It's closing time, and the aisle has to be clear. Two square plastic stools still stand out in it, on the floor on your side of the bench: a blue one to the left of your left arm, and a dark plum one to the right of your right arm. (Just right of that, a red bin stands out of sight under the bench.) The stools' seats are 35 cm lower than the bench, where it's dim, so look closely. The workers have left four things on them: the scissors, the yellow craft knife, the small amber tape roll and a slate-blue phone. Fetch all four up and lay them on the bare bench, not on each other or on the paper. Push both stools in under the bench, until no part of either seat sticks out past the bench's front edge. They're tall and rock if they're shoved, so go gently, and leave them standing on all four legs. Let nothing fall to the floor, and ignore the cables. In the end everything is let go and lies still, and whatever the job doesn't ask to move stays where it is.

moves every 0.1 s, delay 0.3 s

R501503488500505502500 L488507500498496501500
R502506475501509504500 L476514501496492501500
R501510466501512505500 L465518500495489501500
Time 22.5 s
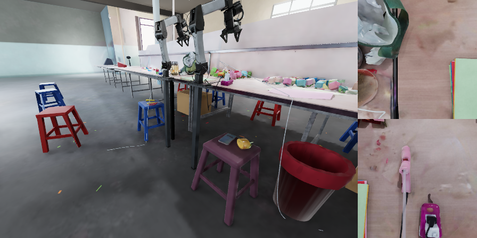C523 R600473549538588529561499421092 L516472660537588530561501421092

R499511465502513505500 L463515498496488500500
R496511467502512504500 L464514497497489500500
R495510468502512503500 L465515496497489500500
R494512469502512503500 L465517497497490500500
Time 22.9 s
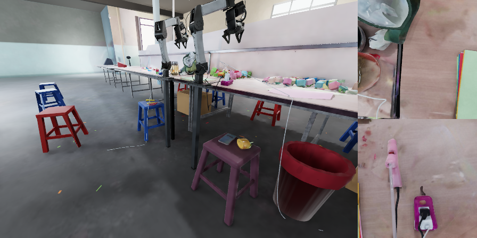C523 R602476541537590523551501414092 L508478661531591528569499428092

R494514469502513503500 L466517497497490500500
R494516470501513503500 L467517498498491501500
R495516470501513502500 L467517498499491501500
R496517471500513500500 L467517500500491501500
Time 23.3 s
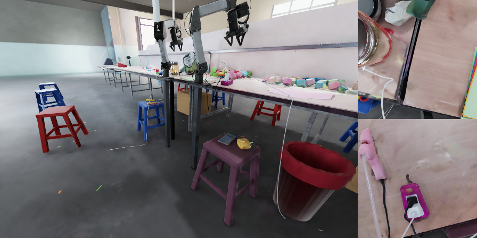C523 R601481529535592517536504407092 L495484661524593528580498441092

R496518471500513500500 L467517501500490501500
R495519471500513500500 L468518502500490500500
R495519470499513500500 L468519502500490501500
R494520471498513500500 L468519503501491501500
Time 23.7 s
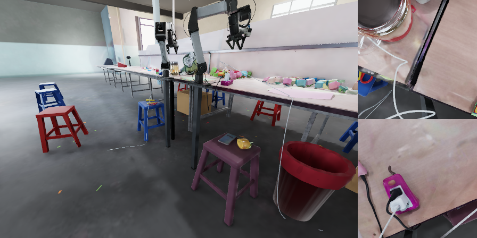C523 R599488518533594512521505402092 L482491660517595528589498454092

R494521471498513500500 L468518503501491501500
R493521471498514500500 L468518504501490501500
R493522470497514501500 L468519505501490501500
R493522470497515500500 L468520507501489501500
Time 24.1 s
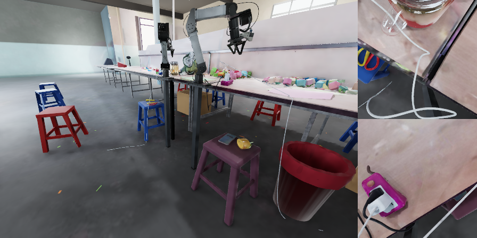C523 R598495509533594507505506400092 L470499661510596528595499469092

R492523470497515500500 L468522508500489501500
R491523470498516500500 L469523510499489500500
R491522471498516500500 L468524510499488500500
R492522471498517500500 L468524511499487500500
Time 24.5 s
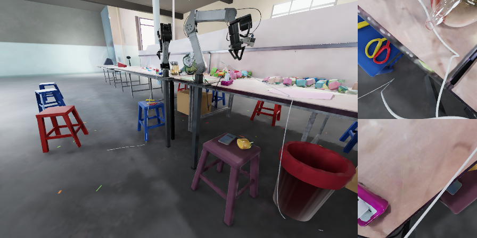C523 R596504499531595501491504400092 L459505664504595530599500484092

R491523471498517500500 L468524511499487500500
R491524470498517500500 L468524511499486500500
R490526471499517501500 L468524512499485500500
R490527471500517501500 L468524512499484500500
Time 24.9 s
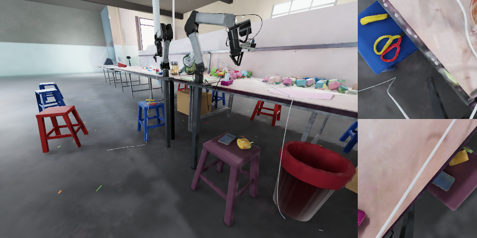C523 R594512490531595494476502403092 L448513668500595530600501499092

R490528471500518501500 L468524512500483500500
R490527471500518501500 L468525511500483499500
R490527472500518501500 L469525511499482499500
R489527472500518501500 L469526512499482499500
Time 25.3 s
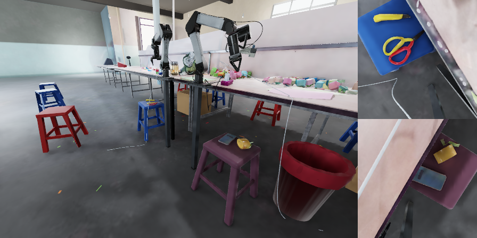C523 R592520480530594487460500408092 L438521674495595531599501514092

R489527472500518500500 L468525513500482500500
R488527472500518500500 L466523514501482501500
R488527472500518500500 L465521514502482501500
R488526474500517500500 L466518514502483501500
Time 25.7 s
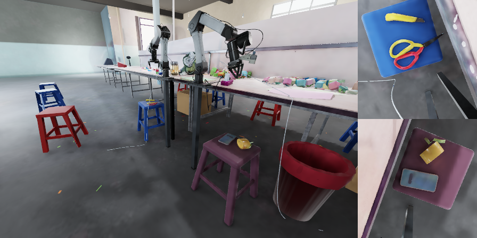C523 R590528470528594482446500416092 L429530679491595530595500530092

R489523478500515500500 L468513514503485502500
R490518482500514500500 L471507515503487503500
R493512489500510500500 L478501512503491503500
R493510490500509500500 L480500510503492503500
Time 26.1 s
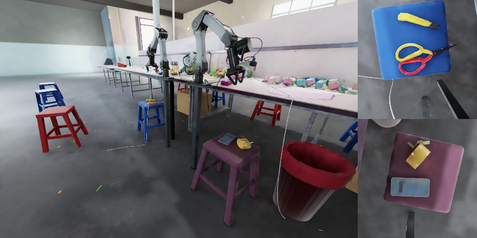C523 R588537461526594476433500425092 L420540683487595528589499545092

R494510490499508500500 L480500510503493503500
R493510490500508500500 L480500510503493502500
R493510492500508500500 L481500509503494502500
R494508492500508500500 L482499509503494503500
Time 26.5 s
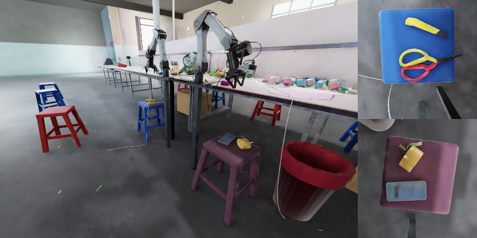C523 R587540457524593474428500431092 L416543685484595527585499553092

R494508492500507500500 L482499509503495503500
R494508492500507500500 L483499508502495503500
R494507492499507500500 L483499508502495503500
R495506495500506500500 L485497507502496503500
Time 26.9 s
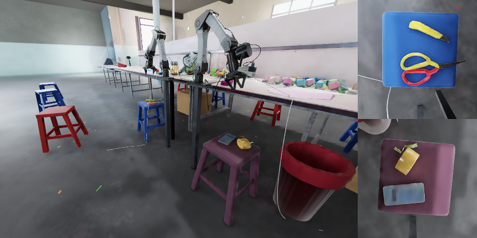C523 R586542455523593473425500434092 L413545686482594528582499557092

R495505497500505500500 L486495507502497503500
R496504497500504500500 L487494506502497503500
R496503497500504500500 L488494506502498502500
R496503498500504500500 L489494506502498502500
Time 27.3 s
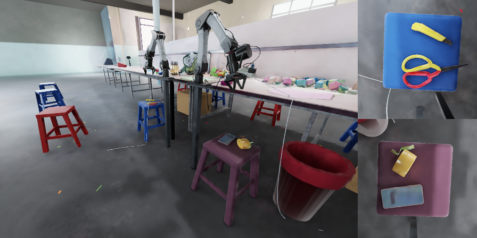C523 R586544453523593472423500436092 L412547687481594527581499559092

R496502498500504500500 L489494506502498502500
R496502498500504500500 L490495506502498502500
R496502498500504500500 L490495506502498502500
R496502497500504500500 L490495505502499502500
R496502498500503500500 L490495505502499502500
R497502498 L490495505502499502500
R498502499 L490495506502499502500
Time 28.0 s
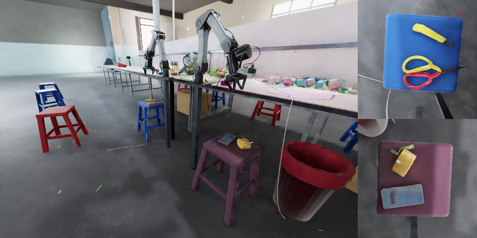C523 R585544453523593472422500437092 L411546687481594527580499560092

R498502499 L490495506502499502500
R498502499 L490495506502499502500
R498502499 L490495506502499502500
R498502499 L490495506502499502500
R498502499 L492495504
R498501499 L496497503
L498499501
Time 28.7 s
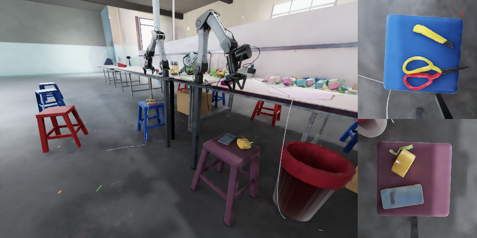C523 R585544453523593472422500438092 L410546688480594528580499560092

L498499501
L499499501
hold
L499499501
hold
L498499501
R501512498502503500500 L495511505500495498500
R503524495505505500500 L492524508501490495500
R503534495508507501500 L491535509500485492500
R504534495509508501500 L492538508500483490500
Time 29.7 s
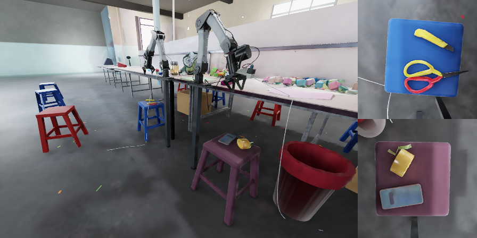C523 R585545452522593471421500439092 L408545689479593529579499561092

R509530492508508499500 L491536511501482491500
R513526487507509498500 L490535512502481491500
R515525485506509497484 L491535512502481491466
R515526485506509497484 L492536511502480490466
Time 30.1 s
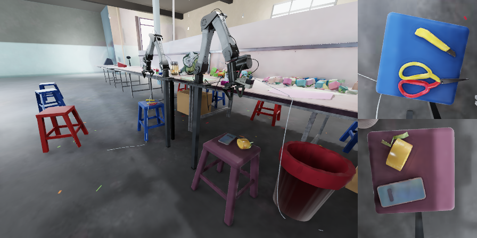C523 R584557452516596478417502445092 L405557692482595525571495571092

R514527487506509497492 L494537511502481490483
R513528487506509497500 L494537512502481490500
R513528487506508497500 L495537512501481490500
R513529487506508498500 L496537512501481491500
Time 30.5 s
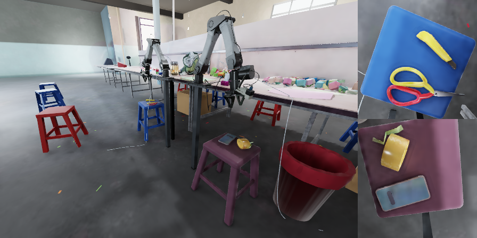C523 R585569450512598484411504454077 L401569696484596522556491583060

R514529487506508498500 L498537512501481491500
R515529488506509498500 L501538512501481491500
R518529489505509499500 L503538514500481491500
R520529491505510500500 L506538516500480492500
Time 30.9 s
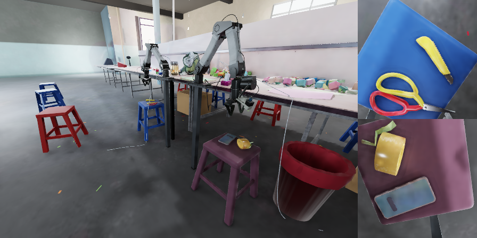C523 R586580447509599491408505462077 L398582701487597519539487591059

R523529495504510501500 L510537517499480493500
R525528498504510502500 L515537518499480493500
R528527503504508503500 L520537520498481494500
R529527505504508504500 L520538519498481495500
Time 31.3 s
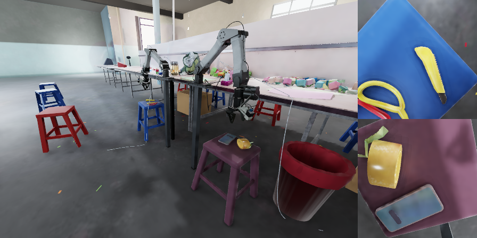C523 R589592444507600495404505473077 L395594705489598518518484597059

R521517503502506503500 L516526511498486496500
R518516502500505503500 L514524506497488497500
R517515501500504503500 L511522505497489498500
R517517501500504503500 L511524507497490499500
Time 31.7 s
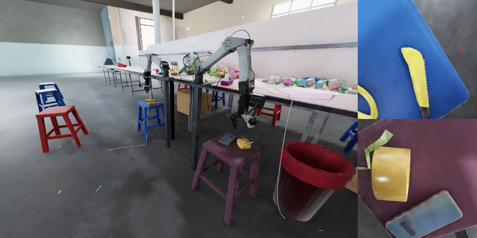C523 R596601445503600500402503481077 L398605713491598517500483599059

R513512503500502502500 L514520502496494499500
R510510502 L514519499496496499500
R509509501 L511516498497497499500
R509510500 L509516498497498499500
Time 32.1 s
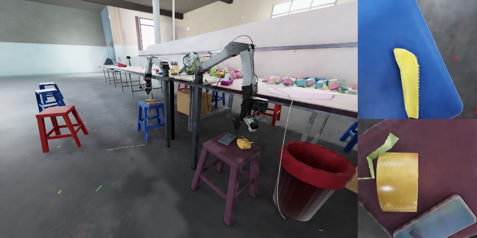C523 R600607445501600500401501487077 L399612716490598516488483598059

R508510502500499501500 L510515498497499499500
R509509501 L510515498497500499500
R509508500 L511514497497500499500
R509508500 L511514498496500499500
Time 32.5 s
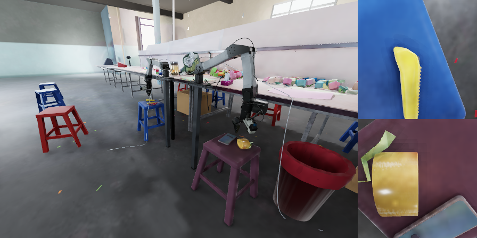C523 R600610446499600501401500489077 L399616717490598515485483597059

R509507500 L511514497496500499500
R510505499 L511511497497500500500
R510502499 L512508496497501499500
R510501498 L511506496497501499500
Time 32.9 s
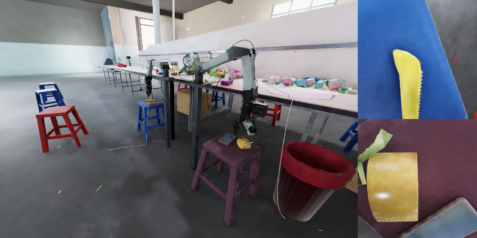C523 R600613447499600502401499489077 L399619717490598515483483597059

R510501498 L511506497497501499500
R510501498 L511506497497501499500
R509501499 L511506497497501500500
R508501500 L511506497497501500500
R508501500 L511506496497501499500
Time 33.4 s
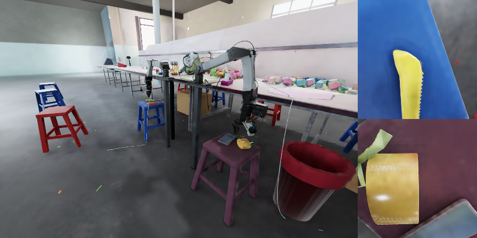C523 R600613446499600502401499489077 L399619717490598515483484597059

R508501500 L511506496497502499500
R508501500 L511506496497502499500
R508501500 L511506496497502499500
R507501500 L511506496497502499500
R504500499 L510506496497502499500
L510506496497501499500
L507505496
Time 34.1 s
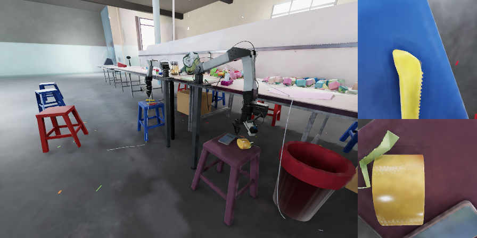C523 R601613446499600501401499488077 L400619717490598515483484597059

L505504496
L504503496
L503503497
L504503497
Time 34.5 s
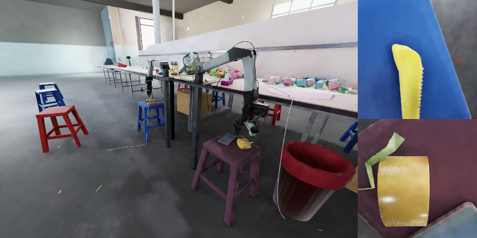C523 R602613446499600501401499488077 L401620717490599514484485597059

L504503496
L503503497
L504503496
L503503497
L504503496
L503503497
R503510502 L508510498498501500500
R506521504500499501500 L512518500
R505527507 L514525500
R504526507501499500500 L513525500499501500500
R504520503 L508520500
R505510498 L503510502
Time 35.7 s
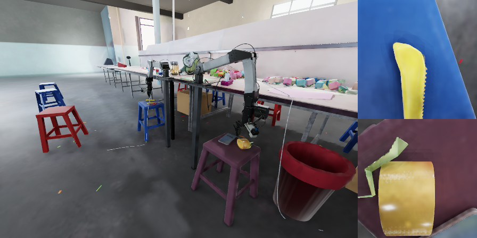C523 R603618446498600501401499487077 L403623717490599513485486598059

R505507498 L499506504
R505507498 L499506505
R504509499 L499508504
R502510501 L501510501
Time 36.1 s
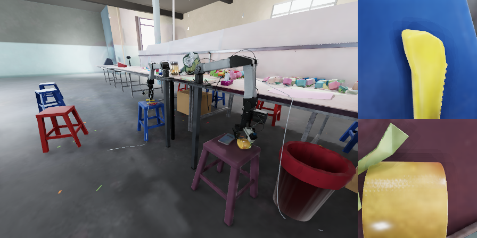C523 R603624448497600502401498486077 L406630716492599511485487598059

R502509501 L502510500
R503509500 L501509501
R504507499 L501507502
R504504499 L501504501
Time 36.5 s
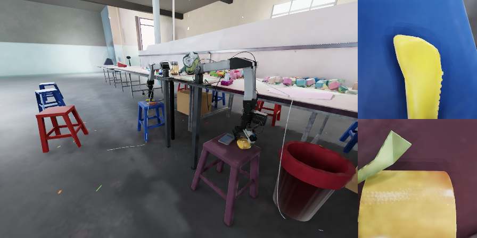C523 R603627448498600502401498486077 L405632717491599512485486598059

R503502499 L502502500
R503500499
R503500499 L502501500
R503500500 L502501500
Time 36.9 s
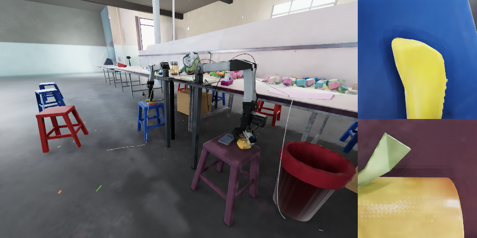C523 R603630448498600502401498486077 L405634717491599513485486598059

R503500500
R503500500
R503500500
R503500500
R502500501
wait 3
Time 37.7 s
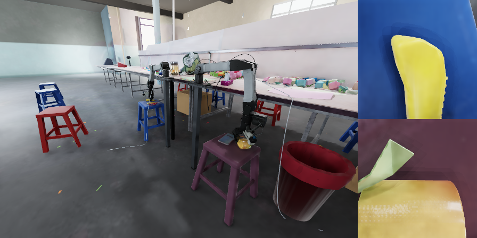C523 R603630448498600501401498486077 L406634717490599513485486598059

hold
hold
hold
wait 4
R499500500500499501460 L500500501500501500460
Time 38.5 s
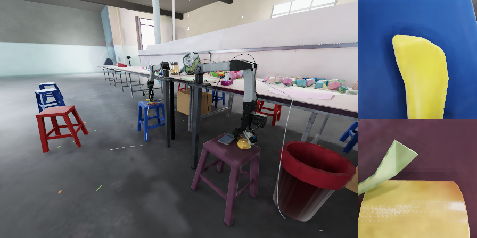C523 R604630448499600501401499486077 L406634717490599512485486598059

R499500500500499501460 L500500500500501500460
R499500500500499501460 L500500500500500500462
R499500500500499501460 L500500499500500499475
R499500500500499501460 L500500500500501499476
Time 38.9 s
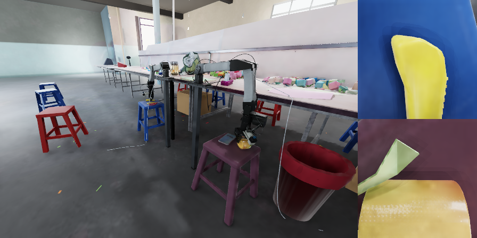C523 R604630448499600501401499486050 L406634717490599513485486598032

R499500500500500501460 L500500500500501499476
hold
hold
hold
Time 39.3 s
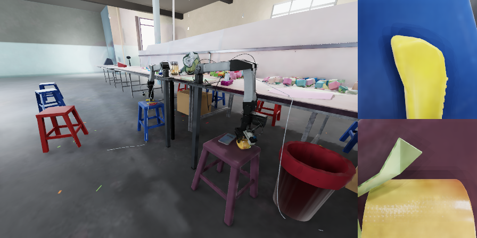C523 R604630448499600501401499486046 L406634717490599513485486598025

hold
hold
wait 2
R500500498
hold
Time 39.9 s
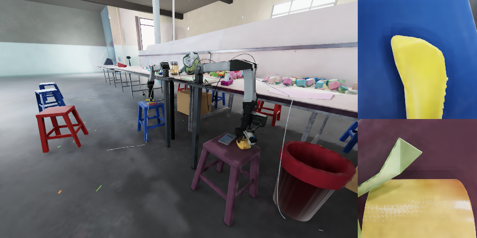C523 R604630448499600501401499486046 L405634717490599512485486598025

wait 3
L496487507
L492475514
L489472518
L487462514504500501490
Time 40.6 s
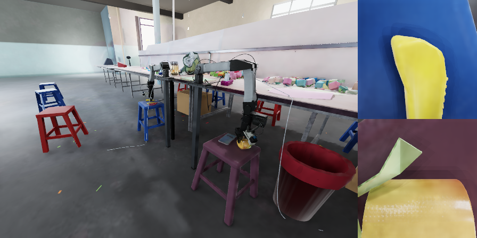C523 R604630448499600501401499486046 L406634717491599512486487598025

L487453507505501499490
L487455505504501499490
L478450504509503497490
L476448495511505493490
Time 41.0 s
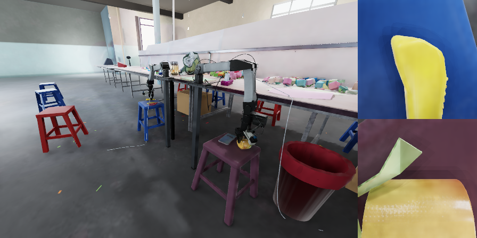C523 R604630448499600501401499486046 L407631717495599509487491599025

L480457495509505494490
L481459492511506493490
L486459488512509491490
R500499500 L490455483514512489490
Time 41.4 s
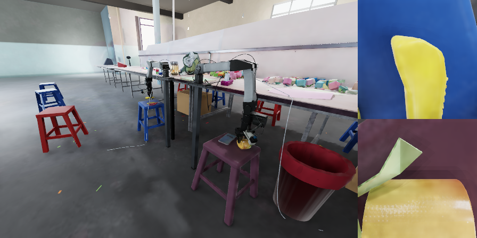C523 R604630447499600501401499486046 L405623712504599512488489599025

R500499499 L486451482516513489490
R504492496 L488447482516514491490
R507485493 L492445484517516493490
R510481490 L495448489516515495490
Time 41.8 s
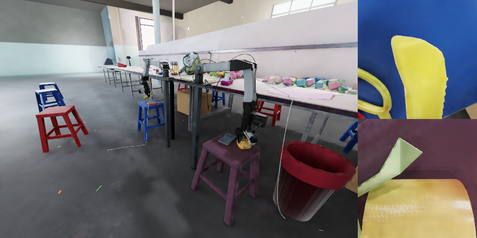C523 R604630447499600501401499486046 L403616703517597518493483598025

R514468486498500497490 L500439487517517497490
R518456482498500495490 L504430483519519498490
R514442480499500492490 L508419484519521502490
R509435479500501488490 L508415490520521506490
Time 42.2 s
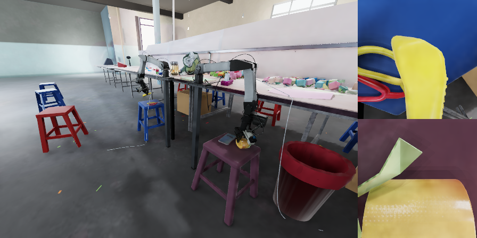C523 R603629449495600504401496486046 L402606694531592525502473596025

R500437482504501485490 L513414494519521509490
R490443484507501483490 L518417495517520511490
R485447488509501482490 L522420495515519512490
R485448492510500481490 L525422495513518512490
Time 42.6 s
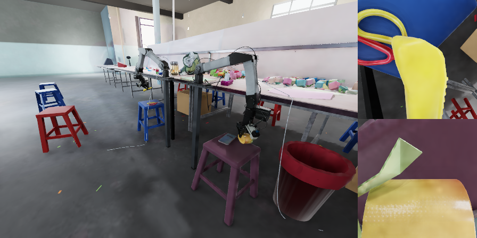C523 R604616446498600504401499487046 L406585686539587530519460590025

R489445494509500481490 L528423496512518513490
R492442494507501480490 L531425498512519514490
R496439495505502482490 L534428498511520515490
R498437496503502484490 L535431496510519516490
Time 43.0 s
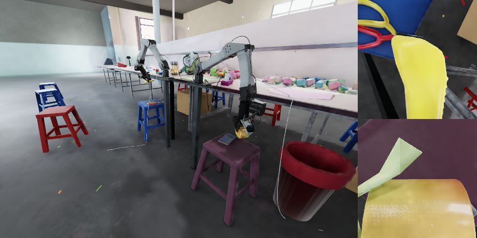C523 R595604443509599514401510494046 L413562682536587534538453579025

R501437498501502487490 L536433493509519517490
R502437499500503488490 L537435491508519517490
R503438501499503491490 L538438490507519518490
R502438503498504492490 L540441489507520518490
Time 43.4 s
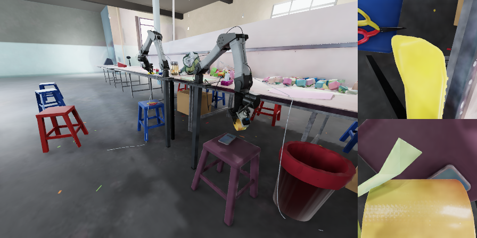C523 R590590443520596520402520500046 L423539682532588536559452565025

R503439504497505494490 L541444486507520518490
R504439506497506495490 L541445485508520518490
R505441508497506496490 L537450486509519517490
R505442510496506497490 L533454487509519516490
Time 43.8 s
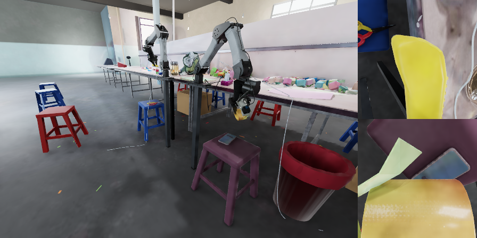C523 R589573445523595520403523502046 L437519678526590536577458548025

R506445513496505498490 L529461488509517515490
R507447515496504498490 L527467488509515513490
R506461511496503498490 L518476491508510510490
R506464513496503498490 L519477490508510510490
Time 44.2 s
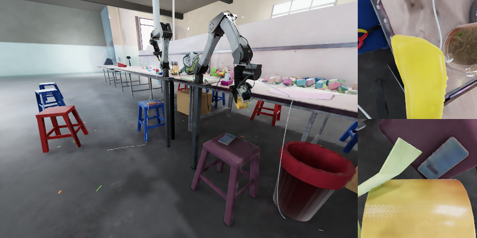C523 R589557447524596517403523507046 L451505673522591535590467527025

R506462519497502499490 L524477487507512510490
R509461523496501499490 L531476482508515510490
R513462521494500498490 L531475482510515510490
R513470522495500499490 L532479481510515510490
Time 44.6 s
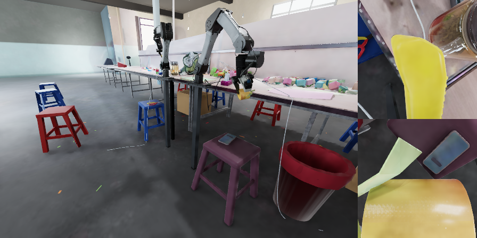C523 R591546451523596514403522509046 L459499669520591536596474513025

R511476524497500500490 L532484480509515509490
R511480524497500500490 L532490479508513508490
R512481524496499499490 L531496478507512508490
R513483524496499499490 L530504478505511507490
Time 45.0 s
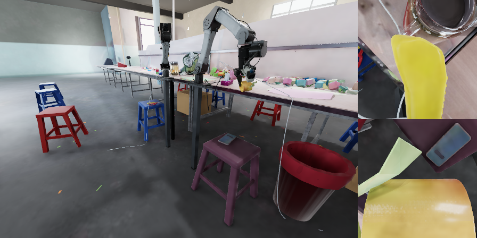C523 R595536457521597510402521506046 L471493664521590538598482491025

R513485525496499499490 L528511479503510506490
R513487525496499500490 L527516483503508506490
R514488524496499500490 L527518486503508505490
R514489523496499499490 L525522490503507505490
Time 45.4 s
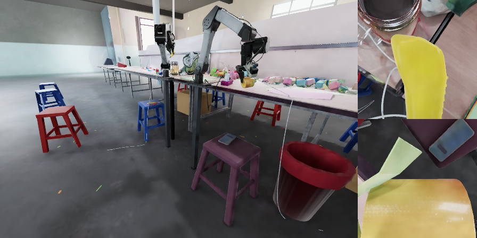C523 R600533464519598508402519502046 L484492656523589539594490468025

R514489522496499499490 L523526493502506504490
R515488522496499499490 L520530497500506503490
R515488522496499499490 L519533500498506503490
R517489520496499499490 L518536503497506503490
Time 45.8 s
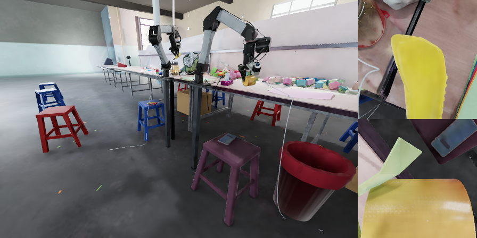C523 R606532472515599506401516498046 L496498651526590535587494451025

R519489518496499498490 L518539504495507503490
R521490517496499498490 L516540504494507503490
R521493518496499499490 L515538504494509502490
R520498518497499501490 L514539503493509501490
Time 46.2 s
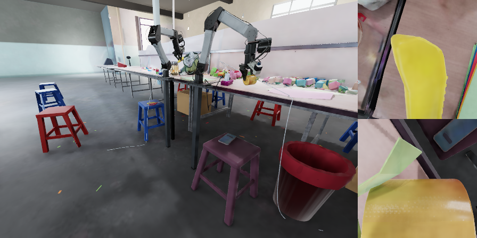C523 R611532480512599503401513493046 L504508652526592529582495444025

R519501518497499502490 L513540504492509500490
R518504517497499502490 L510541504491508500490
R517506516497499503490 L508541504490508500490
R512502509 L503527501494505500490
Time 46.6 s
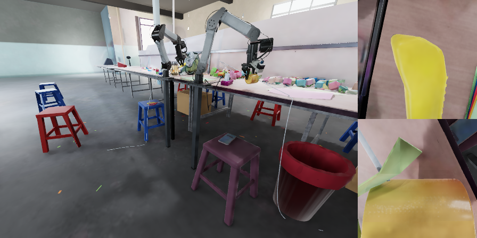C523 R617532487511599500401511489046 L509521655524595520578493438025

R507505504499501502490 L501525499494504500490
R503507501500501501490 L500523499495503501490
R503509501501501502490 L499527499494502502490
R502506502 L497518498496501501490
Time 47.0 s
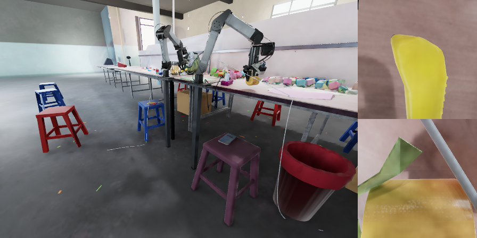C523 R621536492505600498401505487046 L512533657523597508574488433025

R502504502 L496514497497500501490
R503502501500500499490 L496513496497500501490
R502503501500500500490 L495515496496500502490
R502505501 L495513496497500502490
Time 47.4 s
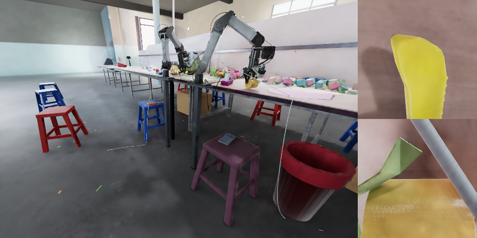C523 R620540493500600499401500488046 L513539657520598502572486432025

R503504501501500500490 L496511497498499501490
R503503501 L496510497499499501490
R503503501501500500490 L495510497498499501490
R503504501 L495511496
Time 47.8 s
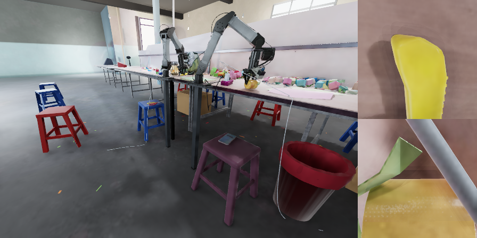C523 R620542493498600500401498488046 L512543656517598497572486432025

R503504501 L495508497
R501504501 L496505497
R501504501 L496503497
R501504501 L496503498
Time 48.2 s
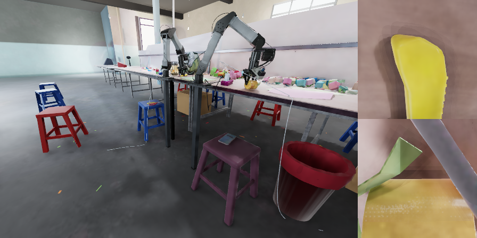C523 R620542493498600500401498488046 L512546656516599495572485432025

R501504501 L496503497
R502504501 L496503498
R501504501 L496503498
R501503501 L496502498
R501503501 L496502498
R501503501 L496502498
R501503501 L497502498
R501503501 L497502498
R501503501 L497501498
R501504501 L498501499
R501503501 L498501499
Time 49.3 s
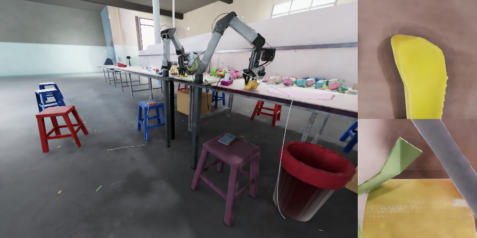C523 R620542493498600500401498488046 L511546656515599495572485433025

R501503501 L498501499
R501503501 L498501499
R501503501 L498501499
R501503501 L498500498
R501503501 L497500498
R501503501 L498500498
R501503501 L498500498
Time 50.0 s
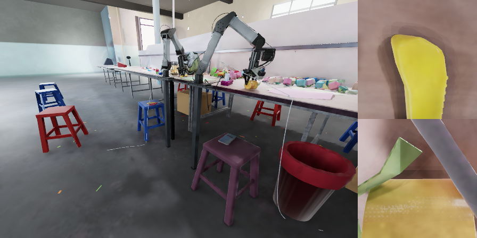C523 R620542493498600500401498488046 L511547656516599495572485433025

R501503501501500500532 L498500498499500501528
R501503501501500500532 L498500498499500501528
R501503501501500500525 L498500498500500501522
R502498501 L498500499
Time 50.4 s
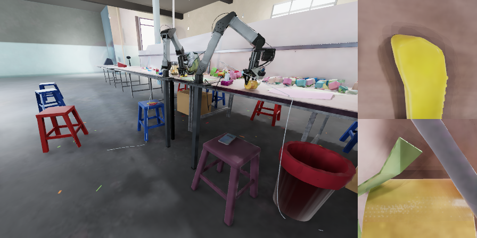C523 R620542493498600500401498488048 L511547656517599496572485433027

R503496501 L498499499
R503496501 L498499499
R504485501499500495500 L501483503504499497500
R506474500498500492500 L504467506509499493500
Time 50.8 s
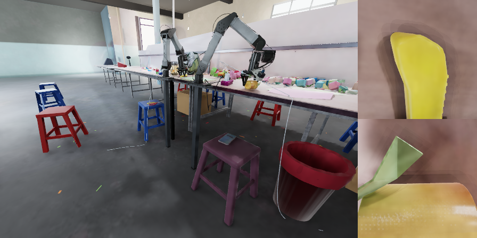C523 R620544493496600500401496488076 L511547656516599495572485433051

R508460499497500488500 L502447503513495490500
R510446499496500484500 L499436498515491490500
R506446496497501484500 L492443491512486493500
R501454494497502486500 L487453488508483497500
R496463493498503489500 L484460486506481500500
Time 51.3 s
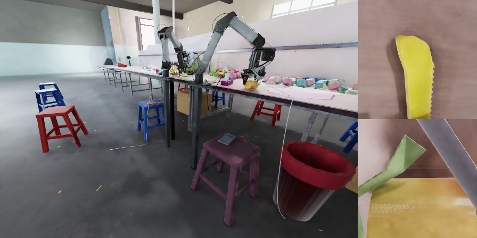C523 R621540493500600499401500488076 L511537656523597505572486432051

R488471489500505490500 L480463488506479501507
R480477484501508491500 L478460491507477500507
R479484487502507493500 L484467496507481499500
R480487488502507492500 L481471498506480499500
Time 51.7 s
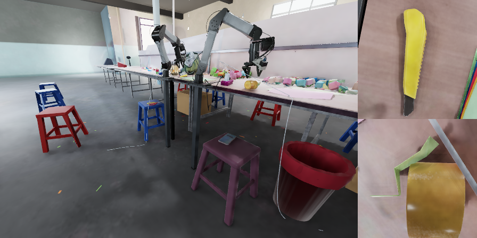C523 R623529491513599495401513488076 L506523649525596513581487443053

R479489487503507491500 L474473496504477500500
R474490484504509491500 L466475497503474500500
R474491484504509491500 L463476502504471499500
R474494486504508491517 L460484506502471500500
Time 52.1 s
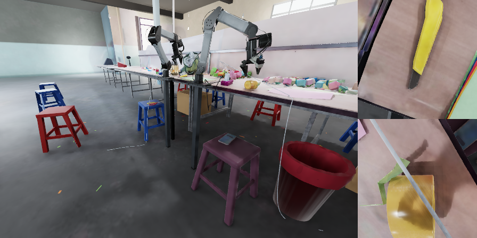C523 R617526486518598494402517497076 L499516644521596519591489459058

R475497486504508492517 L460489508501472500500
R475500487504508492508 L460494510500474500500
R476502487504507492500 L462497509499477499500
R477505489505507493500 L463503509498480499500
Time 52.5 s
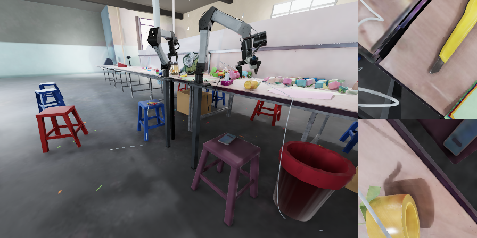C523 R608527479523597494403523511088 L486512643514596523599488489058

R479508489505506493500 L465508508496482499500
R481511491505506493500 L467515509495483499500
R482513492505506494500 L468519511495484499500
R484516494505506495500 L468522510494483499500
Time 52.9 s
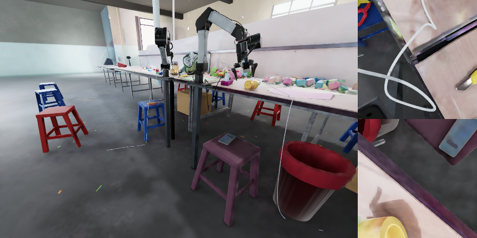C523 R601530473526597495407526524092 L472512647506596526597488521058

R485519495505506496500 L469523510494483498500
R486524497506505497500 L470524509495482498500
R486527499507505498500 L471525509495482498500
R488527500507505499500 L472526508495481498500
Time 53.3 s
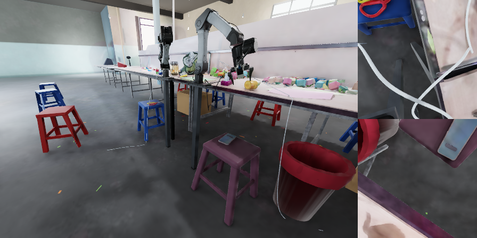C523 R595536468529596496411529535092 L460519651502598521589489544058

R488527501507505499500 L472528507495479498500
R489527501506505499500 L474531505495478498500
R489528502506506499500 L474532505495477498500
R491528502507506499500 L475533503494477497500
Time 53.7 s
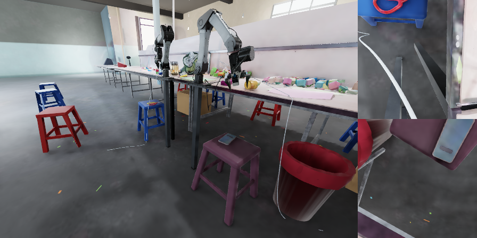C523 R592545465528596498413526542092 L450528656501599517579489561058

R491528503507506500500 L476534503494476497500
R491528503507506500500 L478535502495476497500
R492527504507506500500 L479536502495476498500
R492528504507506500500 L480536501494476498500
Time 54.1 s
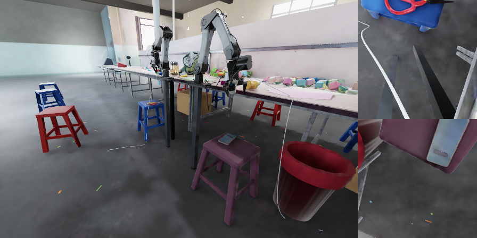C523 R589556464527596501415523548092 L441539660501599514563489577058

R493528505506506500500 L481537501494476497500
R493528505506506500500 L480537501494475498500
R493527506506506501500 L480537504495475499500
R493527506505506502500 L479535507496475499500
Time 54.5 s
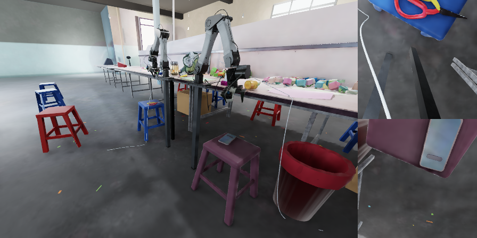C523 R587566463525597504418519553092 L435551662502599511544490589058

R495527505504506502500 L478534510496474500500
R496527504503505502500 L476533514497474501500
R496527504503505503500 L476534515497474501500
R498527502502505504500 L477535515496473501500
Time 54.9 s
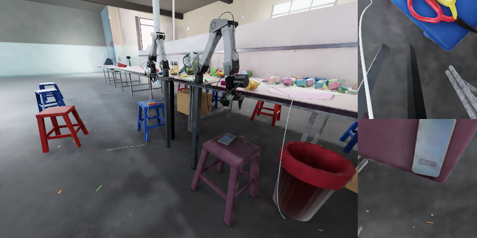C523 R586577464522597507420514558092 L431565663504600506522493597058

R500526499500505504500 L478535515496473501500
R503525498498504505500 L478535516496472502500
R503525500498504505500 L479536516496472502500
R503526501498504506500 L479537516496472503500
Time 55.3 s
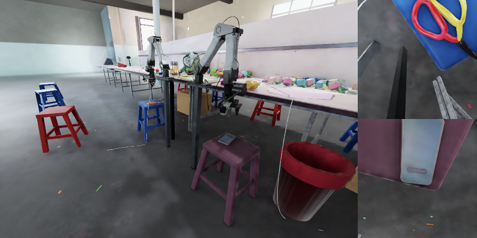C523 R584588466518598510422508563092 L426578668505600505498496600058

R502526501498505506500 L480537516496473503500
R503526501497504507500 L481537516496474503500
R503526500496504507500 L483538517496474503500
R503526500496504507500 L484539516497475503500
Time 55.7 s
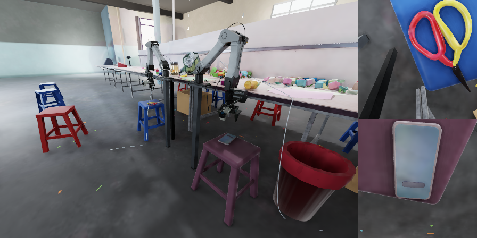C523 R585598467513599509424504565092 L421590673505600503473499596058

R502526500496504507500 L485539515497476503500
R501516499496504504500 L490526510497483503500
R502514499496503503500 L491524509497486503500
R502513498497503503500 L491524510497488504500
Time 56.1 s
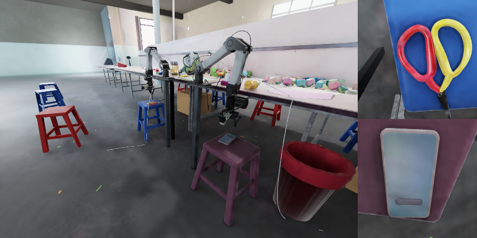C523 R585609469505600507425499566092 L416603678505600501451501587058

R502515499497502503500 L492527510497489504500
R501509499498502502500 L496520505497492503500
R502506498 L498517504498495503500
R503506497 L497515506498497503500
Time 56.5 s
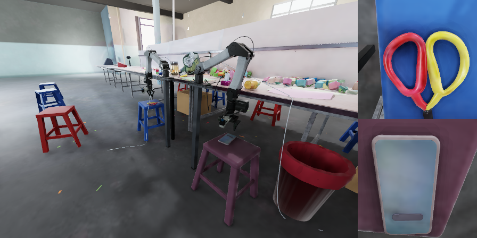C523 R586615469501600504427498568092 L413611681504600501439502579058

R503506498 L497515505498498503500
R502505499 L499514503498498503500
R502504499 L500513503498498503500
R503504498498500500500 L499513504498499503500
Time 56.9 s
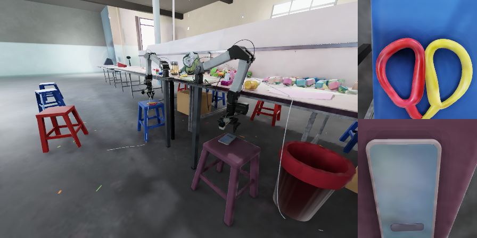C523 R586619469499600503428498569092 L413616681504600501435502576058

R502504498 L498513504498499503500
R502504499 L499513504498499503500
R502501498 L499510503498499503500
R502499498 L499507503498500503500
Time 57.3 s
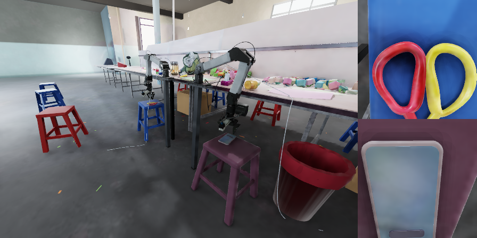C523 R586621469499600502428498569092 L413619681504600501433502575058

R503498498 L499505503498500503500
R502498498 L499504504498500503500
R502498498 L499504503498500503500
R502497498 L499504503498500503500
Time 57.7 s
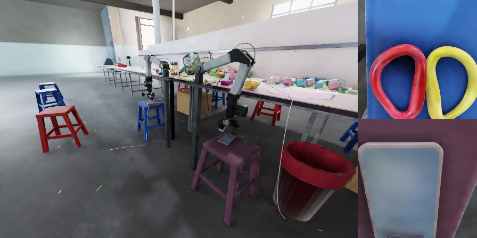C523 R585622470498600502428497569092 L413621681504600501433502574058

R502497498 L500505503498500503500
R502497498 L500505503498500503500
R502497498 L499504503498500503500
R502497498 L500504502497500503500
R502497498 L500504502497500503500
R502498499 L500505503498500503500
R502498498 L500505502498500503500
R502498499 L500505502498500502500
R502498499 L500505502497500502500
R502498499 L500505502497500502500
R502498499 L500504502498500502500
R502498499 L501504501498500502500
R502498499 L502504500497500502500
R501498499 L502504499497500502500
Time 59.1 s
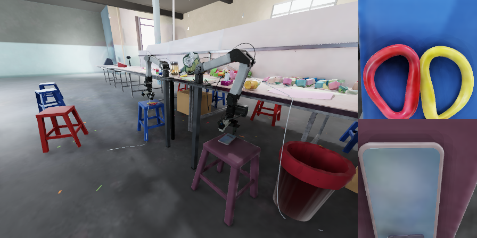C523 R585622469498600502428498569092 L412621682503600501433501574058

R501498498 L502504499497500502500
R501498498 L502504499497500502500
R501498498 L502504499497500502500
R501498498 L502504499497500502500
R501498499 L502504499497500502500
R505508500 L504516501497500502500
R509517501 L505524502497501501500
R511523502500499500500 L506528501
R502519506 L503517501
R496518507 L499512503
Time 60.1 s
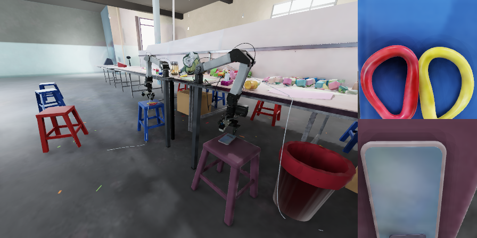C523 R587623469499600501428499569092 L412624683502600500433502574058

R496517505 L496511506
R496519504 L496513506
R495517505 L499513503
R496515505 L499511502
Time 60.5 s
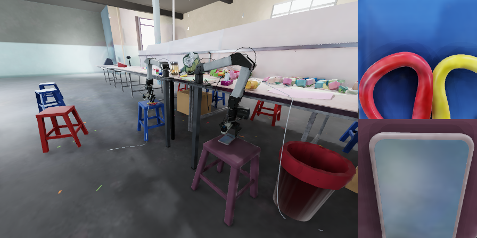C523 R590628469500600500427500568092 L414630682504600498434504575058

R496514505 L498510503
R497515504 L498509504
R496515505 L498509504
R495512505 L499507503
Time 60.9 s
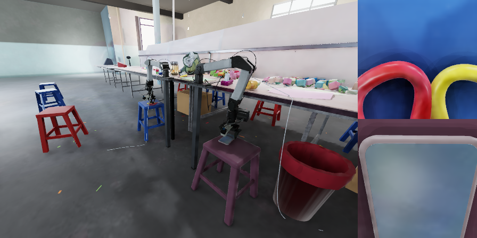C523 R590631469499600500427499568092 L414634682504600498434504575058

R495509505 L499504503
R496507505 L498503503
R496506504 L498503503
R495506505 L498503503
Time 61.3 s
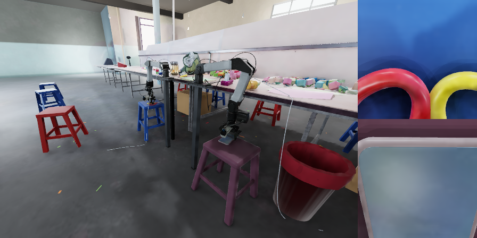C523 R590634469499600500427499569092 L414636682503600498434504575058

R495506505 L499503503
R495506505 L499503503
R495506505 L499503502
R495506505 L500502501
R496506504 L500502501
R498503502 L500503501
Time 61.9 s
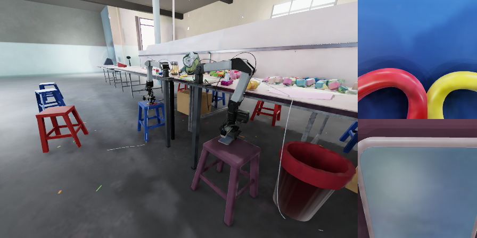C523 R590634469499600500427499569092 L414636683503600498433503575058

L500503501
L500503501
L500502501
R501500500500500500460 L500502501500500501460
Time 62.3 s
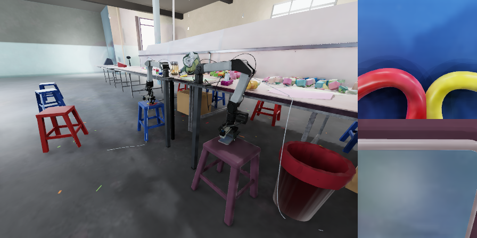C523 R589635470498600501427498569092 L414636683503600498433503575058

R500501500500500500460 L500502501500500501460
R500500501500500500460 L502502498499500500463
R499500501500500501460 L502502498499500500467
R499500501501500501460 L502502498499500500467
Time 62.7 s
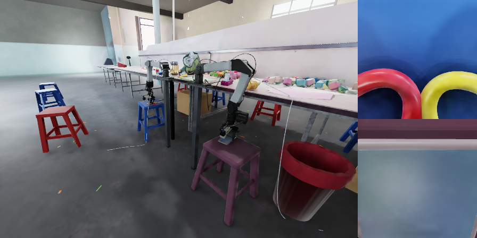C523 R589635470499600501427498569073 L413636683502600499433502575036

L502502498499500500467
L502502498
L502502498
L502502498
L502502498
L502502499
L502502498
L501502499
L502502499
L502502499
L502502499
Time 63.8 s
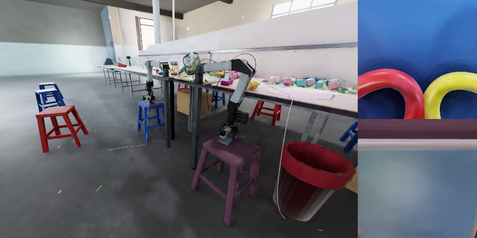C523 R589635470499600501427498569074 L413636683502600499433502575034

R506490495 L496487506
R511480491 L489472515
R512465488500500498490 L487449512501502501490
R515451483499500496490 L481427512504505503490
R518457480498500494490 L479433515505504504490
R509457480501499490490 L474432508506510504490
R495455486506499488490 L478432490503514502490
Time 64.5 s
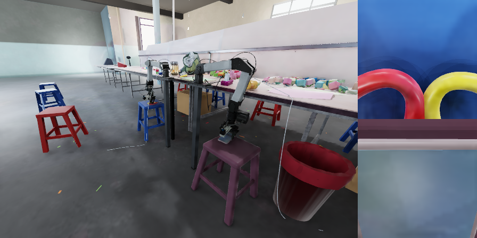C523 R588632470496600504427494568074 L415632681505600494434508575034

R486450486509499486490 L481427472501519501490
R489449482510497482490 L475422472502522502490
R496456483508495481490 L475428478503523503490
R499461485506494481490 L479437481504523503490
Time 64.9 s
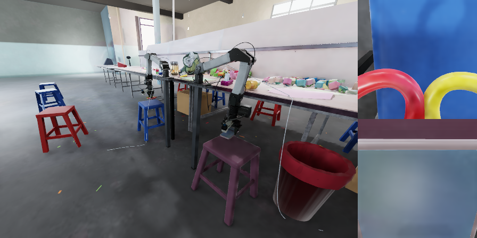C523 R588620466502600506429497570074 L412613680504600495441506581034

R500465490506493483490 L484445480503521502490
R502471494505494486490 L489458483502517501490
R500465490504494484490 L490450479502518502490
R497457486505494481490 L492438474502522502490
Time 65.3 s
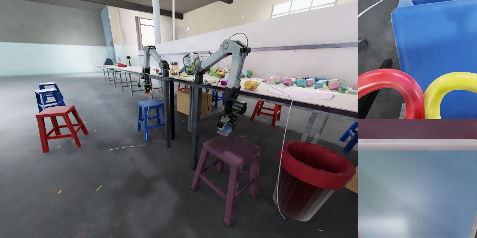C523 R582609462513598516429498571074 L407595672502600495458506590034

R495449482505493479490 L495424471503523502490
R498446479503492477490 L493419476505524504490
R505443478499490477490 L502420481505522504490
R508440479497490477490 L510423483505520504490
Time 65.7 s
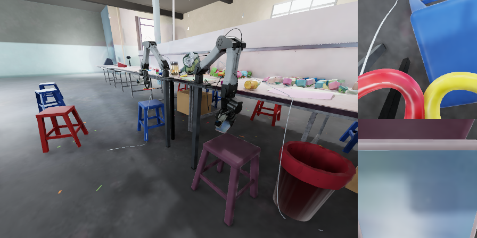C523 R578601462521594527427497569074 L408582663504600493474508596034

R511437482494489478490 L517426487505517503490
R512436484493489479490 L522428490505515503490
R515435488491488482490 L527430494506512503490
R517435490490488483490 L533432499507511503490
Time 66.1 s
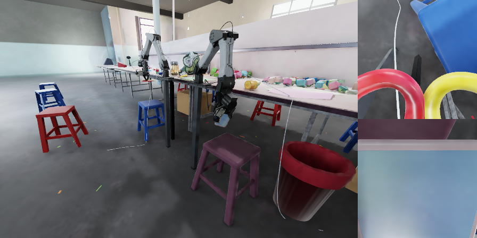C523 R575586460532587537423502564074 L410557657502600494494506600034

R519436493489488485490 L537434503508510503490
R521437497488488487490 L538435506509509503490
R525438502488488488490 L539436509511507503490
R528439506488487489490 L542437510512505503490
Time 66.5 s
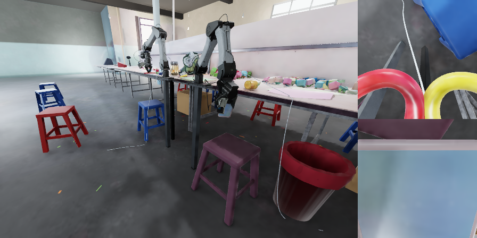C523 R576569460537584538417511555074 L421536653502600494506506600034

R528442510489488491490 L543445508511504502490
R529444512489488492490 L541451507511503501490
R529448513488489493490 L537461504510502500490
R529451512488490494490 L534466503510502500490
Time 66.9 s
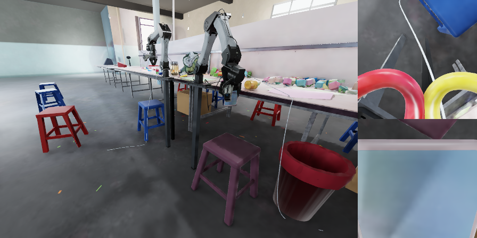C523 R582553462537586536412520543074 L435518653500600497517503598034

R522461508491493495490 L526474501509501500490
R521465508492495496490 L529474500509501499490
R522465511492495497490 L534474497509503498490
R524464514492494497490 L539472496510504498490
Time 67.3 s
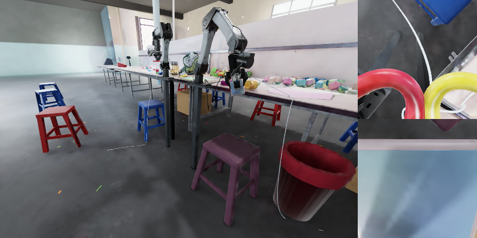C523 R590540468534588533407525527074 L446508654499600501524499597034

R525464513491495496490 L541473495510505498490
R524467512492496496490 L542476494510505498490
R523469514493496497490 L542479493509504497490
R523471515493496497490 L542481491509504497490
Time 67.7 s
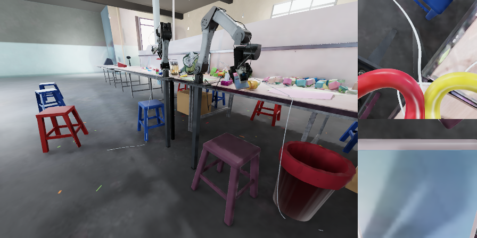C523 R596533473530590530405525518074 L457502654499600505531496595034

R523471515493497497490 L542483490508504497490
R523471516493497497490 L541485489508504497490
R524472516493497497490 L538487489508503498490
R524473517494497497490 L537490489508503498490
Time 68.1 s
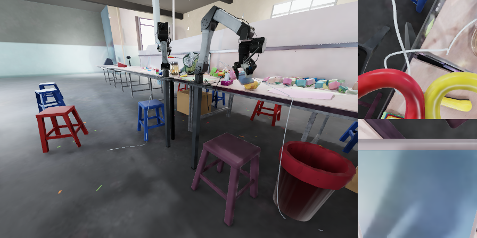C523 R602528479526593527403524509074 L472498652501600510542491590034

R523474518494497497490 L536491490507503498490
R523476518494497497490 L536493493507502497490
R523478518494497497490 L537495497507502497490
R523480519495497497490 L537499498506503497490
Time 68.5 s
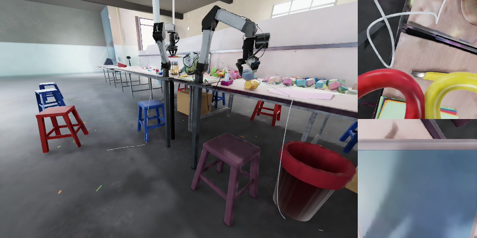C523 R609524485522595524403522502074 L487497648503599512553489584034

R523482519495497498490 L537500498506504497490
R523486519496497499490 L536501500505504497490
R523489519496496500490 L536502501505504498490
R522491520496496500490 L536504503504504497490
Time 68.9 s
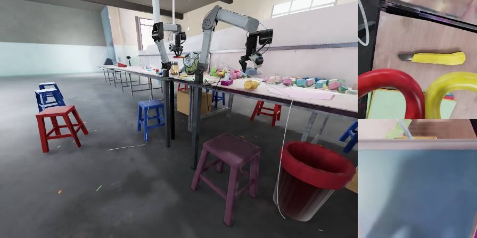C523 R616520492521596520403523494074 L501498647504599515561485578034

R523491520496496500490 L537504504504504497490
R523491520496496500490 L536505506503504497490
R523492520496496499490 L536505507502505497490
R522493521495495499490 L535506509502505497490
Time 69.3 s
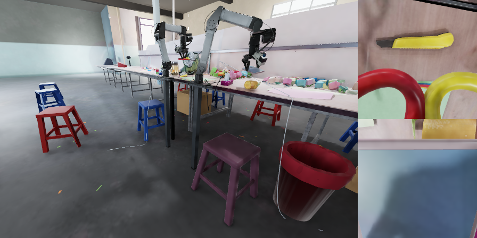C523 R623518500518597517403520487074 L514503646505598517567484572034

R521494521495495499490 L535507510501505496490
R521496521495494499490 L535507511501505496490
R520497521495493499490 L535508512500505497490
R518500521494491499490 L535509512499506497490
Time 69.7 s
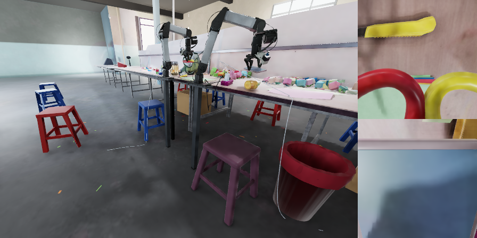C523 R630518508515598513404518479074 L527509649505598517571484568034

R517502522494489498490 L535510513498506496490
R514506521493487498490 L534511512497506496490
R511510519493485498490 L534511512497506496490
R509514515493484497490 L533513513496506496490
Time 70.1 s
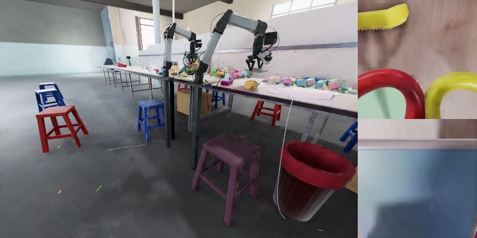C523 R636520516512599509406515469074 L538515654505599516573485566034

R505518511493483497490 L533514514496506496490
R497524507494484500490 L531515515495505496490
R491530504494485503490 L529516516495504496490
R490531502496488505490 L526518516494504497490
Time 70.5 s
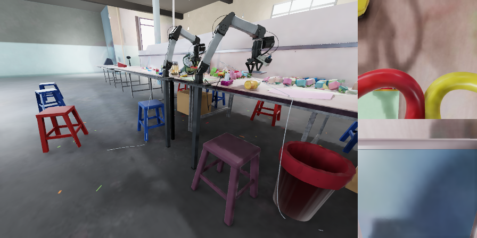C523 R639525523512599505411513456074 L549524658505599513576488564034

R490531501496490505490 L524520517494503498490
R493520500498493503490 L515510514496502497490
R493518499498495504490 L508511510496501498490
R495516499499496504490 L506509509496501498490
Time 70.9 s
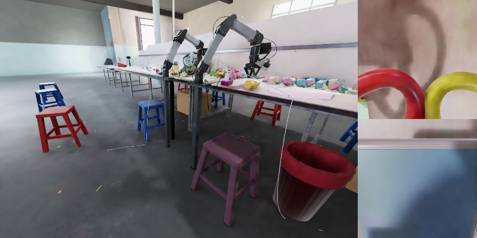C523 R637534525509600501417508445074 L558534662503600508578493562034

R495518499499496504490 L507512509496501498490
R496514500499497502490 L504507508497501498490
R496511500500497502490 L503503506498500497490
R496509500500497502490 L503500506498500497490
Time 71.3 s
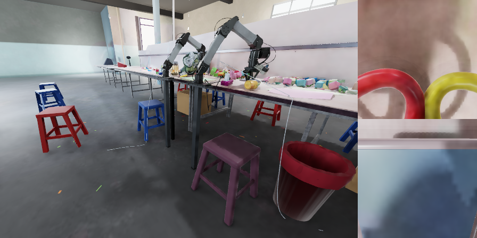C523 R636541525504600500418503442074 L561541663500600503579498561034

R497510500500497502490 L502501506498500497490
R497510500500497502490 L500502505498500498490
R497508500 L500502505
R497508500500498501490 L499503505498500499490
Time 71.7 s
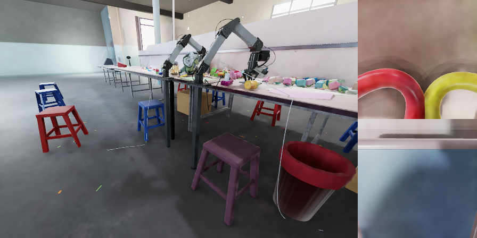C523 R635544525501600500419501442074 L561546663498600502579501561034

R497508499500498502490 L497505505
R496508499500498502490 L496506505498500501490
R496506500 L496504506
R498502500 L496503506
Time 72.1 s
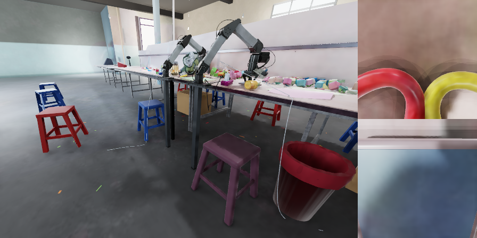C523 R635547525500600500419499442074 L562548663499600500579501561034

R498501500 L495503506
R498501500 L495503505
R498501500 L495503505
R498501500 L495503505
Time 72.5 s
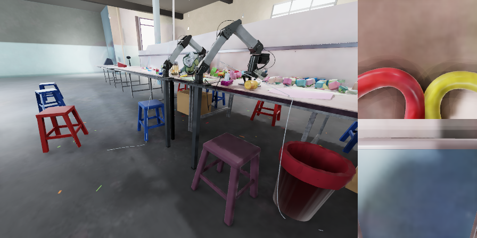C523 R634548525498600499419498442074 L562548663499600499579502561034

R498501500 L495503505
R498501500 L495503505
R497501500 L495503505
R497501500 L495503505
R497501500501499501520 L495503505500500500523
R497501500501500501520 L495503505500500500523
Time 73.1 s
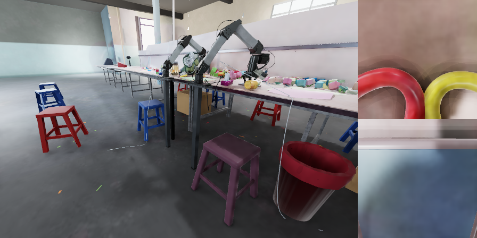C523 R634548524498600499420498441074 L562548663499600499579502561034

R497501500501500501517 L495503505499500501520
L494503504
L494503504
L494503504
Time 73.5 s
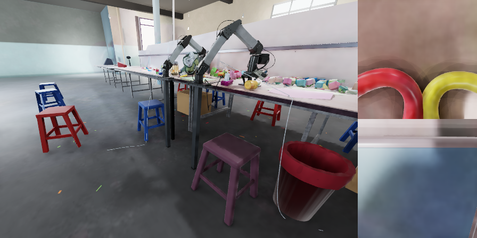C523 R634549524498600499420498440092 L562548663499600499579501561055

R501489501501500497500 L497487506501500498500
R504478501501500495500 L499471507503500495500
R504464500501501492500 L495450505506498491500
R506450499502502488500 L491429502509497488500
R500450496502504489500 L482423498510495488500
R492459493502506492500 L475431494509493491500
R486471492502508496500 L470450489507493495500
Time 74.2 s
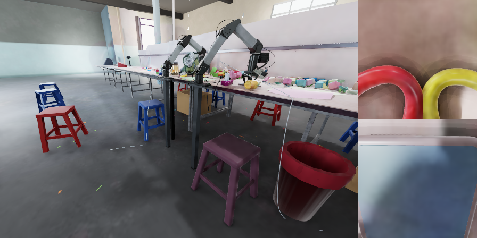C523 R635545524502600499420501440092 L562545663501600501579499561056

R482477488503511497500 L465462486505492497537
R480476485503513497500 L463464486505491498537
R479474484504514497500 L463461485505491497518
R478474484504514497500 L463461485506491496500
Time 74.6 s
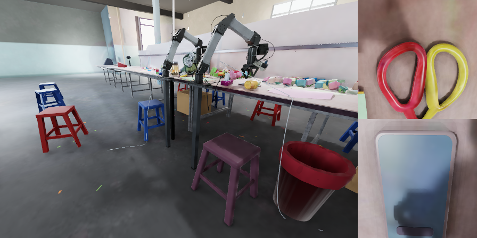C523 R632534524509600500419507441092 L556527662509599510576487564065

R477477483504514497500 L461464484506491496500
R477479484504514497500 L461467484505491497500
R476480483504514497500 L460470484505490498500
R476482482504515498500 L459472484504490498500
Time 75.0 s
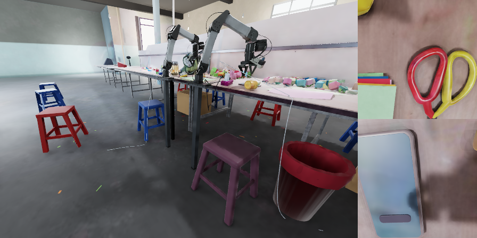C523 R625528519511599501414510451092 L545518658509599515570484570092

R476483482504514498500 L458473485504490498500
R476485482503514498500 L458474487504490497500
R476487481503514498500 L456476489504489498500
R476488481504514498500 L455479489504488498500
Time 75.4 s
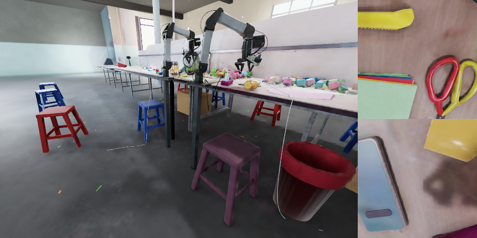C523 R618524513512599503408512462092 L533510653507598519563481575092

R477490480504513498500 L453481493504487498500
R477492480504513498500 L452482494503486499500
R478494479503512498500 L451484496502486499500
R478495478503511497500 L452486497502486499500
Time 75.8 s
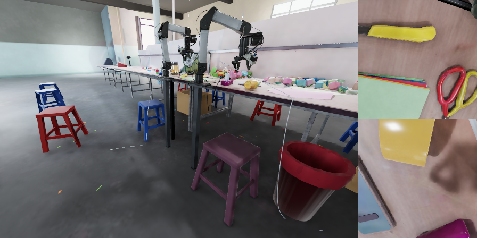C523 R610521506513599503404514474092 L522503649505597522556479580092

R479498478503510497500 L451489497502486499500
R480499478503509497500 L451491497502487499500
R481502479503508498500 L451493498501487500500
R483503478503507497500 L451495499501488500500
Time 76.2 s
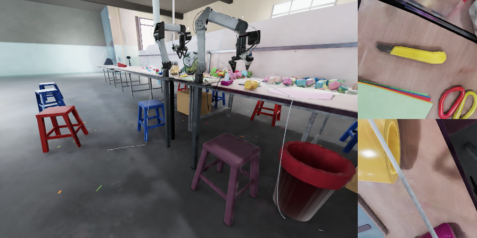C523 R603521499515599504402515488092 L508499649501597524544478587092

R486505477502507496500 L452498499500490501500
R488506477502506496500 L453501498500491501500
R488507478502506496500 L455504498499492501500
R488509478502506496500 L456506498499493500500
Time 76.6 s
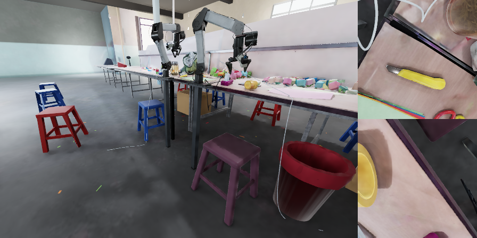C523 R596524491515599505401515499092 L492496651497597525527477593092

R489512478502506497500 L459509498498494499500
R489514479502505497500 L461511498498495499500
R490517480503505498500 L465514501499496498500
R489519481503505499500 L467516502499496498500
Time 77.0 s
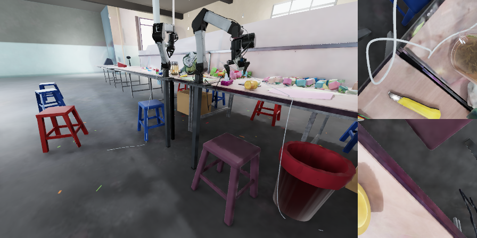C523 R591527483518598505402518508092 L476497653490597522512479597092

R490520481503505499500 L469519502499497497500
R490520482503505499500 L470522502499497497500
R490521483504506500500 L472526502499497497500
R490522483504506500500 L474527502499497497500
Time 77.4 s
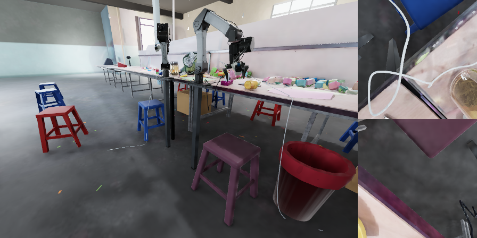C523 R588533475520598505403519516092 L462502656487597519499481598092

R490523484504506500500 L476529502498498496500
R490523485503506500500 L477530502498498496500
R490524486503507500500 L479531502499498496500
R490524486503507501500 L480532502499498496500
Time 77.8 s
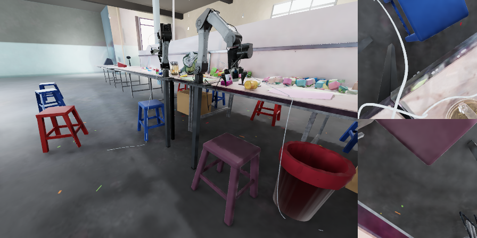C523 R584540469520598506404518523092 L451510659486598516490482598092

R489525487504507501500 L481532501499498495500
R489525487504507501500 L481533501499498495500
R488526487503508502500 L482533501500498495500
R489526488503508502500 L483533501500498495500
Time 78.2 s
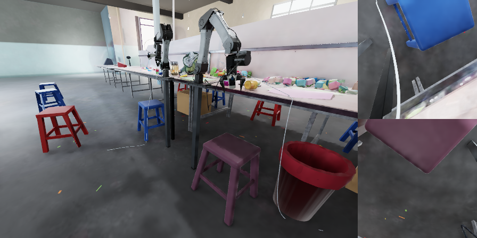C523 R581549464519598506406517530092 L441521662487598513483485597092

R488526488503508503500 L483533500500498495500
R488527488503508503500 L483534501500498495500
R488527487503509503500 L484534500500498495500
R488526485502510503500 L484533500500498495500
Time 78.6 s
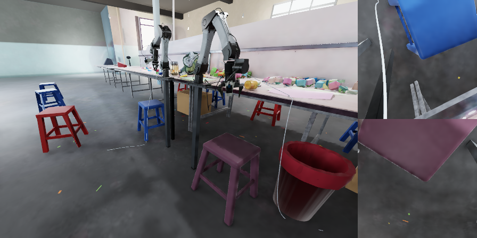C523 R578557459518598507408514536092 L433532664489599511478487597092

R488525482501510503500 L484532500500498495500
R488524479500511504500 L483532501501498495500
R489523477500511504500 L482531503501498495500
R489523476499511504500 L480528505502497496500
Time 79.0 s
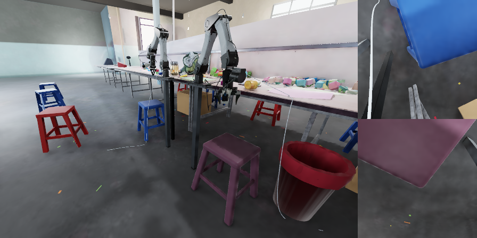C523 R575567457516598511410510543092 L425545666492599508473490596092

R489523476499511504500 L476525509503497497500
R488523476499511504500 L472522511505497498500
R487524476499511504500 L471523511505498498500
R487524475499511504500 L472523510504498498500
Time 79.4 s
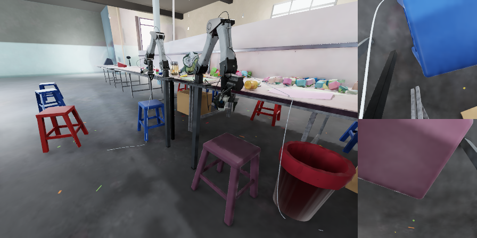C523 R572576453514598511413506550092 L420559666497600504468495595092

R487524476499511504500 L471523510504498498500
R487524475498511504500 L470522511505497499500
R486523475498511503500 L468521510505497499500
R485523475499511503500 L468521510505497499500
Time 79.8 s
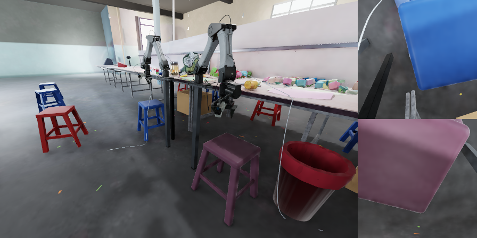C523 R568584449511599511418503557092 L411570668499600504464496593092

R485524476499511504500 L467521510505497499500
R486524475498510504500 L467522510505497500500
R486524476498510504500 L467522509505497500500
R485524476498510503500 L467522509505497500500
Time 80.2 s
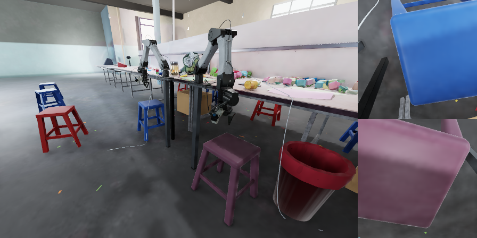C523 R565592443510599510422501563092 L402580670501600504460496591092

R484525476498510503500 L467522508505497500500
R485526477499510503500 L467522508505497500500
R485526478499510503500 L468522508505497500500
R486527478498510503500 L469523508505497499500
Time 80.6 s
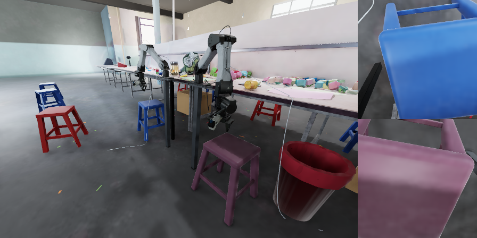C523 R561600438508599509427500568092 L392591672501600505456496590092

R486527480498509503500 L471524506505497499500
R487528481499509503500 L472525505505497499500
R487529482499508503500 L476527504504497499500
R488530483499508503500 L478529504504498499500
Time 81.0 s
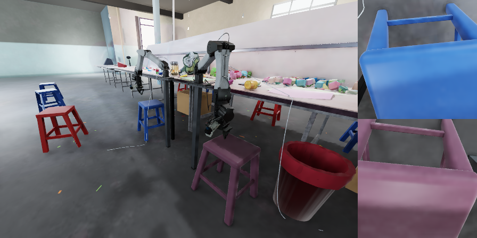C523 R558609432507599508432499573092 L382602674500600507452494588092

R489530487499507502500 L481530503504498499500
R490531489499507502500 L483530503504498499500
R491532491499506502500 L486531502504498499500
R493533493499505502500 L489532502504499499500
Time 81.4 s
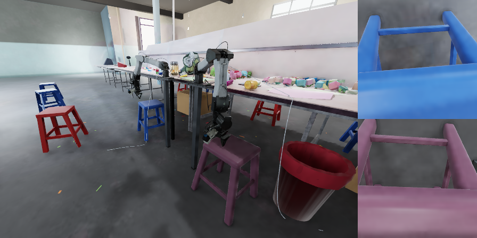C523 R556618428506600508435498576092 L375615675499600508449493586092

R494522494499504502500 L493518501503499498500
R494520495499504502500 L494515501503499498500
R494518492498504501500 L491513503504500500500
R495520492498504501500 L490514504504500501500
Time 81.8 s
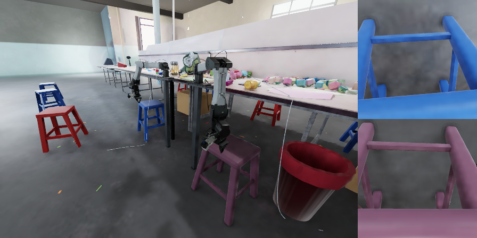C523 R555628428506600508437498577092 L373628675500600508448492585092

R494515496499504501500 L494509501503500499500
R494513496499504501500 L495507501503500499500
R495512494499504501500 L493504502504500500500
R495512493499504501500 L492503503504500500500
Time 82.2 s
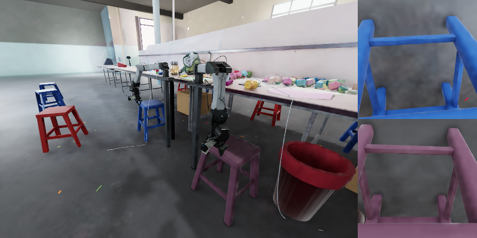C523 R555634427506600507437498577092 L373636675500600508448493585092

R495511495499504501500 L493503502503500499500
R495511496499504501500 L493502502503500499500
R494510496499504501500 L493501502503500499500
R495510495499504501500 L493501502503500500500
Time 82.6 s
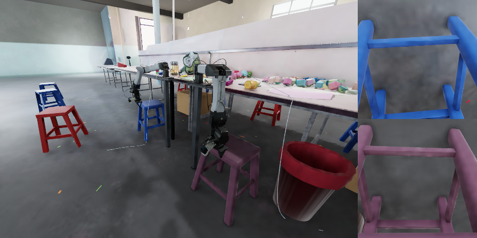C523 R555637427506600507437498578092 L373640675500600509448493585092

R495509495499503501500 L493501502503500500500
R495507495499503501500 L494498501503500499500
R495506496499504501500 L494495502503500499500
R495504495499504501500 L493493502504500500500
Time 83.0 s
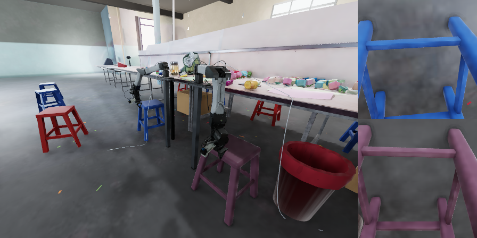C523 R555639427506600507437498578092 L373643675500600509448493585092

R495504495499504501500 L492492503504500500500
R495504495499503501500 L494492502503500499500
R495504495499503501500 L493492502503500499500
R494504496499504501500 L493492502503500499500
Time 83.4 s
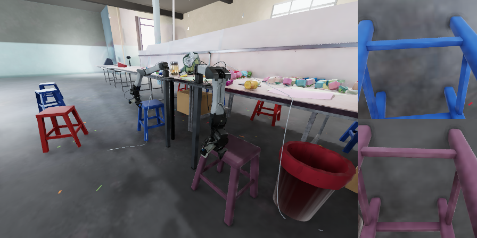C523 R555640427506600507437498578092 L373644675500600508448493585092

R495504496500504501500 L492492502504500500500
R495504496500503501500 L493493502503500500500
R494504496499503501500 L496493500503500499500
R494504497499504501500 L495493500503500499500
R494504499500503502500 L496493500503500499500
R494504499500503502500 L495493501503500499500
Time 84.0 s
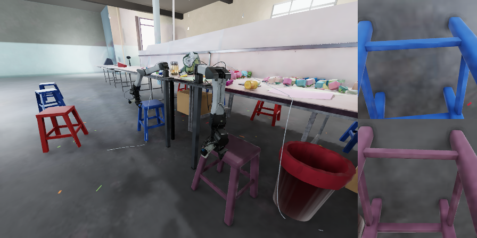C523 R555640426506600506437499578092 L373644675500600509448493585092

R494504499500503501500 L496493500503500499500
R494504499500504501500 L495493501503500499500
R494504499500503501500 L495493500503500499500
R494504499500503501500 L495493501503500499500
R494504499500503501500 L495493501503500499500
R494504499500503501500 L495493501503500499500
R494504499500503501500 L495493501503500499500
R495503499500503501500 L495493501503500499500
R497501498 L495493501
R499500497 L496493502
R500500497 L496493503
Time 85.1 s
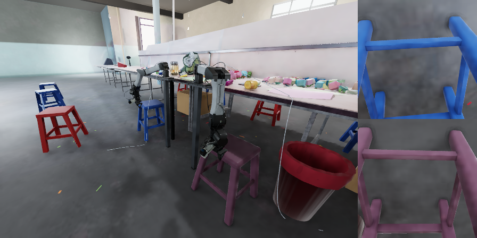C523 R554641427506600507438499578092 L373644675500600509448492585092

R500500497 L497494503
L496493503
L496493503
L496493503
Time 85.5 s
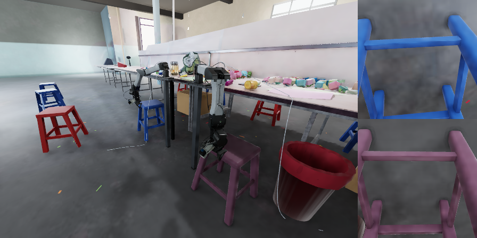C523 R554641426506600506439499579092 L372644675501599510448492585092

L496493503
R505500504501501500500 L502494505501499499500
R510500508502500498500 L507494508502497497500
R514500512503500497500 L512493511502496496500
R517501515504500496500 L512491515503495496500
R522501519505499495500 L512489517504495497500
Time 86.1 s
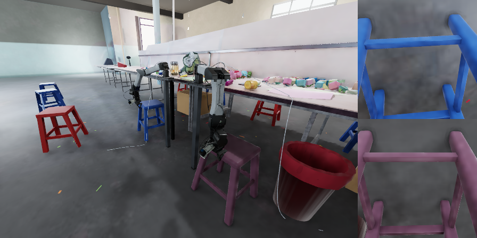C523 R554641426506600506440499580092 L373644674502599511448492585092

R524501521505499494500 L509486522504495498500
R525501523505499494500 L513484525505495497500
R526500525505499494500 L519486528505495496500
R531500525505499493500 L527486532506496494500
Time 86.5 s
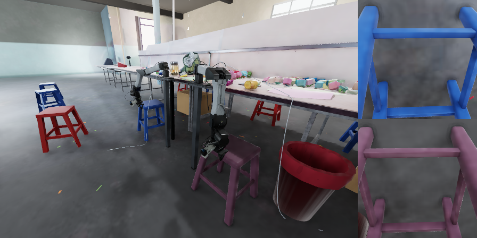C523 R557641427507600507440499580092 L379646673507599510444495582092

R537499530507500491500 L534487535507497493500
R547498537509500488500 L538488540509498492500
R555498542510499486500 L540488544509498491500
R560497545511499483500 L540487547510498490500
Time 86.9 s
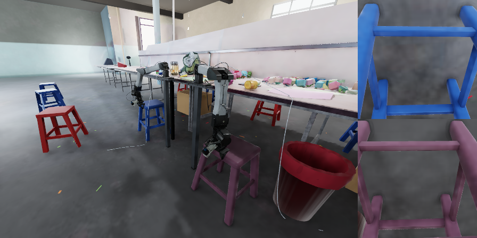C523 R559641430506600507440498580092 L383646673509599510440497580092

R562496548512499482500 L540487549511498489500
R560495548513500482500 L540486549511500489500
R557495548513499483500 L541486549510500489500
R556495547512500483500 L543487548510501489500
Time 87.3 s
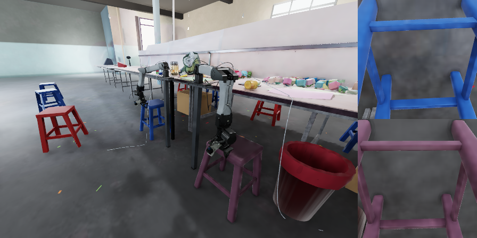C523 R568642435509599508440499580092 L392646679514598513439498579092

R555495547513500483500 L545488547510501489500
R554495549514499483500 L546489547510501488500
R554495549514500484500 L547489544510501488500
R552495550514500484500 L548490543509501488500
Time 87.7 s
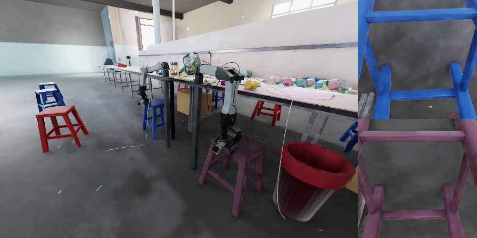C523 R579642443516598513440499580092 L401645687519597517438499578092

R551496552514499484500 L549491542509501487500
R550495553515499484500 L550492541509501487500
R548495553515499485500 L550493541509501487500
R547494553516499485500 L551495540509502487500
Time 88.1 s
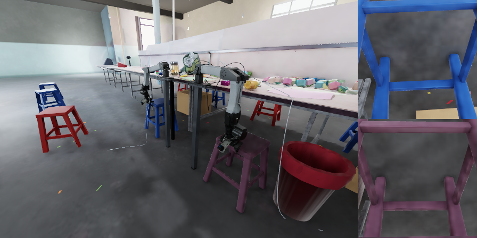C523 R590642449523596516440500580092 L409644696525594521438499578092

R547494554516499486500 L553496539509502486500
R546493554516498486500 L554496538509502485500
R547493552516498486500 L554496537508502485500
R547492551515498485500 L554495537508502485500
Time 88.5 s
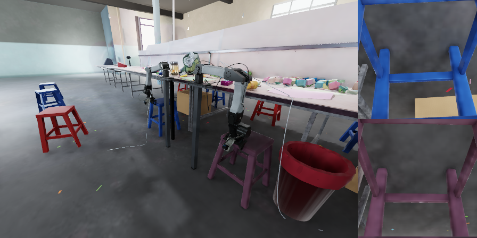C523 R601643457530593520441502581092 L418643704531592525437499578092

R547491549515497485500 L554494536508502486500
R544489546515497486500 L550493533508502487500
R541488542514497487500 L547493530507502487500
R537488536512496488500 L541492526506502488500
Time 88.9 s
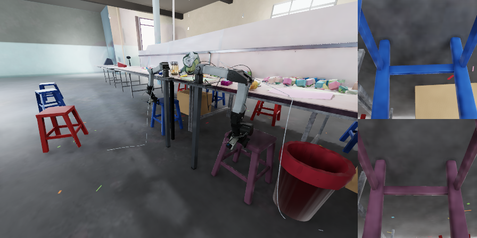C523 R610644465536590524442501581092 L428644712537588529438500578092

R533487532511496489500 L536492523506502489500
R530487528510496489500 L532492520505502490500
R529487527510496489500 L531492520505503491500
R523486520509496490500 L523492515505503492500
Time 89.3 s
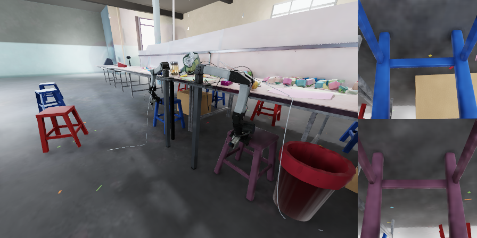C523 R617645472540587528442500582092 L436644717542585532438501578092

R517485515508496491500 L516490509504503493500
R507484507507495492500 L506489501503503495500
R499484500506495493500 L497489495503503496500
R490481492504495493500 L487486488502503497500
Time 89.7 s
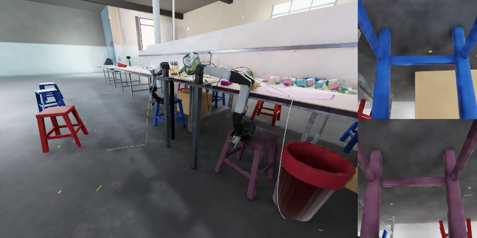C523 R619645475541586530443499582092 L438645719544584533437502578092

R483479483501495495500 L475481486501502500500
R479473478498496497500 L466472489502501503500
R484465472496495497500 L461463497503502506500
R489455468494495496500 L460453501503503507500
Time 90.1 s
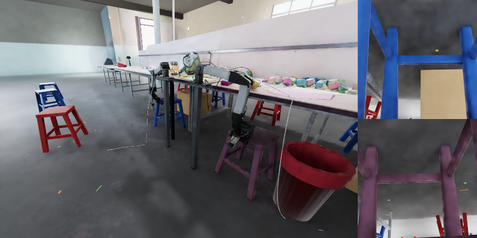C523 R615644475542584534442495582092 L438646713548582531439506579092

R489449465492494497500 L460448500503503508500
R484443466492495498500 L460442495501502508500
R480439467492495499500 L460439490500502508500
R489455474493495498500 L469454496501502507500
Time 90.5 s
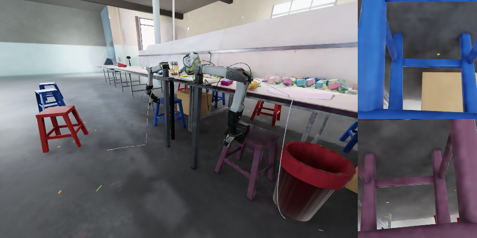C523 R605637469540585535443492582092 L429639706547583529438507578092

R499472482493495497500 L479471504502502507500
R504485493495495497500 L491485506502503505500
R503489499498495498500 L497491503500502503500
R505488497498496498500 L496490506501502503500
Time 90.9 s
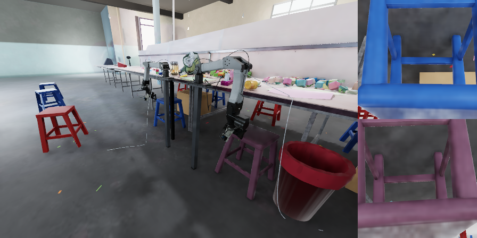C523 R599623461539587532443495582092 L419624702543586529438505578092

R506488495498496497500 L495489507501501503500
R507488494497497497500 L496489507
R508488494497497497500 L496489507
R508488494497497497500 L496489507
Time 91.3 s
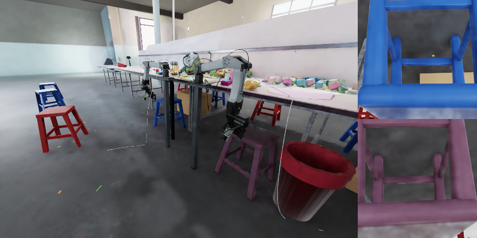C523 R598623461538587532442495581092 L419624701543586528439504579092

R508488494497497497500 L495489508
R508488494497497497500 L495489508
R507488494497497497500 L495489508
R507488493497497497500 L494489508501501503500
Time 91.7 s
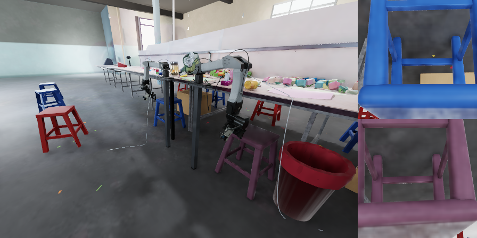C523 R597623461537587532441495581092 L419624701543586528439505579092

R507488494498498497500 L494489508501501503500
R507489494498498497500 L495489508501501503500
R506489494498498498500 L495489508501501503500
R506489494498498498500 L495489508501501503500
R506489494498498498500 L495489508
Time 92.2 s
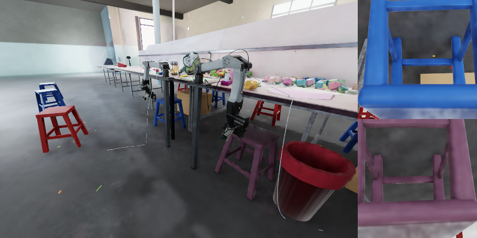C523 R598623461538587532441496581092 L419624701543586528439505579092

R507489494498498497500 L494489508502501502500
R507489494498498497500 L494489508
R506489494498498498500 L495490507
R506489494498498498500 L496491507
R506489494498499498500 L496491506
R507489493497499498500 L496491506
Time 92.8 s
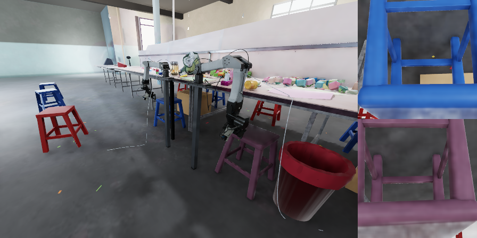C523 R597623461537587532441496580092 L418624701542586528439504579092

R506489494498499498500 L496491506
R506489494498498497500 L497491507
R506489494498498497500 L497491507
R507489494498498497500 L497492505
R507490495498498498500 L498494504
R506490494498498498500 L499496503
R506490494498499498500 L499496503
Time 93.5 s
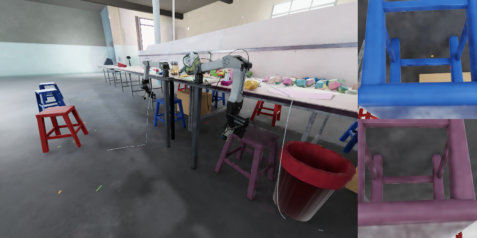C523 R598623461537587532441496580092 L417623702541586528439503579092

R506490494498499498500 L499496503
R506490494498499498500 L499496503
R506490494498498498500 L499496503
R506490494498498498500 L499496503
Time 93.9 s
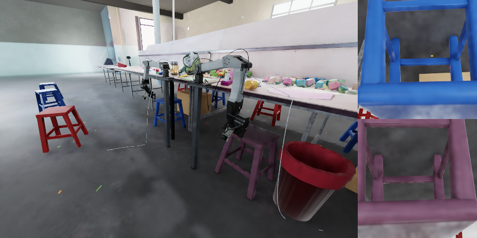C523 R598623461538587532441496580092 L417623702541586528439503579092

done
